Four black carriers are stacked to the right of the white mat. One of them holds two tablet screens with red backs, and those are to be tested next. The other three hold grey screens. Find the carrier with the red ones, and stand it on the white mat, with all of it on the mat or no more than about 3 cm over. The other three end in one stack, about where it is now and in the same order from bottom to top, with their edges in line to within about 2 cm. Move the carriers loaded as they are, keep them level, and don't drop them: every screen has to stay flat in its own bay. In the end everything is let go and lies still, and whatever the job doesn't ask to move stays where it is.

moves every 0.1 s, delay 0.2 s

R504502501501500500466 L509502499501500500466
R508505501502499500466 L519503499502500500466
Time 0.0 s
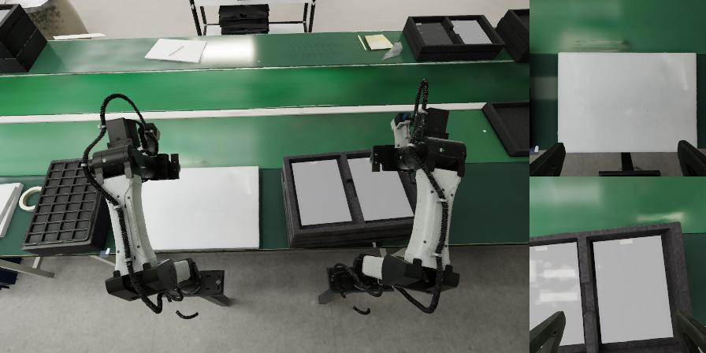C561 R586664356500586551600500500094 L423667352501588547600497504094

R512508502503498500481 L531505498503499500482
R515507503505497500500 L537502496505497501500
R514503505508495500500 L537500496507495501500
R513500506510494500500 L535500497508493500500
R512499506511494500500 L532502499508492500500
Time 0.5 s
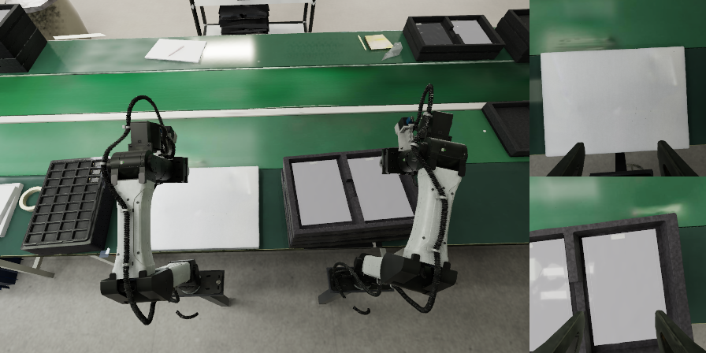C561 R591669356501588548600500498061 L435670351504588546600497499061

R512499506511493499500 L532502500508491500500
R511500507511493499500 L532501501508491500500
R511500507511493499500 L532500501508490500500
R511500508511493499500 L531500501509490500500
R512499508511493499500 L531502502508490500500
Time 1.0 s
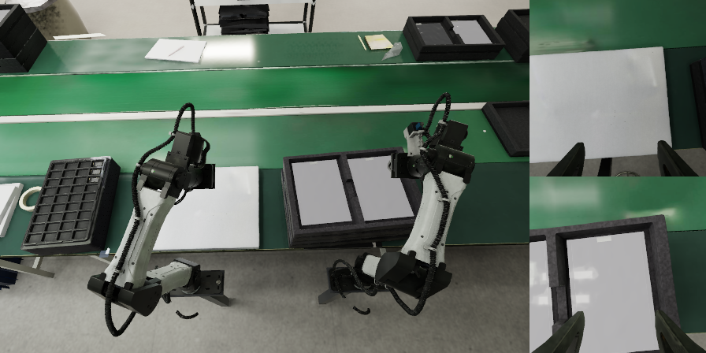C561 R598673356500585552600500499061 L452673349503586551600498498061

R512499508512493499500 L532505503507490500500
R512499508512493499500 L532506504507490500500
R511501507511493499500 L533507504507491500500
R511500508511493499500 L533506504507491500500
R510501508511493499500 L534505504507491500500
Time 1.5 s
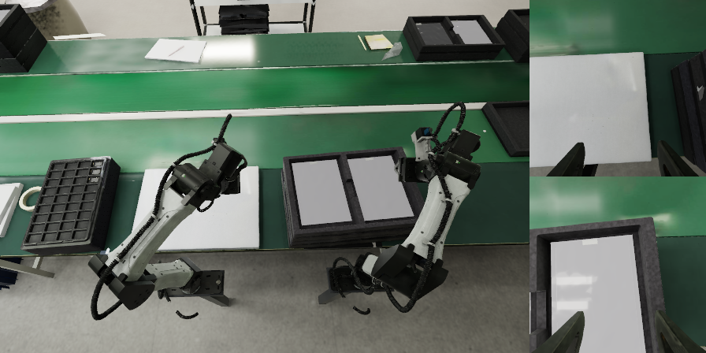C561 R605678357499582557600501501061 L469675348502583556600498500061

R511503508510493499500 L535504504507491500500
R511505508510493499500 L536501504508492500500
R511506509510493499500 L536496505510492498500
R511508509509493499500 L536494505510493498500
R511509510509494499500 L536494505510493498500
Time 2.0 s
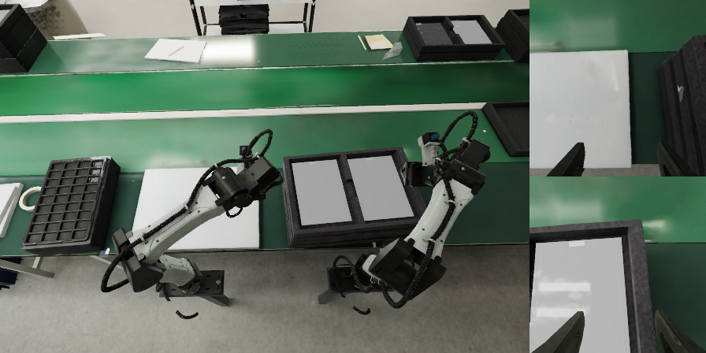C561 R610681357498578562600501503061 L483680346498582558600501502061

R510511510508494499500 L538496505510493499500
R509512509508494500500 L538498504509494499500
R508513509507494500500 L536501503509494499500
R508513508507495500500 L535502503509494499500
R505514508507495500500 L533507503509495499500
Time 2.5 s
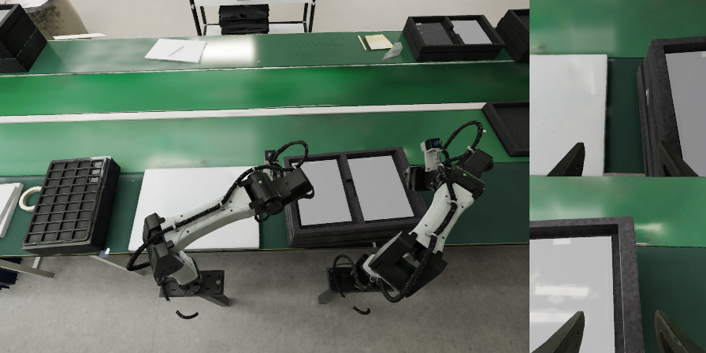C561 R616688358496575566600500506061 L502683346497577563600500505061

R504515508506495500500 L532511503508495500500
R502509507506496500500 L520507504507496500500
R501508507505496500500 L514509505506496500500
R500507506505497500500 L509510505506497499500
R499508505505497500500 L508514504506497500500
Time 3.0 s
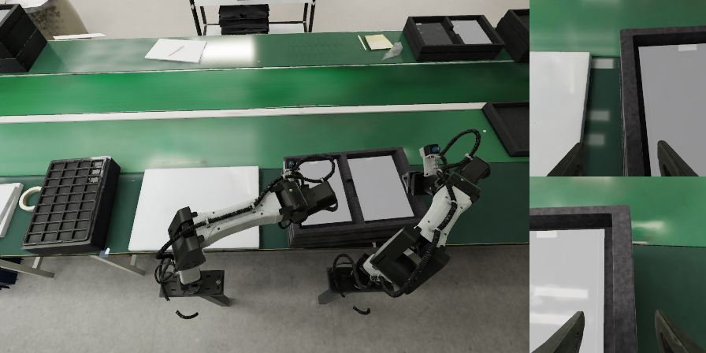C561 R618695359495574567600500507061 L514689345495574567600500507061

R499506505504497500500 L505515502505498502500
R499503505505497500500 L502517502504498503500
R499502505505497500500 L499516503503498503500
R499503504504497501500 L498515503503498503500
R498503504504497501500 L498514503503498503500
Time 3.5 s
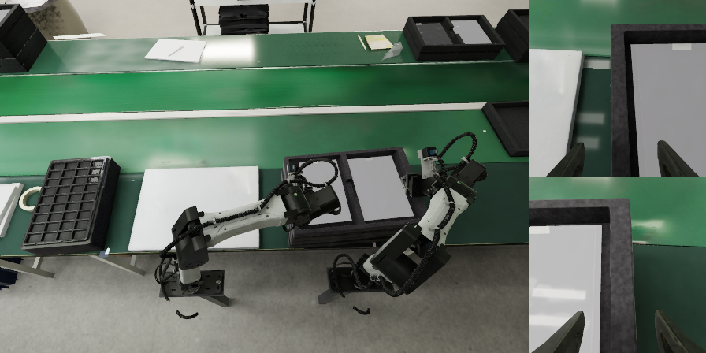C561 R618698360496573568600499507061 L518693346497573568600496509061

R498501504504497501500 L497512503503498503500
R498503504504497501500 L497512502503499504500
R498503504503497501500 L496513502503499504500
R498503504503497501500 L496513502503499504500
R498502503503497501500 L496510502503499504500
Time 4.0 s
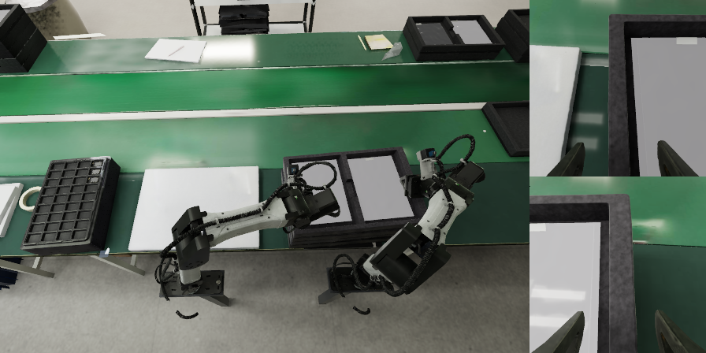C561 R618700360496573568600499507061 L518697346497573569600496509061

R497501503503497501500 L497506502503499504500
R497501503503497501500 L497504502503499504500
R498500503503497501500 L496504502503499504500
R498500503503497501500 L496504502503499504500
R498499503503497501500 L495504502503499505500
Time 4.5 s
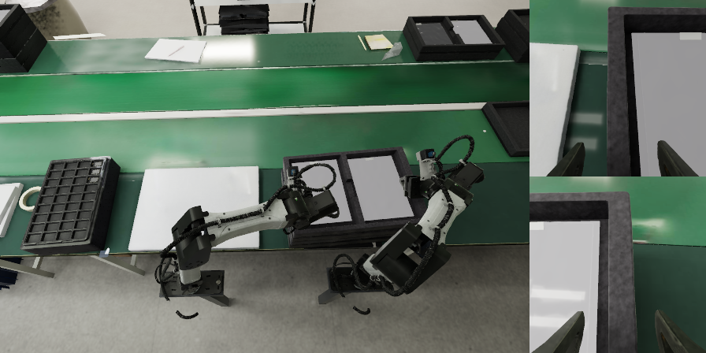C561 R618701360496573569600498508061 L518699346497573569599495509061

R498500502502498501500 L496504501502499504500
L496503500501499503500
L497502500
L497500500
L498500499
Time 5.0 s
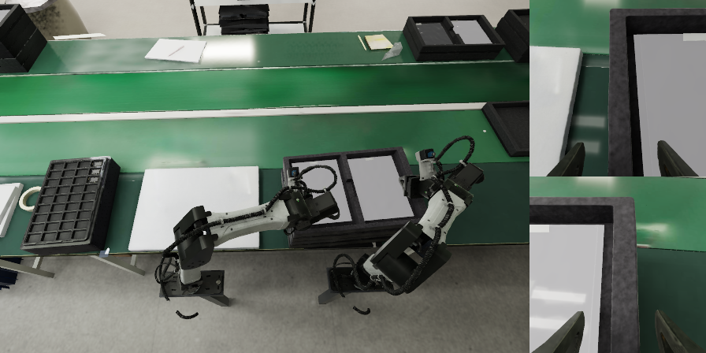C561 R618701361493571570599499510061 L518700347495571571600498510061

hold
hold
R500500499500500500460 L499500499500500501460
R500500499500500500460 L499500499499500501460
R500500500500500500460 L499500499499500501460
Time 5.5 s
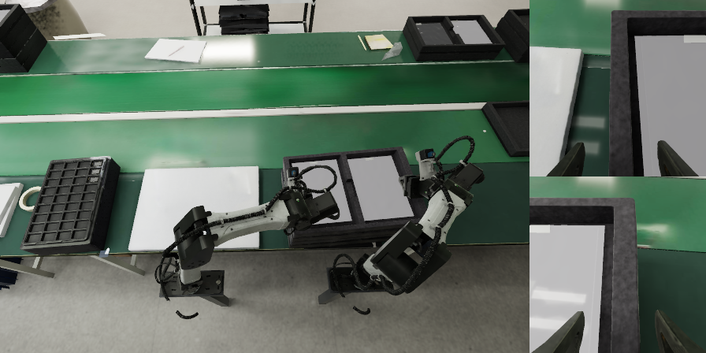C561 R618701361493571571599499511061 L518700347495570571599497510061

R497501500499500501477 L499500500500500501478
R497501500499500501478 L501500500500500499482
R498501499499500501478 L501500500500500499482
R499501499 L501499500500500499482
R500496499 L502495501
R501491500 L504490501
R501482500 L503481501
R500472500 L503472501
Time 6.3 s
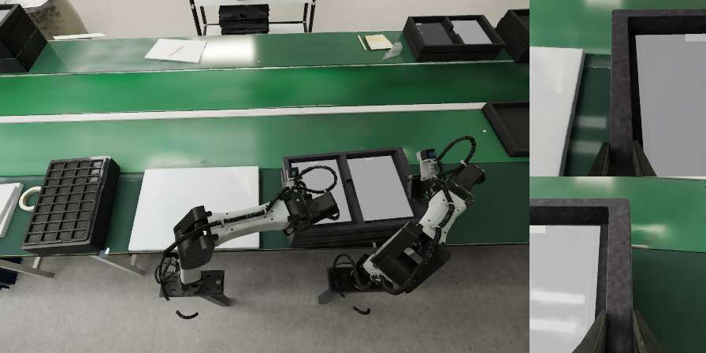C561 R618701361494570571600498510023 L517700347494570571599499510018

R499473500 L503475502
R499477500 L502480502
R499485500 L502487502
R500487500 L502489503
R499486501 L502488503
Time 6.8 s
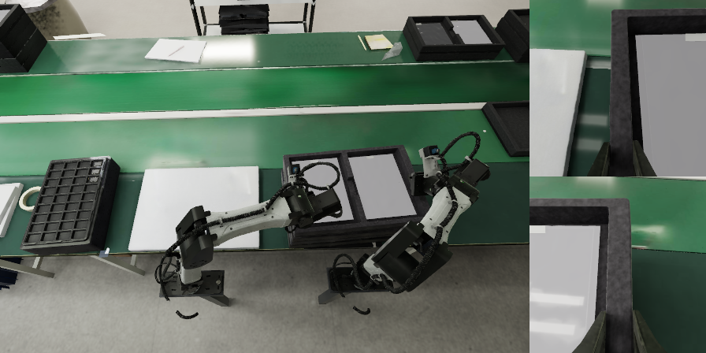C561 R619697361493572569599499510023 L517696346493572569599500511019

R499486501 L502488503
R499487501 L502489503
R500490501 L502491503
R499493501 L502493503
R498495500 L501495503
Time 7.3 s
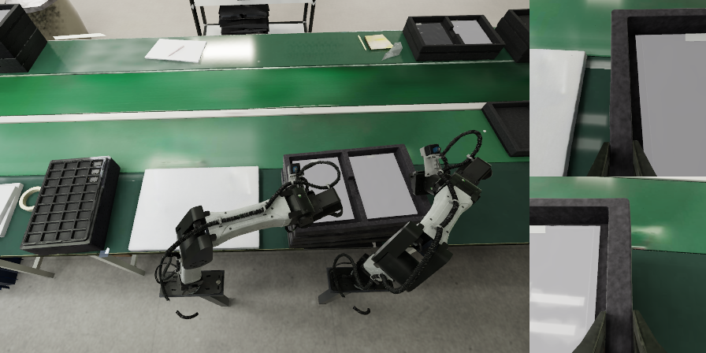C561 R619696361494572569599499510023 L518695346493572569599499511019

R498497500 L500496502
R499497500 L500496502
R499497500 L500496502
R498497500 L500496502
R498497500 L500496502
R498497500 L500497502
R499497500 L500497502
R499497500 L500497501
R499498500 L500497501
R499498500 L500498501
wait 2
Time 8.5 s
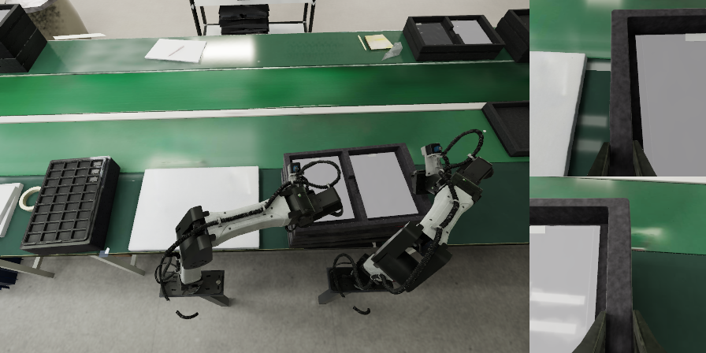C561 R619694361494571570600499510023 L518694346493571570599499510019

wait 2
R496500507 L498500507
R493500514 L495500514
R487500526 L489500526499501500490
R483501535 L485503535
R482503540499500499490 L484507540
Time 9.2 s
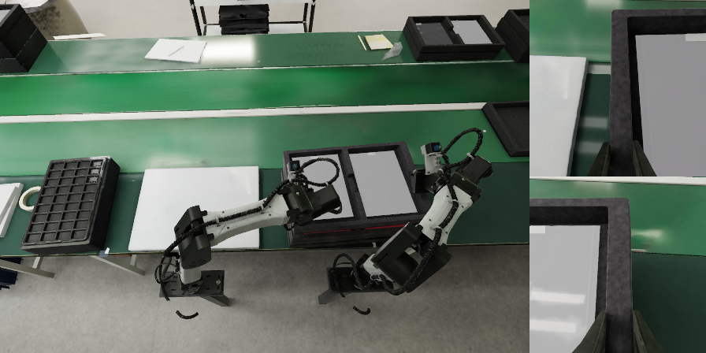C561 R618694361494571570600500509023 L517693348493570571600500510018

R484506542 L486511542498501498490
R485508543498501498490 L487514543497502498490
R485507543 L487513543498502498490
R484506543 L486512543498502498490
R484505544 L486511543499501498490
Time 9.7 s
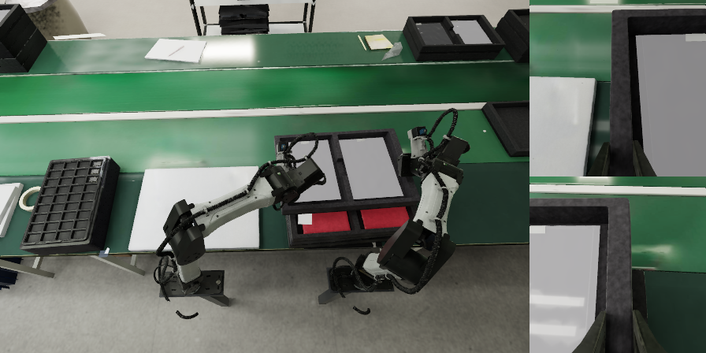C561 R610692376494571570600501507023 L508690364493570571600501508018

R483505545 L486510544
R484506545500500498490 L486511545498501498490
R485507545 L488512546498502498490
R487507546500501497490 L489512548498502498490
R487506547500502497490 L490512549499502498490
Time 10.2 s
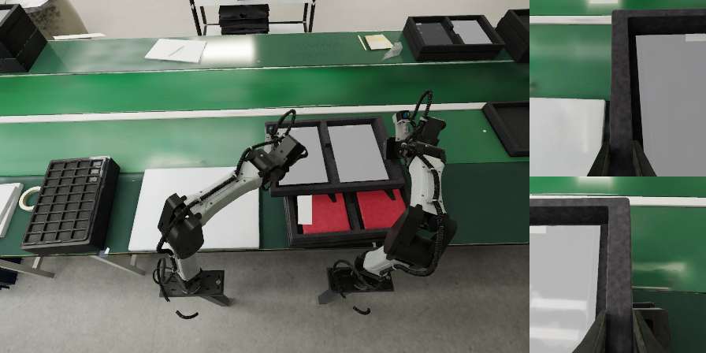C561 R601692390494572569600502507023 L500690379494571570600501508018

R487505548501502497490 L489511550499502497490
R487505547501502497490 L489510550499503498490
R487506546501502497490 L489511551499503498490
R487506546501502497490 L489511551499503497490
R486506546501502497490 L489513550499503497490
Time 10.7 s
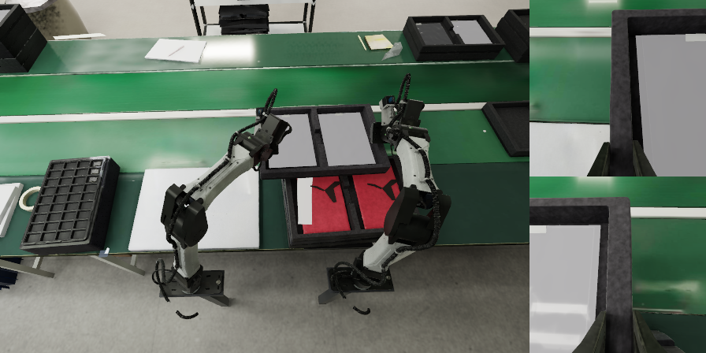C561 R594692406494572569600502506023 L492690395494571570600501507018

R485507545500502496490 L488514549498502497490
R485508545500502496490 L488514549498503497490
R485511544500502497490 L487517548498503497490
R483514543499502497490 L487520546497502497490
R483521542499501497490 L486526544496502498490
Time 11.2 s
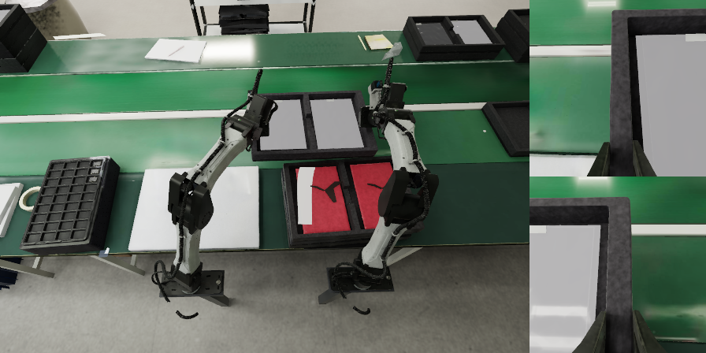C561 R587690422495572570600502505023 L485689413496570571600501505018

R484525541498502497490 L487530544496502497490
R485533537498502497490 L488538540496502497490
R485538535499501496490 L488544538496502497490
R489546528499501496490 L492552530497502497490
R492548525501501496490 L496556526498502497490
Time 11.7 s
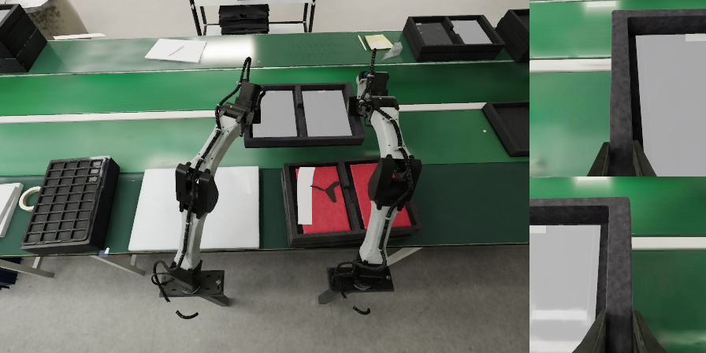C561 R580695436496573569600502504023 L479693428496571570600501504018

R496549521503501496490 L499558521500501497490
R499552519504501496490 L502560519502501496490
R500557516504501496490 L503566517502501496490
R499558516504500496490 L503566515502501497490
R499543516505500496490 L502550515502501497490
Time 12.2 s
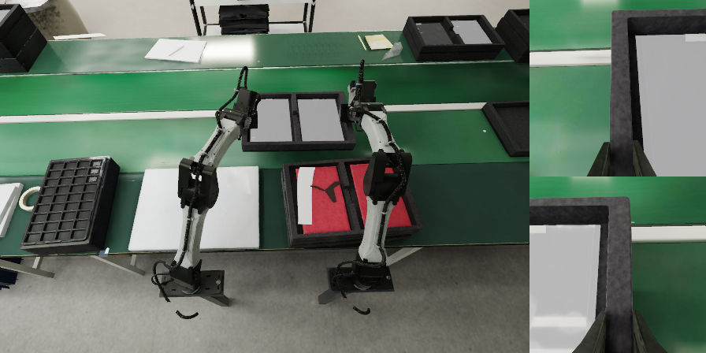C561 R578709439496575566600502503023 L476706432497574568600502503018

R499538516506500496490 L502546515502501497490
R499534515507500496490 L502542514503501497490
R499535514506500496490 L502543512503500496490
R498531512505499496490 L502539509501500496490
R498531512504499496490 L502538508501500497490
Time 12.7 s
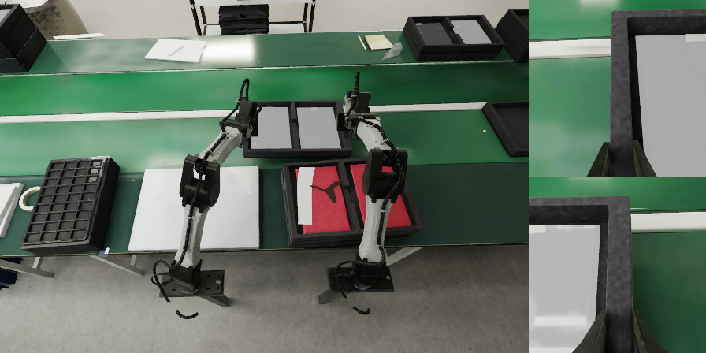C561 R578723440497575566600502502023 L476721433497573568600502502018

R498528511504499496490 L501536507500500497490
R498528511505499496490 L501536507500500497490
R498528509504499496490 L501535506500500497490
R498528509504499496490 L501536504499500497490
R498528509504499496490 L501536504499500496490
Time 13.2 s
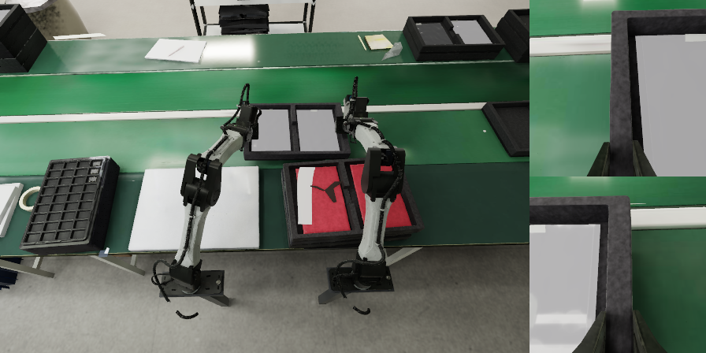C561 R578728441497575566600502502022 L477726435497572569600502502018

R498527509504499496490 L501535504499500496490
R498526508504499496490 L501534503499500497490
R498525508503499496490 L501533503499499497490
R498523508503499496490 L501531503499499497490
R498521508504499496490 L501529503499499496490
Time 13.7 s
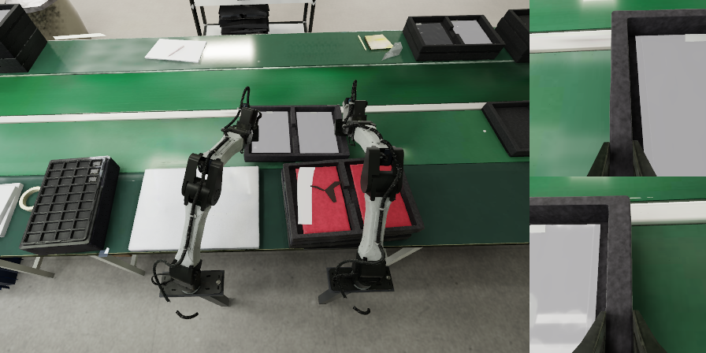C561 R578732441497575566600503502022 L477729435497572569600502502018

R498519508504499496490 L501528503499499496490
R498518508504499496490 L501527503499499496490
R498518508504499496490 L501526502499499496490
R498518508504499496490 L501526502499499496490
R497516507503499496490 L501524501499500497490
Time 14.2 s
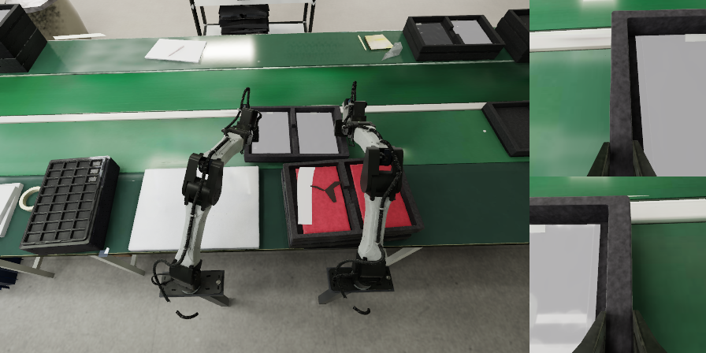C561 R578733441497575567600503502022 L477730435497572569600502502018

R498509507503499496490 L501516501499500497490
R498498508505499497490 L501504502
R498496507504499498490
R498496507504499498490 L501498499
R498496506504499498490 L501498499
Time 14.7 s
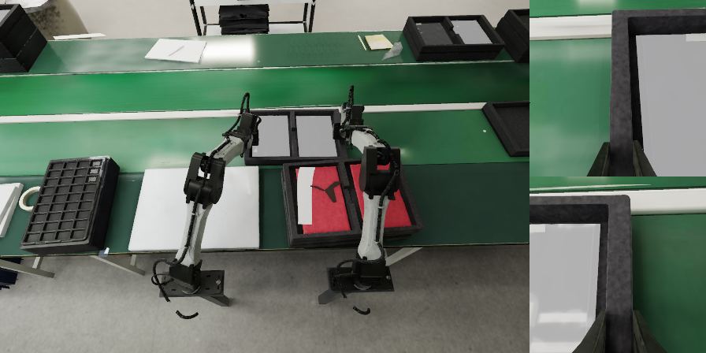C561 R578738441499575566600501501022 L477737436499573569600500502018

R499496506503499498490 L501498499
R499497504502499499490 L502498499
R500497503 L503498498
R501497503 L503498498
R500497502 L503498498
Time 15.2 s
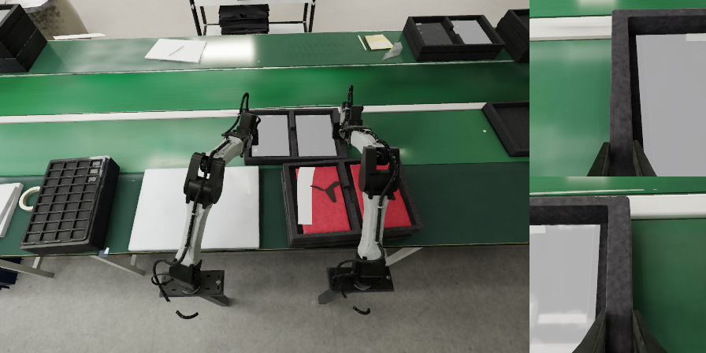C561 R578738442499574568600500501023 L476737436499572569600500502018

R501497502 L503498498
R501497502 L502498499
R501497502 L502498499
R501497502 L501498499
R500497502 L501498499
R501498502 L501498499
R501498502 L501498499
R500497502 L501498499
R501497502 L501498499
R501497501 L501498500
R501498500 L501498500
R501498500 L501497500
R501498500 L501497500
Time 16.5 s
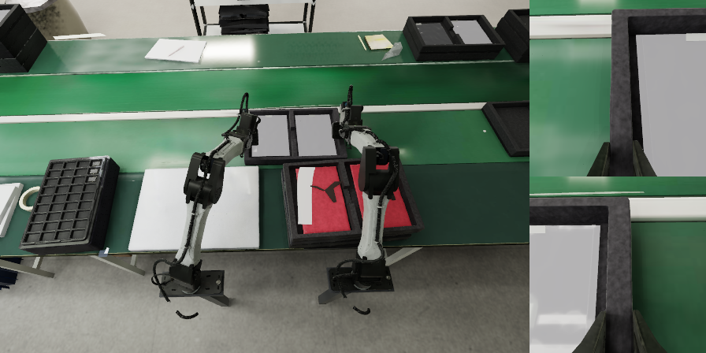C561 R577738442499573568600500502023 L476737436498573569600499503019

R501498500 L501498500
L501498500
R501498500 L501498500
L501498500
L500498500
R500498500501500500518 L500498500500500500522
R501498500501500500518 L500498500500500500522
R501499499500500500517 L501497500500500500519
R504505493496502501500 L500497501
R506509490494504501500 L500497501
R506510490494504501500
R506510490494504501500
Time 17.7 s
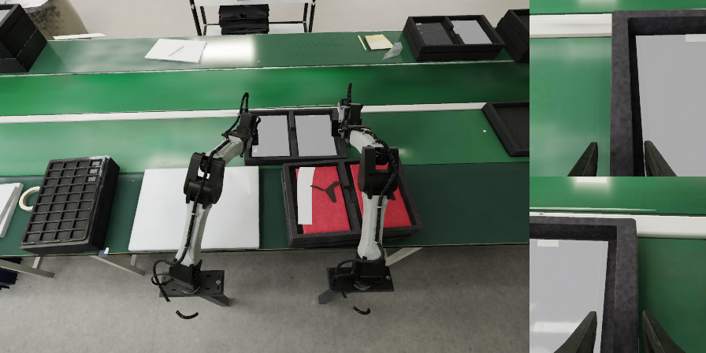C561 R576735445497569572600499506040 L476737436498573568600499503039

R506499490495503501500 L500489500
R504488492496503501500 L500479500
R503472493497502500500 L501465499
R504455495 L501453498
R506441495502502500500 L503448494
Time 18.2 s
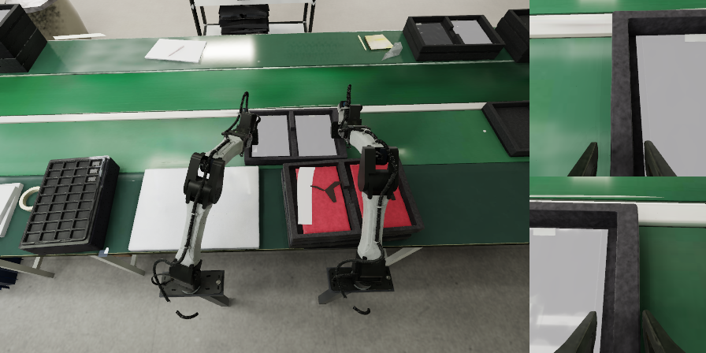C561 R576737443497573569600499505040 L476737435498574568600500503039

R507437492503502500500 L504451489
R510443486502502500514 L507459481499500501507
R513452481500502500514 L510467475498500501507
R517461475499502500508 L513473469497500502500
R518466470 L513476466497499502500
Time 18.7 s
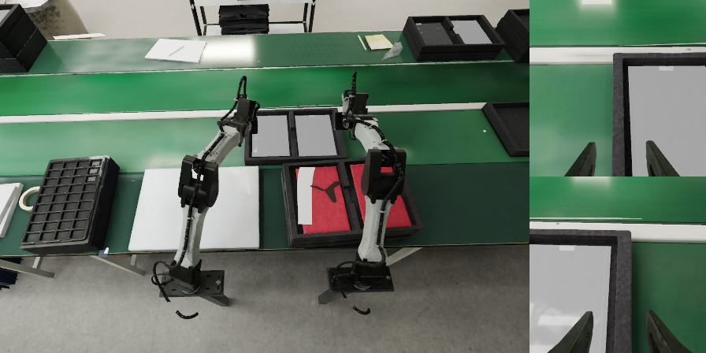C561 R576719441497572569600499505049 L477715434500571570600497503044

R519473464 L511483462497498503500
R518480460498499500500 L509492459496497504500
R518487458497497500500 L509500457496496504500
R517491458498497500500 L510504457497496504500
R517494458498497499500 L510506456497496504500
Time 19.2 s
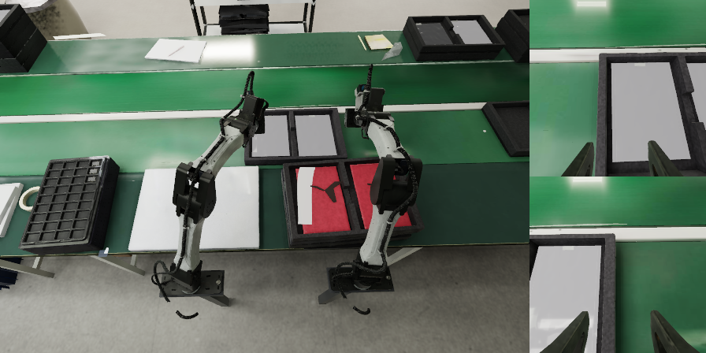C561 R583705430499571571600500502053 L485701422503570571600495501045

R517496458499496499500 L510505457498496504500
R517497459500496499500 L510506458499495504500
R517498459500496500500 L509508458499495504500
R517498461501496499500 L509511457499495504500
R516498462502496499500 L508512458499495504500
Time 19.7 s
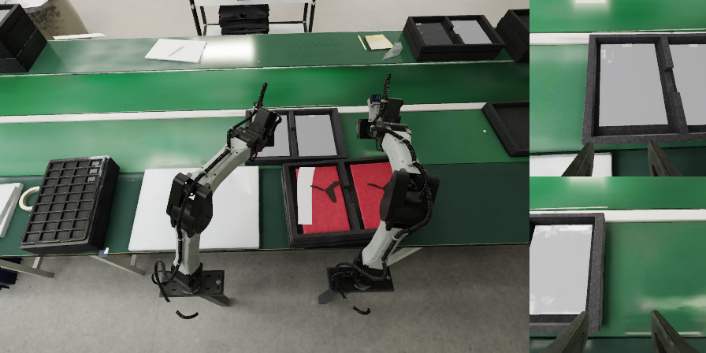C561 R591702416499572569600500502053 L492698407503571570600495501045

R515500462502495499500 L508512458499495504500
R515500463502495499500 L507512458499494504500
R516500464503495499500 L507512458499494505500
R515500464503495499500 L506512458499494505500
R514501463502495499500 L505513458500494505500
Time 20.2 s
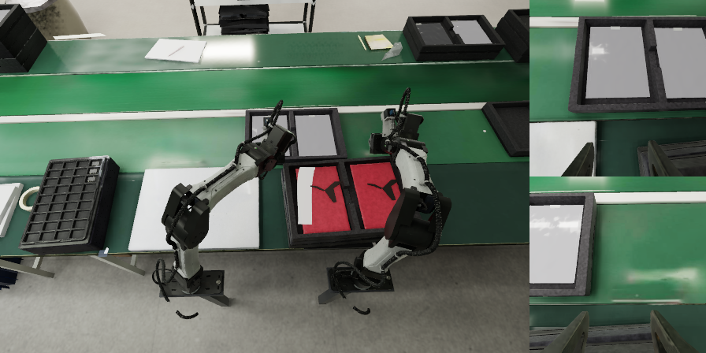C561 R600701398499573568600500502053 L501698389503571570600494501045

R514501463502495499500 L503513457500494506500
R513503461502494500500 L503513458500494506500
R512506459500494501500 L503512458500494506500
R510508458499494501500 L502513459500494506500
R508509458499494501500 L501513458500494507500
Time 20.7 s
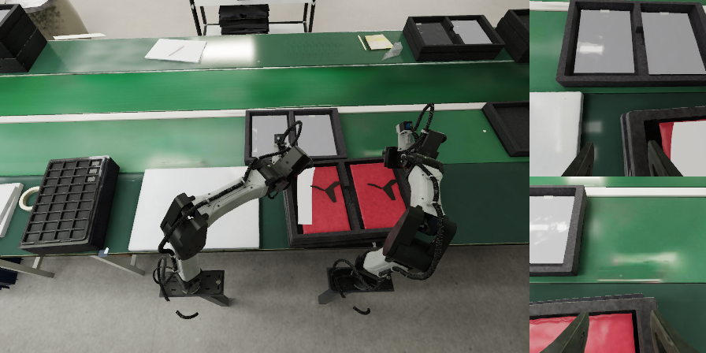C561 R609699384500570571600498502053 L510698373504571570600493502045

R506511457498493502500 L500513459500494507500
R506512456498493502500 L500513459501494508500
R500512469498493502500 L494512473501494508500
R496516472498493503500 L494514478502494507500
R495518475498493503500 L494516482502494507500
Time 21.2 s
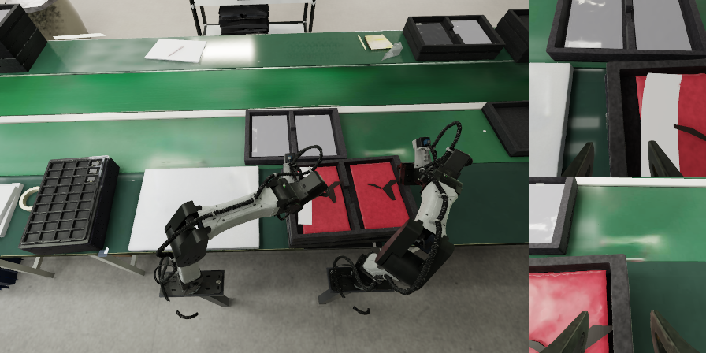C561 R618699369501570572600497502053 L518699356504572569600493503045

R496520474499494503500 L496518482502495507500
R496515480499495503500 L495518486502496508500
R492517487499495503500 L493523492502496509500
R490517493500495503500 L490527498502496510500
R491520493500496503500 L490531499502497511500
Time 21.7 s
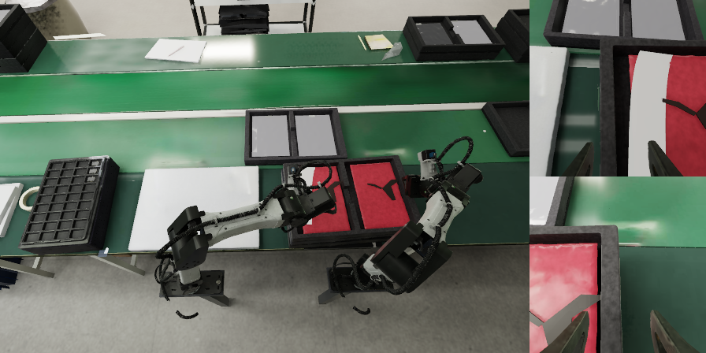C561 R621703362499571571600497504053 L520699348504572569599489506045

R493518494500497503500 L490534498501498512500
R496513497501497501500 L490535498501499512500
R497512499502497501500 L492533500502499511500
R497514499502497501500 L493532501502499510500
R497516499502497501500 L494532501502499510500
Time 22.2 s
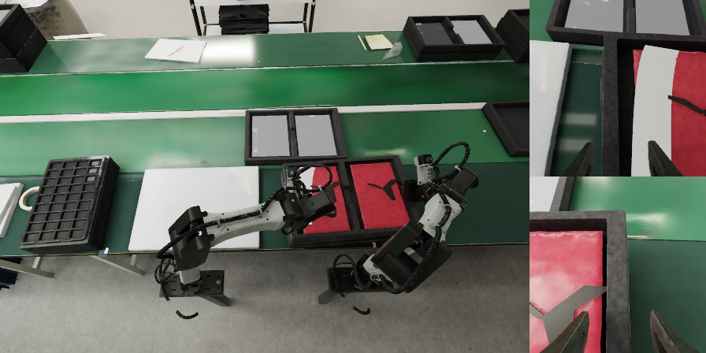C561 R619707360497572569600498506053 L519702347502572569599490507045

R496515499501497502500 L494530501502499510500
R497512500501498502500 L493528501502499510500
R497510500 L493525501502499510500
R497511499501498502500 L492524501502499510500
R496511499500498503500 L492524501502499510500
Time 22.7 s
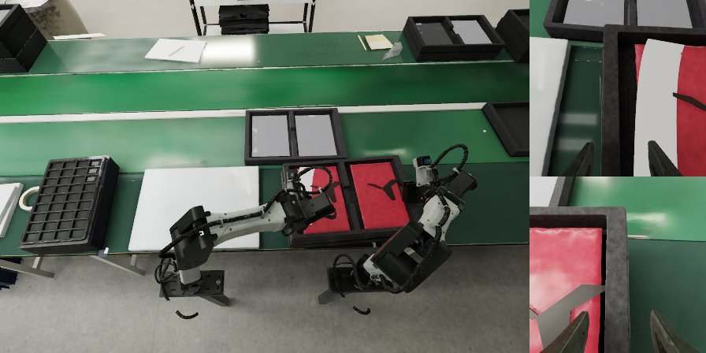C561 R619709360497571570600497507053 L520705347502572569599491507045

R495511499500498503500 L492524501502499510500
R496509499500498502500 L493521500502499508500
R498507499 L495511501502499505500
R499504500 L498502501
L500498502
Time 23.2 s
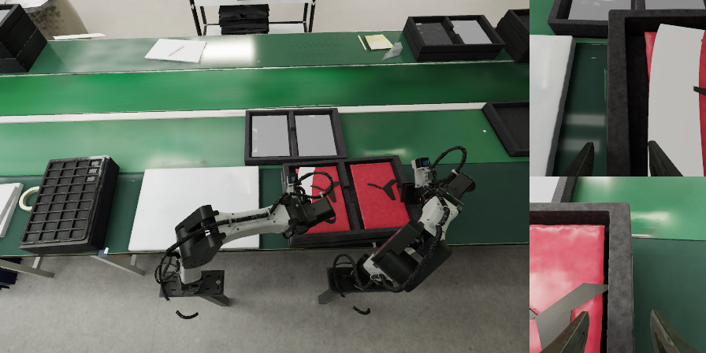C561 R618711359495571570600499508053 L518711347496572570600498508045

hold
hold
hold
hold
R500500500500500500460 L500500499499500500460
R500500500500500500460 L500500499499500500460
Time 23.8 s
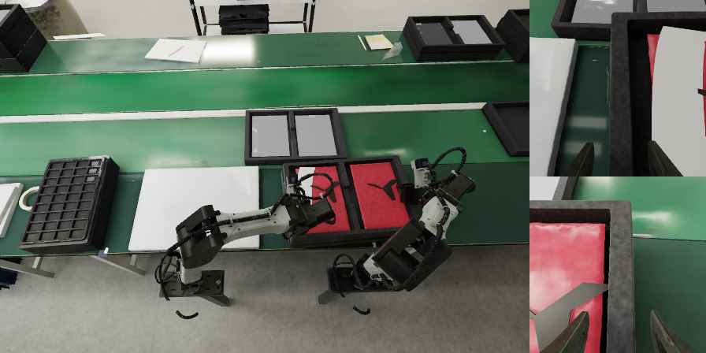C561 R619711360495570571600499508053 L518711347495570571600499509045

R500500500500500500464 L500500499499500500475
R498500500500500501478 L501500499499500500482
R498500500500500501478 L501500499499500500482
R498500500500500501478 L501500500499500500482
R498495500 L502495500
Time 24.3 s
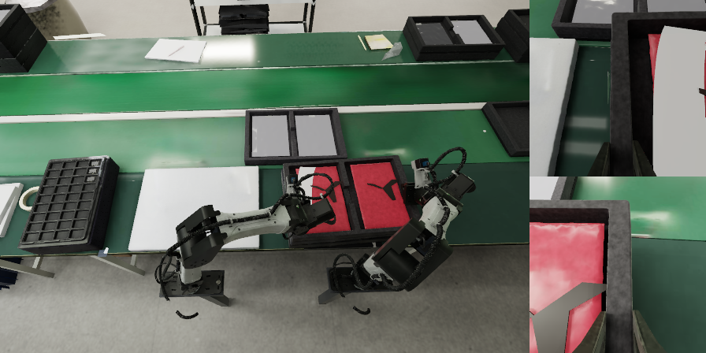C561 R619711360495570571600498508022 L517711347494570571600499509018

R498491500 L503490500
R498481500 L504481501
R499472500 L503472501
R499473500 L503476501
R500476501 L503483501
R499481500 L503489501
R499482501 L503490501
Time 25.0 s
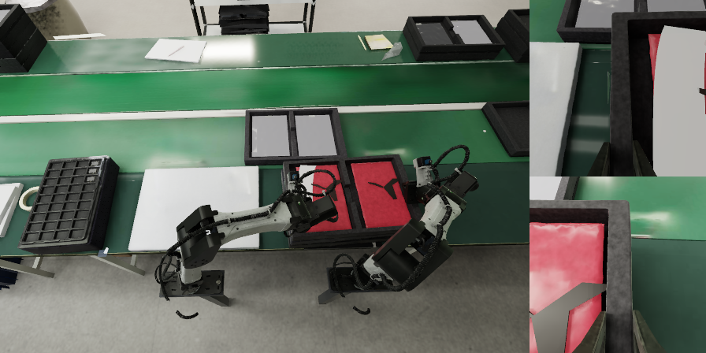C561 R619709359494571570600500508023 L517706347493571570600501509018

R500482501 L503489502502501497490
R500481501 L503490502502501497490
R499483501 L503490502502501497490
R498486501 L501491502
R497490500 L500492502
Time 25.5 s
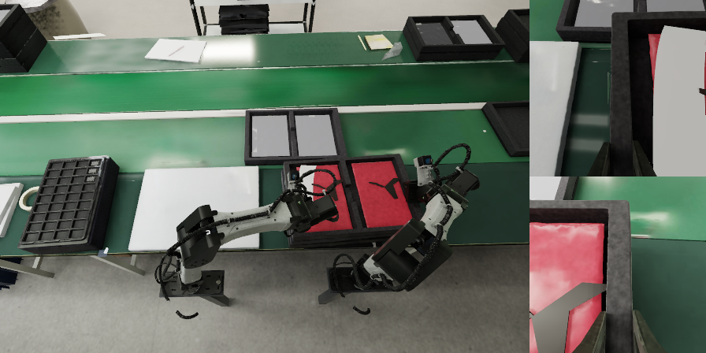C561 R619708359495572569600499508023 L518706347494572569600500509018

R497493500 L500493501
R497496501 L500495501
R497498502 L500497501
R498498502 L501497501
R498499502 L501497502
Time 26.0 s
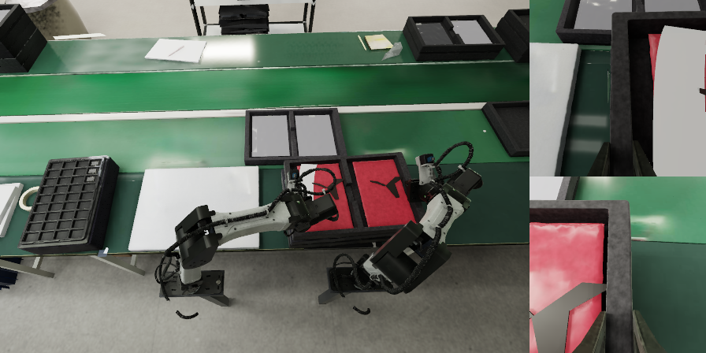C561 R619705359496572570600498508023 L518705347495571570600499508018

R498499502 L501498501
R498499502 L501498501
R498500502
R499501502
R499501502
R499501501
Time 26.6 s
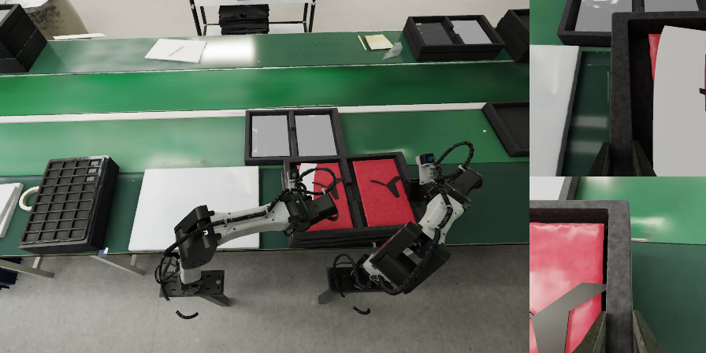C561 R619704359496571570600498507023 L518704347495571570600499508018

R499501502
R499501501
R499501501
R499501501
R499501501
R491502501 L494501500
R484502501 L486501500
R470502500 L472501500
R461504497 L463501500
R460505496 L461501500
R460506496498502501490 L462502501498502501490
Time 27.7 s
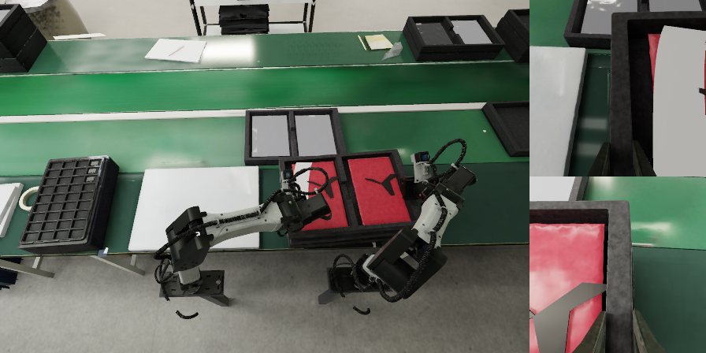C561 R613703360495570572600499509023 L512704347495570572600498509018

R461508496497502500490 L463504502498502501490
R462509496497502500490 L464506502497502501490
R461509496497503500490 L463506502497503501490
R461509496498503500490 L463506503498503501490
R463508497498503500490 L465506503498503500490
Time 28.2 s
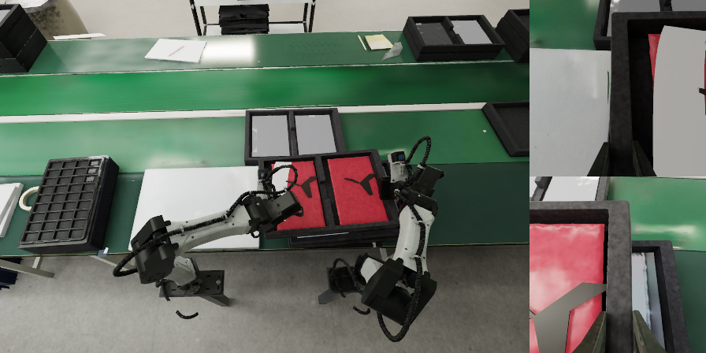C561 R595702360494569572600499509023 L494703347494570572600499509018

R463507498498503500490 L465505504498503500490
R462506499 L465504504
R463506499 L466504504
R463505499 L465504504
R463504500500503499490 L465503506
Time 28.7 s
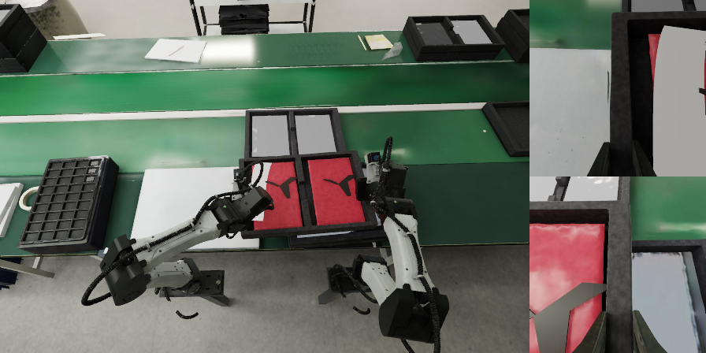C561 R579703360494571571600500508023 L478703347495571571600499508018

R464503500501503499490 L466503506500503500490
R464503502501503499490 L466503507
R463503503 L465504507
R463502505 L465503507
R462497508503502498490 L464500508
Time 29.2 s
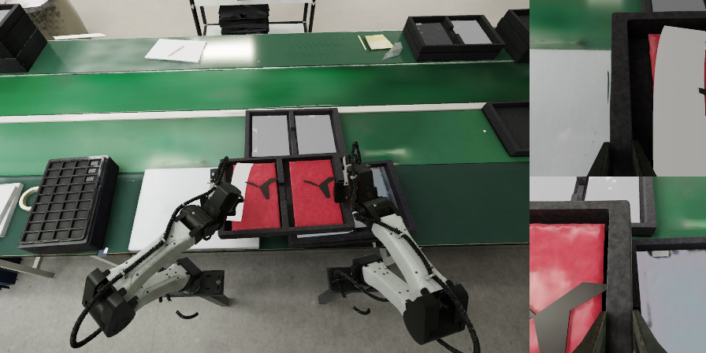C561 R560704358495572570600501507023 L459704347496571570600500507018

R460491510504501498490 L463496510503501499490
R461488512505501498490 L464495511504501499490
R461488512506501497490 L463495512504502499490
R460488511506502498490 L462495513505502499490
R461488511506502497490 L463495513505502499490
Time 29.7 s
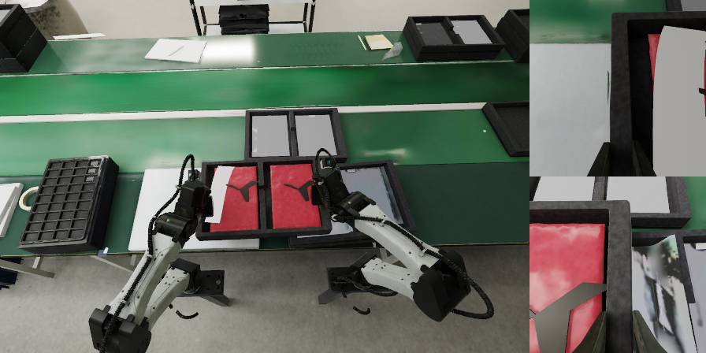C561 R543707357495574567600502506023 L442705347495574567600501506018

R460487511506502497490 L462495513505502499490
R459486511507502497490 L461493514505502499490
R460486511507502498490 L461493515506503499490
R459487511507503498490 L460491517506503499490
R458486512508503498490 L459487519507504500490
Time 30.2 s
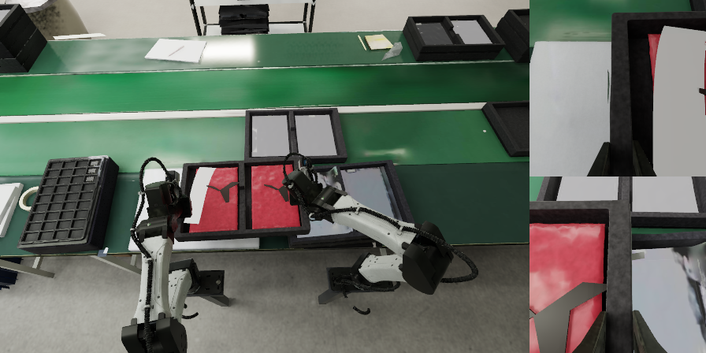C561 R526707356495575566600501507023 L425706346495574567600500507018

R457485513508503499490 L458484520508504500490
R455483514510503500490 L456481520509503501490
R454482514510502500490 L455483518509503501490
R455484513510502500490 L456483518509503501490
R454489513510502500490 L454488518508503501490
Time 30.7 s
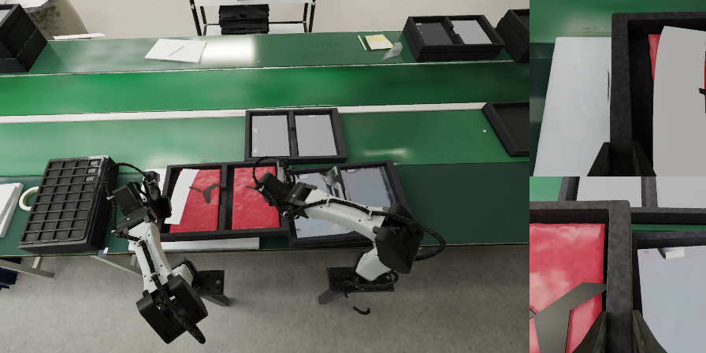C561 R510708356497576564600500506023 L409709347497576565600499506018

R454493513510502500490 L453492518508503501490
R455495513510502500490 L455495517508503501490
R459503513510502500490 L459504516508502501490
R463509512511502500490 L463511516509502500490
R468512513511502500490 L467513517509502500490
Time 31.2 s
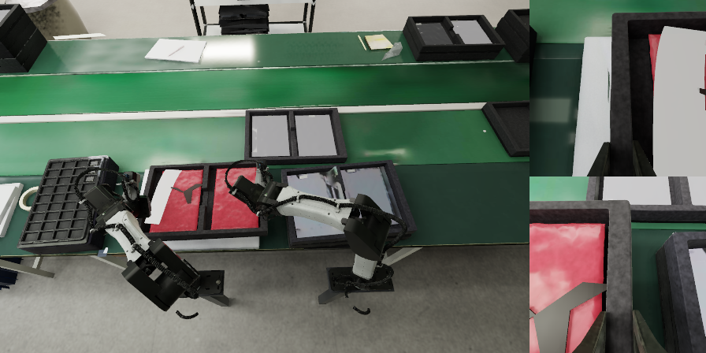C561 R495711356497577564600500505023 L393711347497576565600499505018

R474514514512502500490 L474515517510502500490
R480512515512501500490 L481514516510502500490
R486509516512500499490 L487513515510501500490
R490504515511500499490 L491508513509501499490
R491504514511500500490 L492506513509501499490
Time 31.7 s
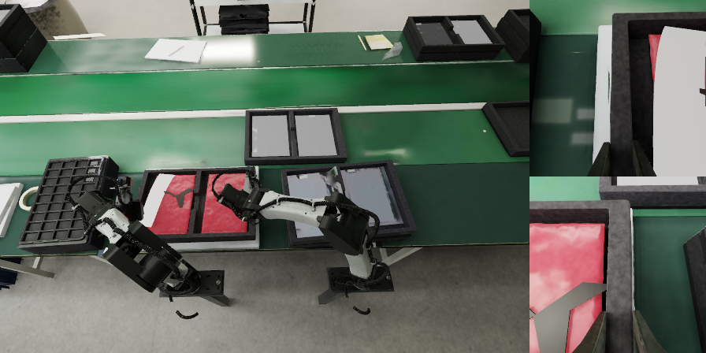C561 R485720355497577563600501503023 L384720348497577564600500504018

R492505514511500500490 L493506512509501499490
R494506513511500499490 L494508511508501499490
R494505513511500499490 L495508510508501498490
R494503513511500500490 L494506510508501499490
R494504513511500499490 L495506510507500499490
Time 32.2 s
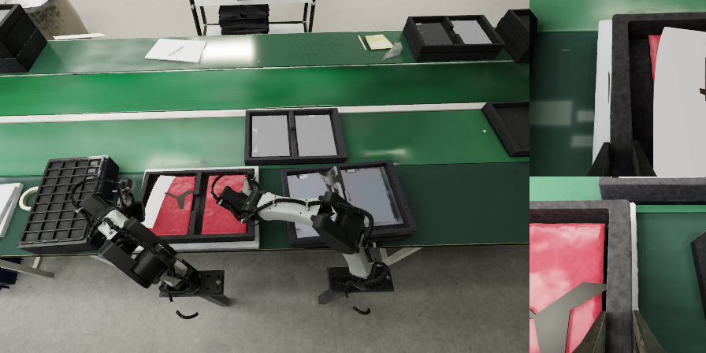C561 R484725356498577564600500503023 L383725349497575566600501504018

R495504512510500499490 L495507510506500498490
R494505512509500499490 L495508509506500498490
R495507512509500499490 L495509508505500498490
R495506511509500499490 L496509507504500498490
R495505511508499499490 L496508506504500498490
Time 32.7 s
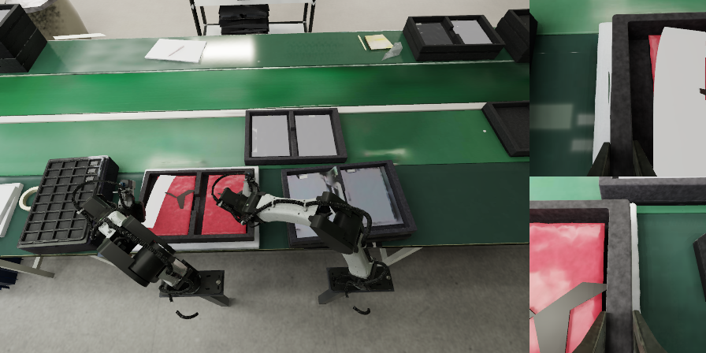C561 R484726356498575566600500503023 L382726350497573568600501503019

R496504511508499499490 L496507505503500498490
R496504510508499499490 L496507505503500498490
R496503510508499499490 L496507505503500498490
R496503510508499499490 L497507504503499498490
R496502510507499498490 L497506503502499498490
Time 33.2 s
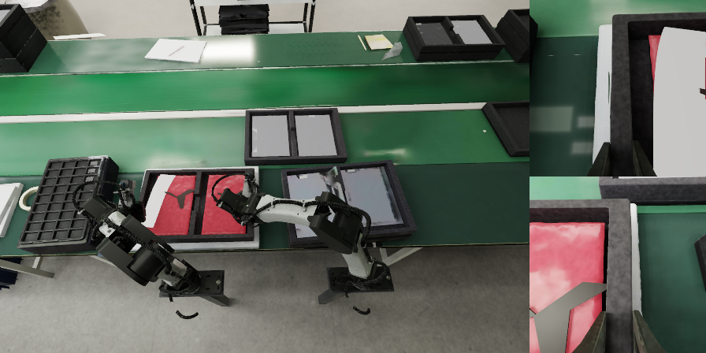C561 R484727357498575566600501502023 L382726351497572569600501503019

R497501509506499498490 L498504500
R498500508505499498490 L499502499
R498499506503499498490 L500501497499498498490
R500499505503499498490 L501502497498499498490
R501499504502499498490 L503502497498499497490
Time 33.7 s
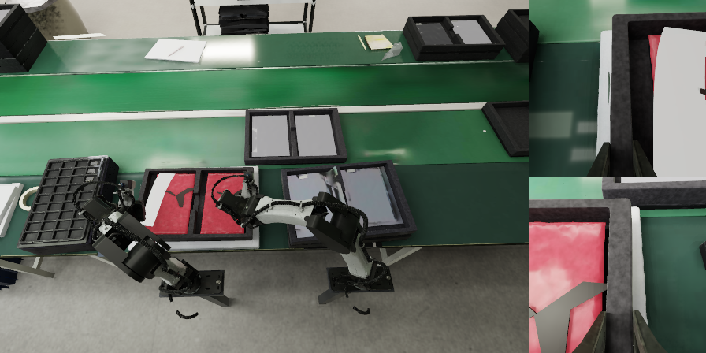C561 R482728358497572569600502502023 L381727353497569572600501502019

R502498503 L503502497498499497490
R502499503 L504502497498500498490
R503499502 L504502498498500498490
R503499501 L504502498498500498490
R503499501 L505502498498500498490
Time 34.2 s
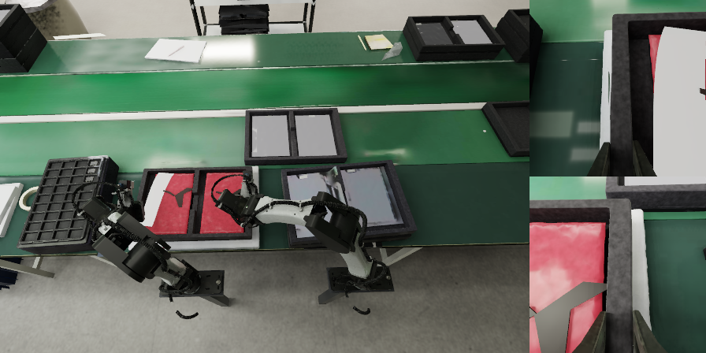C561 R482728359496571570600502503023 L380727352497569572600501503019

R503499500 L504502498
R503499500 L504501498
R503499500 L503501499
R503499500 L503500499
R503499500 L503500499
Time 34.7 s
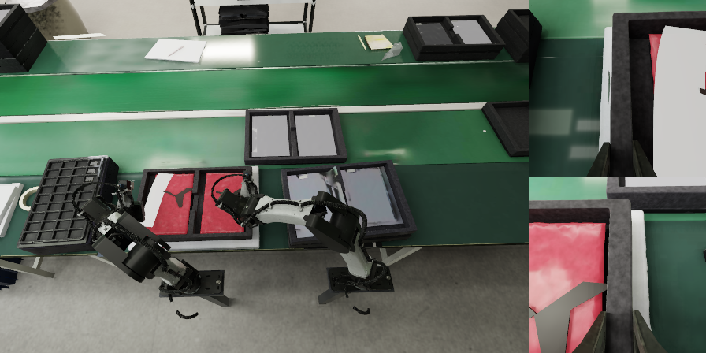C561 R482728359496571570600501504023 L380728352496570571600500505019

R503499500 L503500499
R503499500 L502500500
R503499500
R503499500
R503499500
R503499500
R502500500
R502500500
R502500500
R502500500
R502500499500501499518 L501499501500501500522
R502500499500501499518 L501499501500501500522
R502501499500501500516 L500498501501501500519
R502503500497501501500 L498497502
R502504501497501502500 L497496503
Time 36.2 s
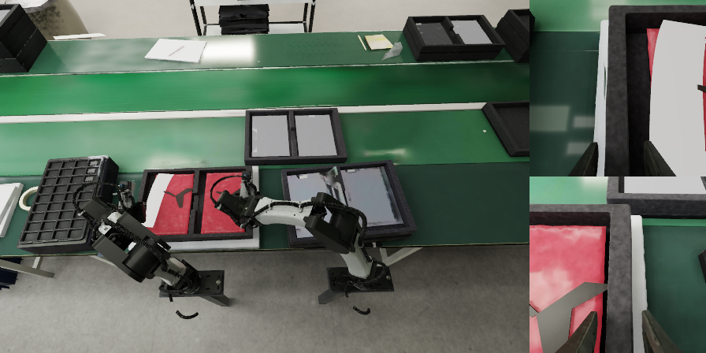C561 R482727359497569573600499505039 L381729351498572569600498505039

R502504500496501502500 L497496503
R501504499497501502500 L497496503
R501493499497501502500 L498485503
R502481499497501501500 L498475503
R511464507 L509460510
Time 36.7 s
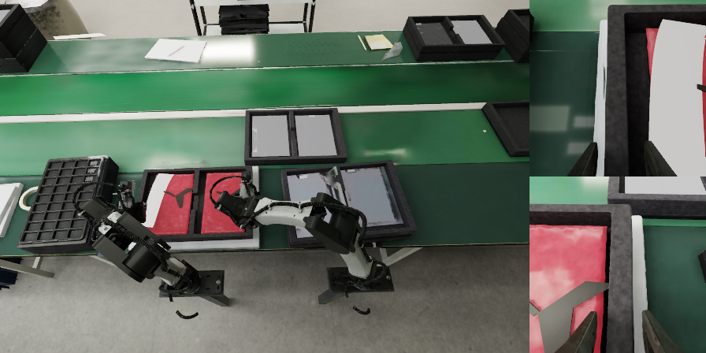C561 R482727359497569572600499505039 L381728351498572569600499504039

R518447516499501503500 L522451516
R528450525499501503500 L534464521499500497500
R532458529 L538483522497498495500
R531473528 L536500519494495494500
R532487525499496499521 L532507519494493494521
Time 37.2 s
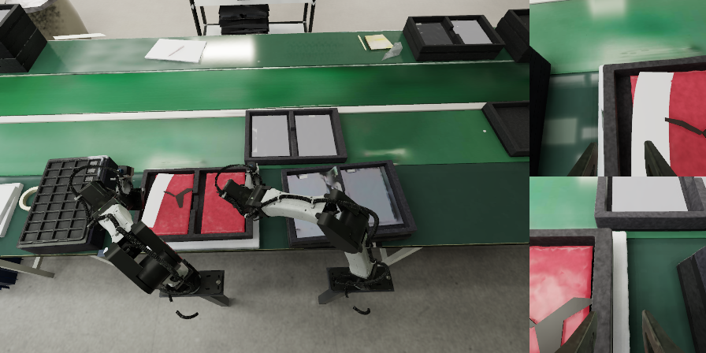C561 R488717364499570571600500501039 L386711359498567574600505498039

R531494524499495500521 L529506521495492496521
R528493526500495501512 L526504522497491498511
R525488529502495504500 L524502525499491499500
R523485530503495505500 L522501528500491500500
R523485530503495505500 L521501529500491500500
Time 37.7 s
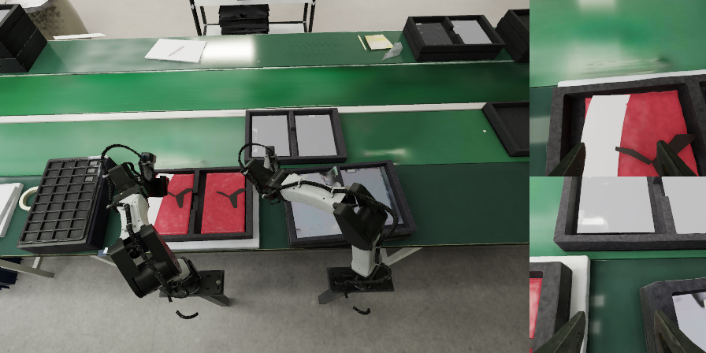C561 R504716375504573568600496500059 L403712369504571570600499496060

R523485531503495504500 L521501532500491500500
R523485531503494504500 L520501534501491501500
R523486530504494504500 L519500535501491501500
R523485530504494504500 L519500535502491501500
R522484530504494504500 L520499536502491501500
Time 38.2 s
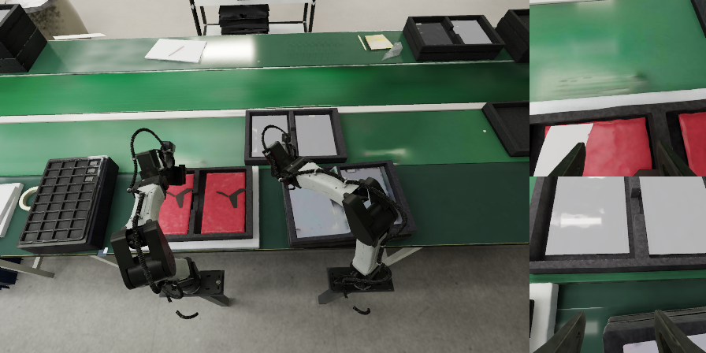C561 R518716388504574567600496499059 L417712379504573569600498496060

R521483531505494505500 L521500535502492501500
R521483533505494505500 L521500535502492501500
R521483535505494504500 L522500536502492501500
R520483536505494504500 L522501535501492501500
R519483539506494504500 L523501535501492501500
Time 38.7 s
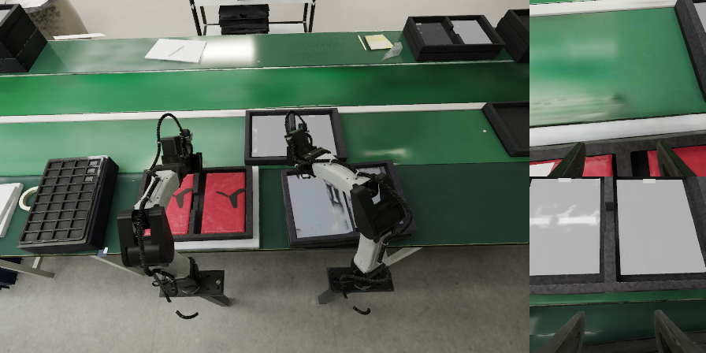C561 R532716398504575566600496499059 L431712391504573569600498496060

R519487541505494504500 L523502534501492501500
R519493540504494503500 L523505532500492501500
R520494539504494502500 L523507530499492501500
R521493539504494502500 L524509529498492501500
R521491539504494502500 L523510528497492501500
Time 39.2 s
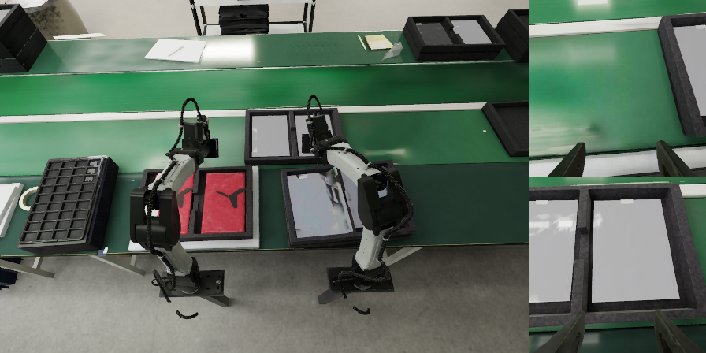C561 R545714410503574567600498498059 L444709405504571571600498496060

R522491540504494502500 L524512527497493501500
R523493538503494502500 L524513527497493501500
R523497535502494502500 L523515526496493502500
R523502533501494502500 L524518526496493502500
R524507532500494501500 L524521526496493502500
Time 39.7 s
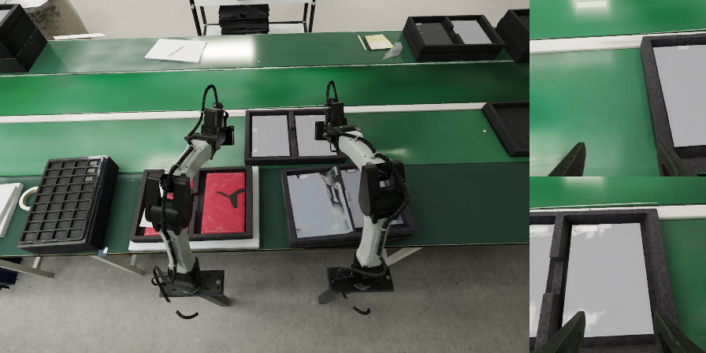C561 R557712422503572569600498498059 L456708417504570571600497497060

R523509531500494501500 L523524525496493502500
R521516529500494501500 L521532523496493503500
R520521528500494501500 L519539522496494503500
R517524527500494502500 L518543520496494503500
R512530523501494502500 L512549515496494503500
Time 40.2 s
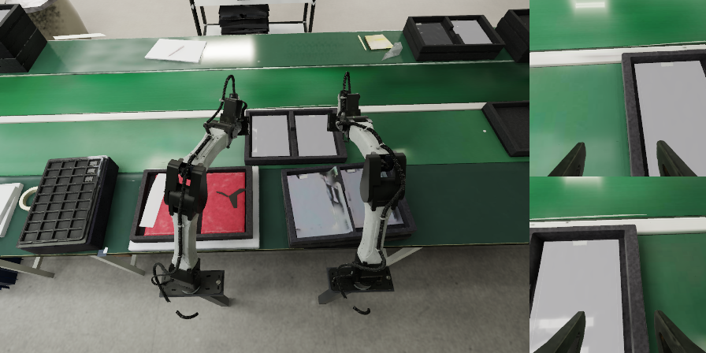C561 R571716435503573569600498498059 L470710430504570571600496498060

R506530519501495502500 L507549511497494503500
R502527517503495502500 L502546508498494502500
R498518518505495502500 L501536509500494502500
R498511518507495502500 L500529510502494501500
R498507517508496502500 L499524510503494501500
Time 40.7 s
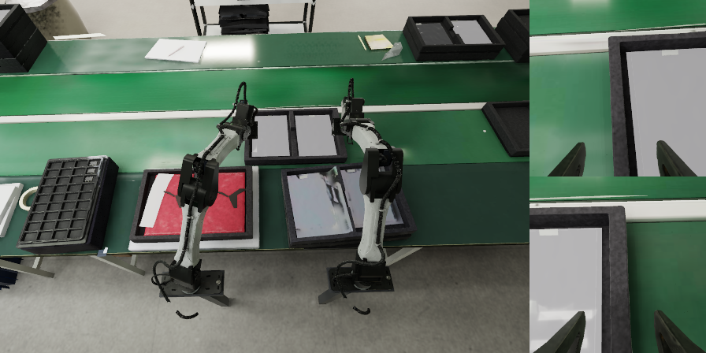C561 R577728438502577564600498499059 L476724433503574567600498498060

R497508515507496502500 L499522509503495501500
R497511512506496501500 L498523507503495501500
R497514509504496501500 L498524506502495502500
R497516507503497501500 L497526504501495502500
R497517507503497502500 L496529502500495502500
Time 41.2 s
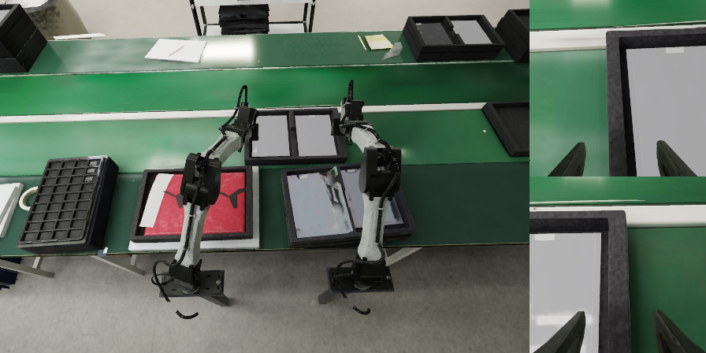C561 R577732441501574567600498501059 L477729435503573568600497499060

R496518506502497502500 L496531501500495502500
R497516506502497502500 L496529501500495502500
R496513505502497502500 L496529499499495502500
R497510505503497502500 L495529498499495503500
R496508505503497502500 L495528497498495503500
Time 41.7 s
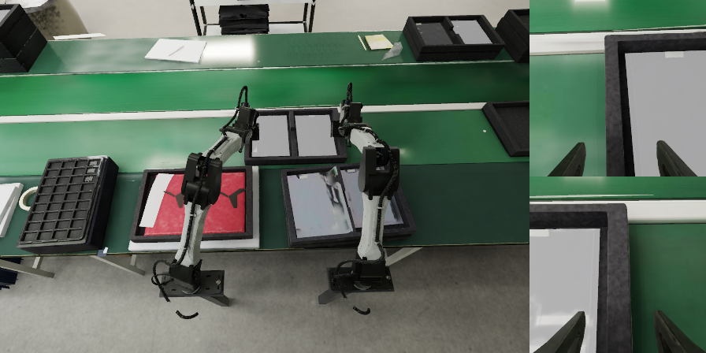C561 R577735442501574567600498501059 L477730437503572570600497499060

R497508505503497502500 L495528497498495503500
R497507505503497502500 L495528497498496503500
R497507504502497501500 L495525496498496502500
R498506503 L496516497498497502500
R499503502 L498503500
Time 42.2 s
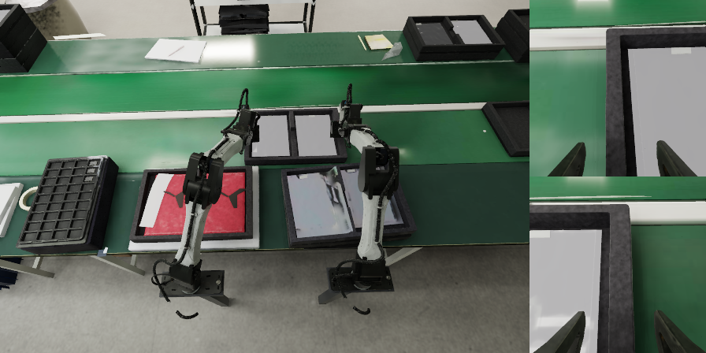C561 R577736443500573568600499502059 L477734436501572569600498501060

L500494503
R500497501 L501493503
R501497500 L501493503
R500498500 L501494502
R500498500 L501494502
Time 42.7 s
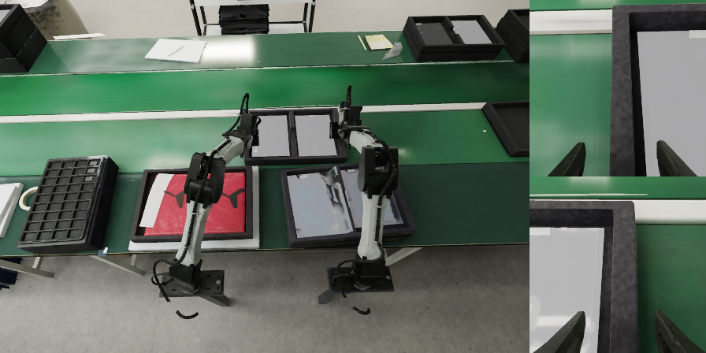C561 R576738443498573569600499504059 L476739435498574568600500504060

R500498500 L501494502
R500498500 L501494502
L501494502
L501495502
R500498500 L501496501
L501497501
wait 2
R500498500
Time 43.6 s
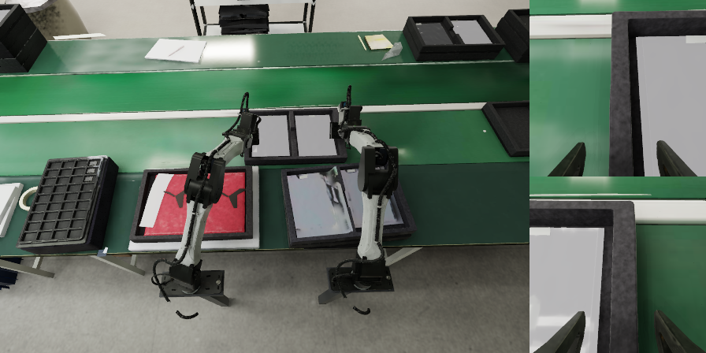C561 R576738443498573569600499504059 L476737436498573568600499504060

hold
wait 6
R500498500500500500460 L500501499500500500460
R500498500500500500460 L500501499500500500460
R500498500500500500460 L500500499500500500460
R497498500500499501478 L500501499500500500479
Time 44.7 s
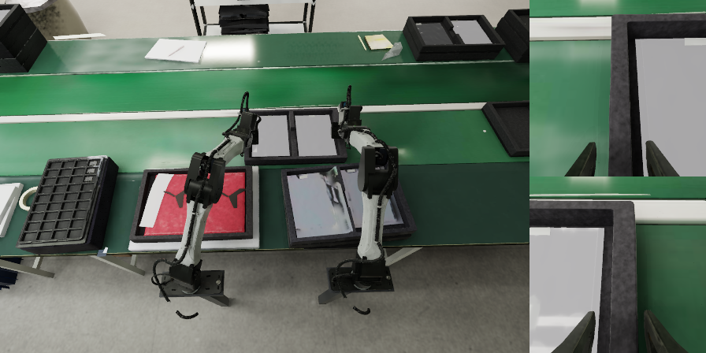C561 R577738443499573569600499503032 L476737436498573569600499504031

R497498500500499501478 L500500499500501499482
R498499500500500501478 L501500499500501499482
R498499500 L501501499500501499482
R498495500 L501496499
R499491500 L502491500
R500482500 L502482500
R500473500 L502472500
R499473500 L502473500
R499475501 L501475500
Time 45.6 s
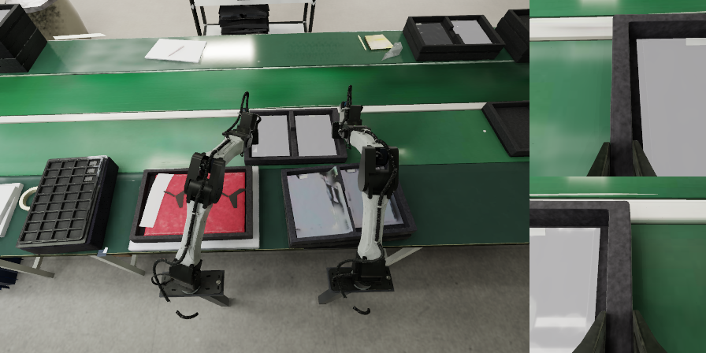C561 R577738443499573568600499503023 L476737436497573568600500504019

R499476502503499501490 L501476501
R499476502503499501490 L501477502
R498476502503499501490 L501477502
R498476502503499501490 L501476502
R498477503504499501490 L501478502
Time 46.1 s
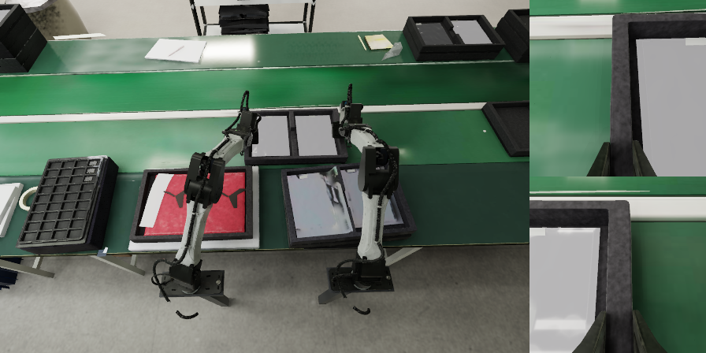C561 R578737442499575566600499503023 L476736436498574567600500504019

R498479505505499501490 L502479504504500499490
R498481508506499501490 L502482507505500499490
R498483509506499501490 L502484508505500499490
R498487509506499501490 L502488508505500499490
R498490508505499501490 L502491506504500499490
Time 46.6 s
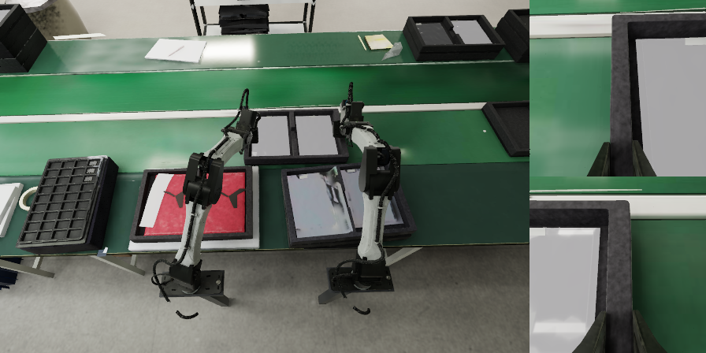C561 R578734441499576565600499503023 L476733434498576565600500503018

R498493507504499501490 L501493505503499499490
R498494507504499501490 L501495505503499499490
R498494506504499500490 L501495505503499499490
R499496505503500500490 L501497504
R499497504 L501498502
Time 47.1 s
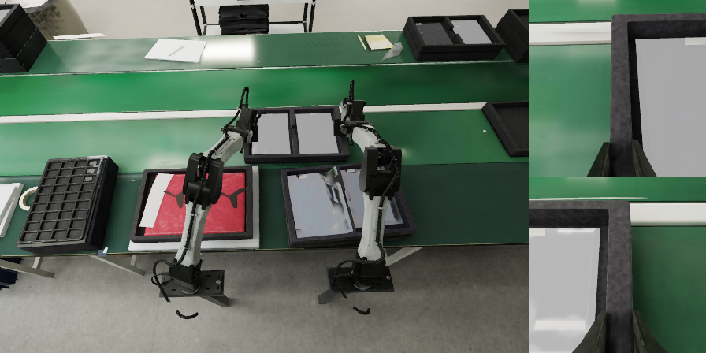C561 R578732442499575567600499503023 L476731435498574567600500503018

R499499502
hold
hold
hold
R499493500 L500494499
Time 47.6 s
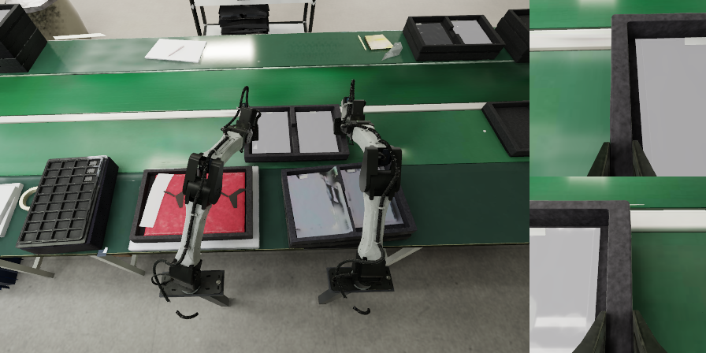C561 R578731443499573568600499503022 L476730436498573568600499503018

R499485500 L500486499
R499472499 L500473499
R499462497 L500463497
R501458490 L501458491
R502459485497500500490 L502459485497500500490
R505468475495499500490 L506467474495500500490
R508477469494499500490 L509476467494499500490
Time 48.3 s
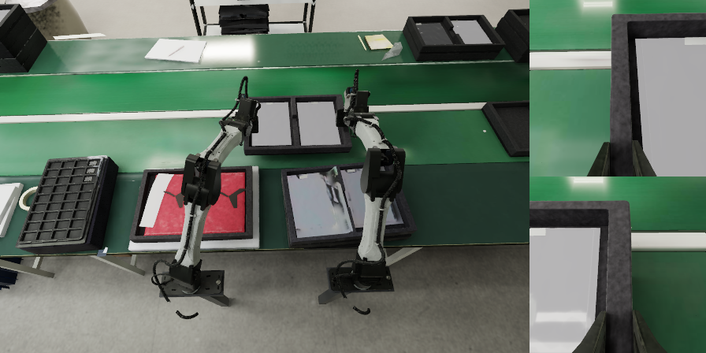C561 R578718445499569572600499503023 L477717438499570572600499503018

R513489462492499500490 L514487460493499500490
R515499456491499499490 L516498455492499500490
R517513452490499499490 L517512450491499500490
R516521452490499499490 L517519449490499500490
R516525453491499500490 L517522450491498501490
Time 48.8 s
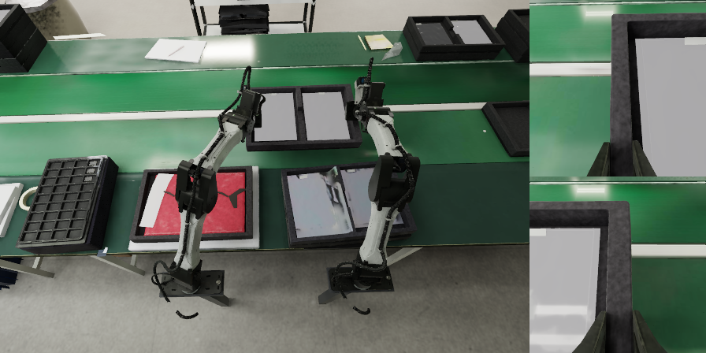C561 R583700437498566575600499503023 L481700429498567575600499504019

R516524456492499500490 L517520453493498501490
R516521458494499500490 L517518454495498500490
R515519459495498500490 L517517455496498500490
R515518460496499500490 L517517456496499500490
R516518461497499500490 L518516458497499500490
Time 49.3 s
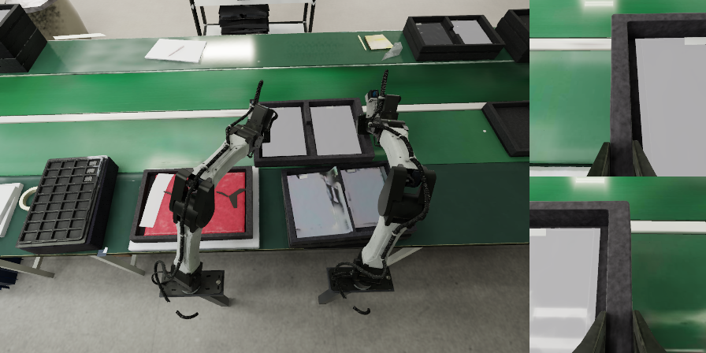C561 R590701420497570571600499504023 L488701411497570571600499505019

R516518461497499500490 L518517458497499500490
R516519461496498500490 L518517457497498500490
R516519461496498500490 L518517456497498500490
R516520461496498500490 L517517456497498500490
R514522459495498500490 L516518455496498501490
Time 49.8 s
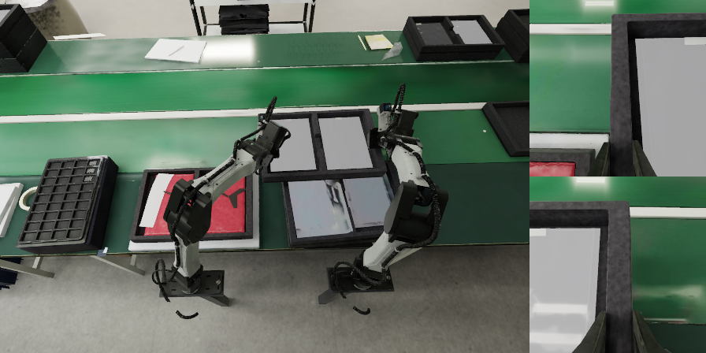C561 R597701405497569572600499505023 L496700396497570572600499506019

R514523459495498500490 L515518454495498501490
R513524459494498501490 L514519453495498501490
R512525458494498500490 L514520451494498501490
R512525457493498500490 L513520451494497501490
R512527455492498501490 L513520450494498502490
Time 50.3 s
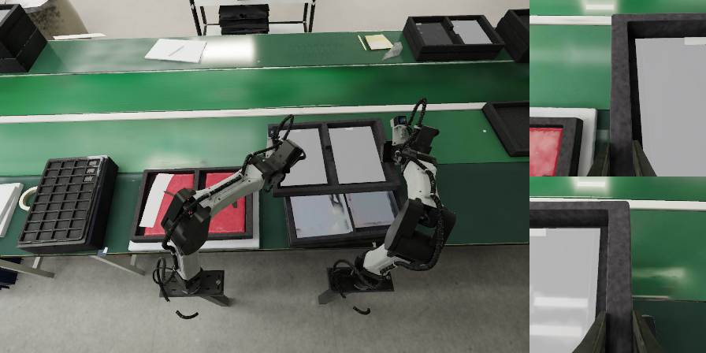C561 R605699392497567574600499506023 L503700381496568574600498506019

R512528455492498501490 L513521450494498502490
R511530454491498502490 L512522449494498502490
R511533453490498503490 L511522449494498503490
R509533455490498503490 L510522451494498503490
R504533465490498504490 L505521462494499503490
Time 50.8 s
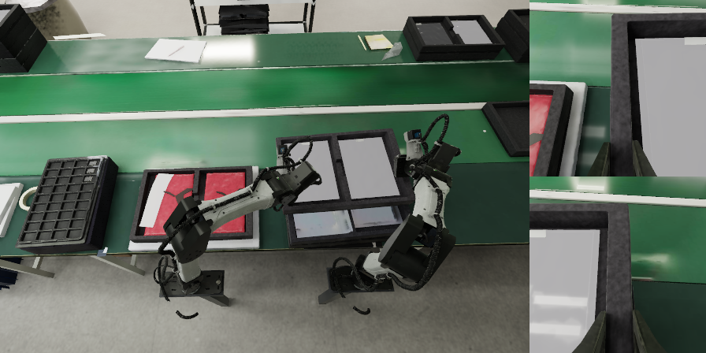C561 R613698378497565576600496507023 L511700366496567574600496508019

R502536468490498504490 L504522467494499504490
R503537470490499504490 L504522470494499504490
R503538470490499505490 L505523470494500504490
R502535475490500504490 L504521477495500504490
R501536479490500504490 L503524482496500505490
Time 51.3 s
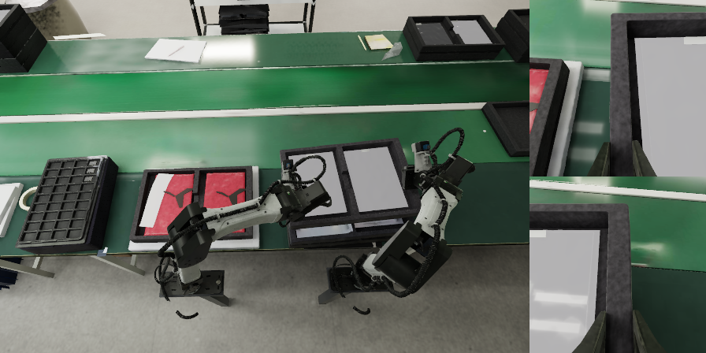C561 R616699368496565576599495509023 L515701354496568573599495510019

R500539480490500504490 L502526484496500505490
R501540480490500504490 L503527485496500505490
R501539482490500504490 L502528487496500505490
R500539485490500503490 L502529490496500505490
R499540487490500503490 L500531492496500505490
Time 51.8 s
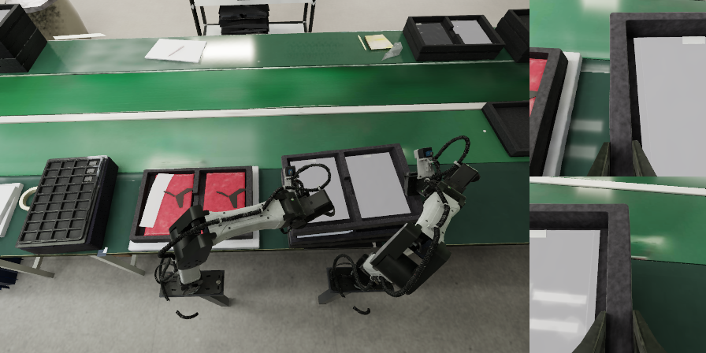C561 R618701365495565576599496510023 L517702350496569573599495510019

R499541487490501503490 L500531492496500505490
R499541488491501503490 L501532493497500505490
R500540489491501503490 L501532494497500505490
R500537489491501503490 L502530495497500504490
R501534490491501502490 L502528496497500504490
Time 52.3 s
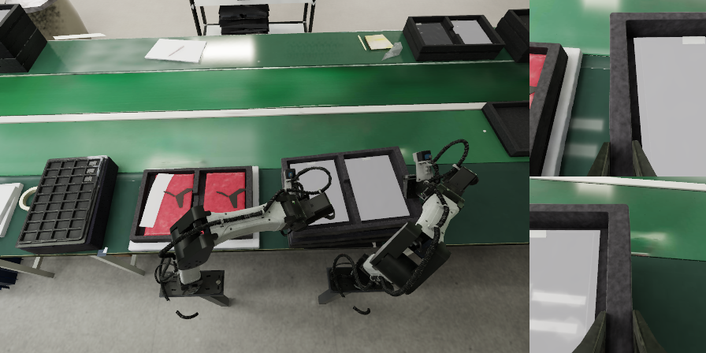C561 R617704364494565575599497510023 L516704348496569572599496510019

R501533490491501502490 L502527496497500504490
R501533490491501503490 L502527496497500504490
R501533490491501503490 L502527496497500504490
R501534490491501503490 L502527496497500504490
R500531490491501503490 L502524496497500504490
R498524491492501503490 L500517497498500504490
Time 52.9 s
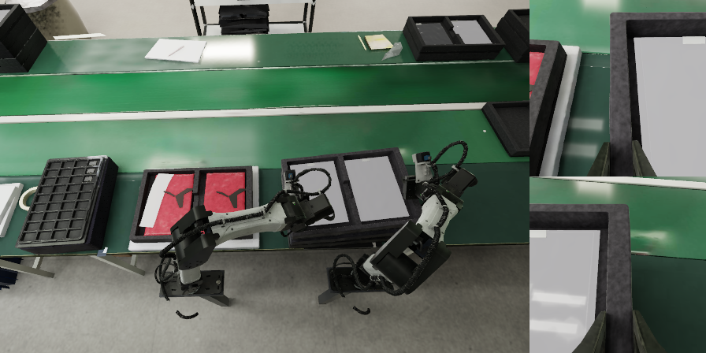C561 R618706363494566575599497510023 L517706348496570572599496510019

R497514493494501503490 L498508499500501504490
R497509493495501503490 L497504500501501504490
R497509494495501503490 L497504500501501504490
R497509494495501503490 L497504500501501504490
R497509494495501503490 L497504500500501504490
R497508494495501502490 L497503500500501503490
R496507494496501502490 L497503500500500503490
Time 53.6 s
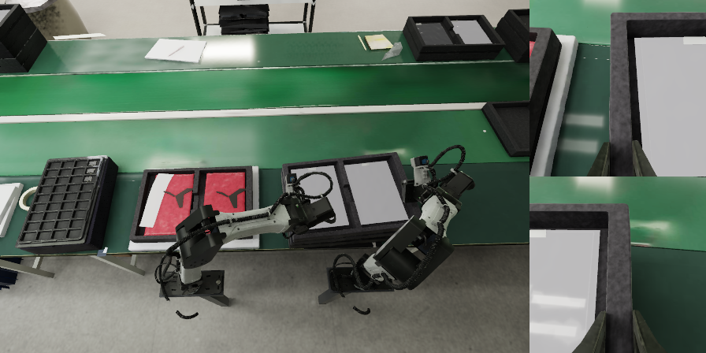C561 R619711362494568573599497510023 L518710347495571570599496511019

R496506495496501502490 L497503500
R497505495497501502490 L497503500
R497504496497500502490 L497503500
R497504496 L497503500
R497504496 L497503500
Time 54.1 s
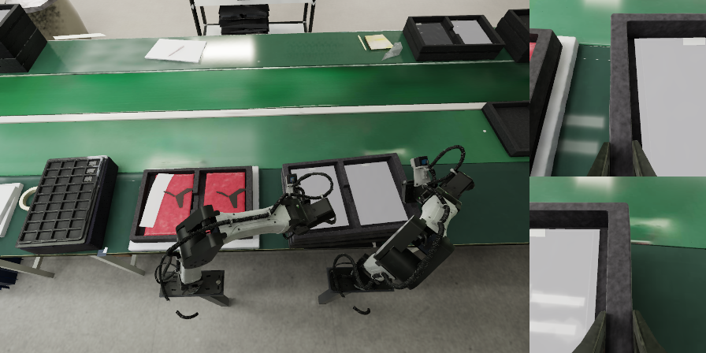C561 R619711362494569572599498510023 L518710347495571571599497511019

R497504496 L497503500
R497504496 L497503500
R497504497 L497503500
R497504497 L497503500
R497503497 L497503500
R497503497 L497503500
R497503497 L497503500
R497504497 L497503500
R497503497 L497503500
R497503498 L497503500
R497503498 L497503500
R498502499 L499501500
R499500501 L500500500
R499500501499500501518 L500500500499500502522
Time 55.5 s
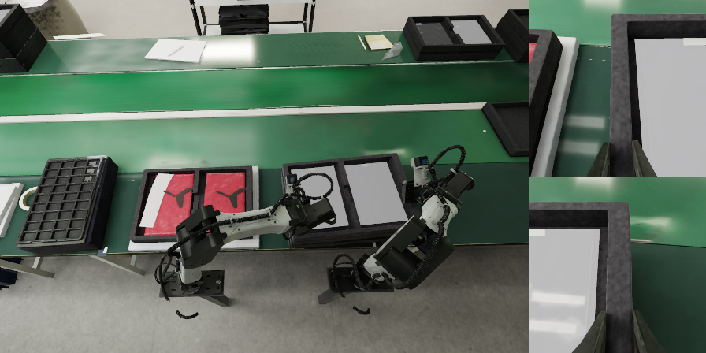C561 R619711362494569572599498510023 L518710347495570571599497511019

R499500501500500501518 L500500500499500502522
R499500501501500501516 L500500500499500501519
R506489512508499497500 L497492501
R507485516511499497500 L496487501
R507484518512499497500 L496487501
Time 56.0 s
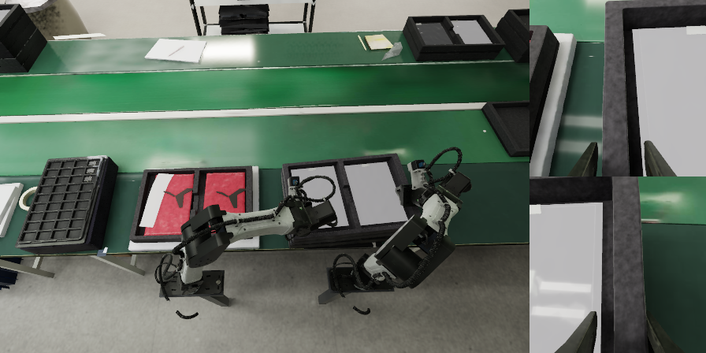C561 R617715357493577564600502508039 L519714347493570571600500510039

R505473516512499497507 L495476501500499498507
R504463514511499497507 L494466501500499498507
R504443511511499497540 L493450497500500499540
R505424510511499496540 L492439494499500500540
R508430512513499494532 L490453494499500501531
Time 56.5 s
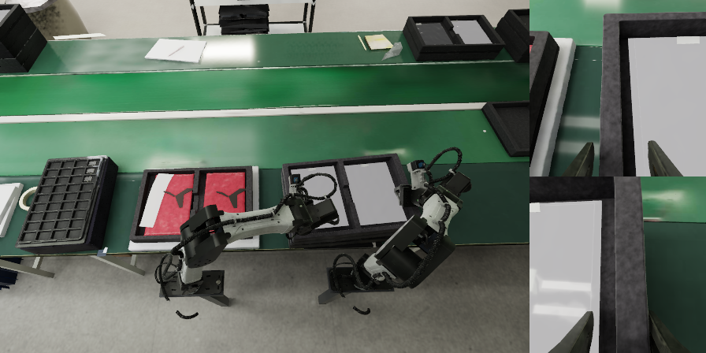C561 R616715357491577563600504509053 L520709347495570571600498509054

R506436507512499494512 L487461490498499503511
R504447500510499496506 L484470485497499505505
R507455501509500495500 L488478487498499504500
R509461506511499493500 L490489490498499503500
R508469508511499492500 L489499494498499504500
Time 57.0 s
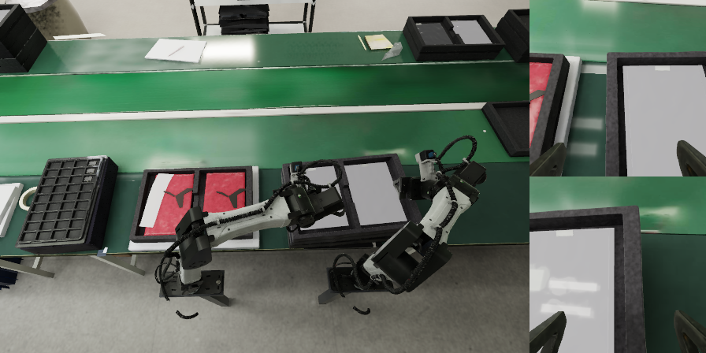C561 R615699356489577563599507509093 L520690346497570572599495509093

R509472510512499492500 L490500496499499503500
R511471512513499491500 L492499497
R512470513513499490500 L493499497
R512472513512499490500 L494499497
R512478512510499491500 L495498498
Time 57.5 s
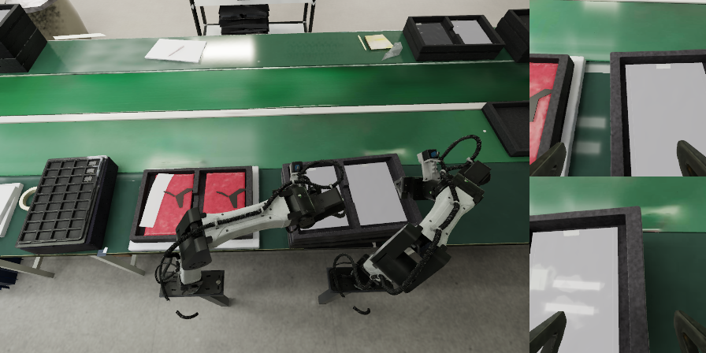C561 R615696355488577563599508509093 L519689345495570571600498509093

R511486510507500493500 L497498498
R509494508505500496500 L498498499
R506496505503500497500
R504498503
R502500502
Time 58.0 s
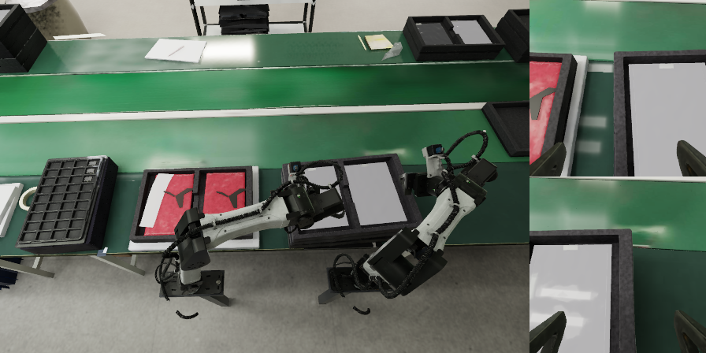C561 R616691357492572569599501510093 L518689344494570571600498510093

hold
hold
R500502500
R500502499
R500502500
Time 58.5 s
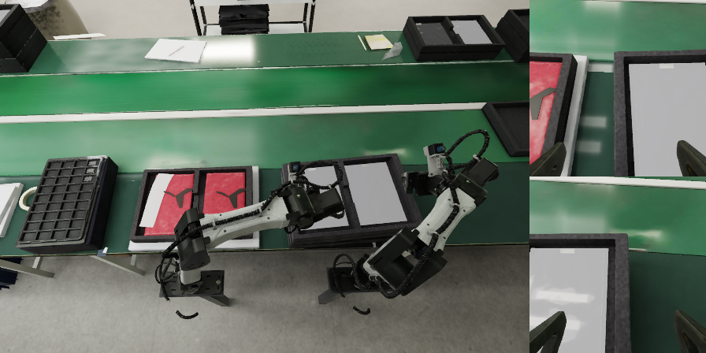C561 R618690358493570571599499510093 L517689344494570571600498510093

hold
hold
R500502499
R500502499
R500502499
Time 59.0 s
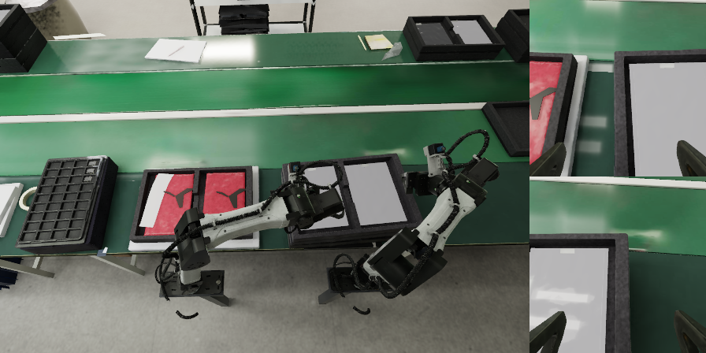C561 R618690358493570571599499510093 L517689344494571571600498510093

hold
hold
hold
hold
hold
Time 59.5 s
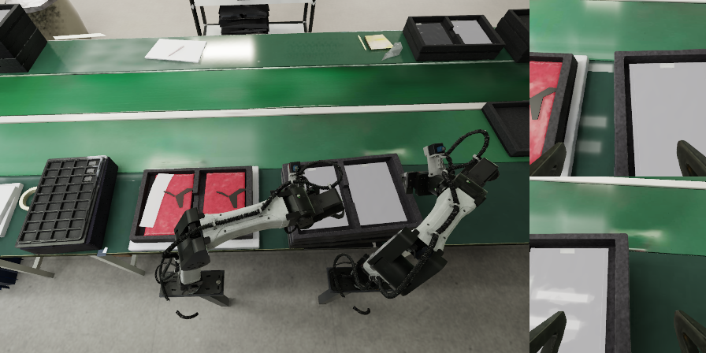C561 R618690358493570571599499510093 L517689344494571571600498510093

done
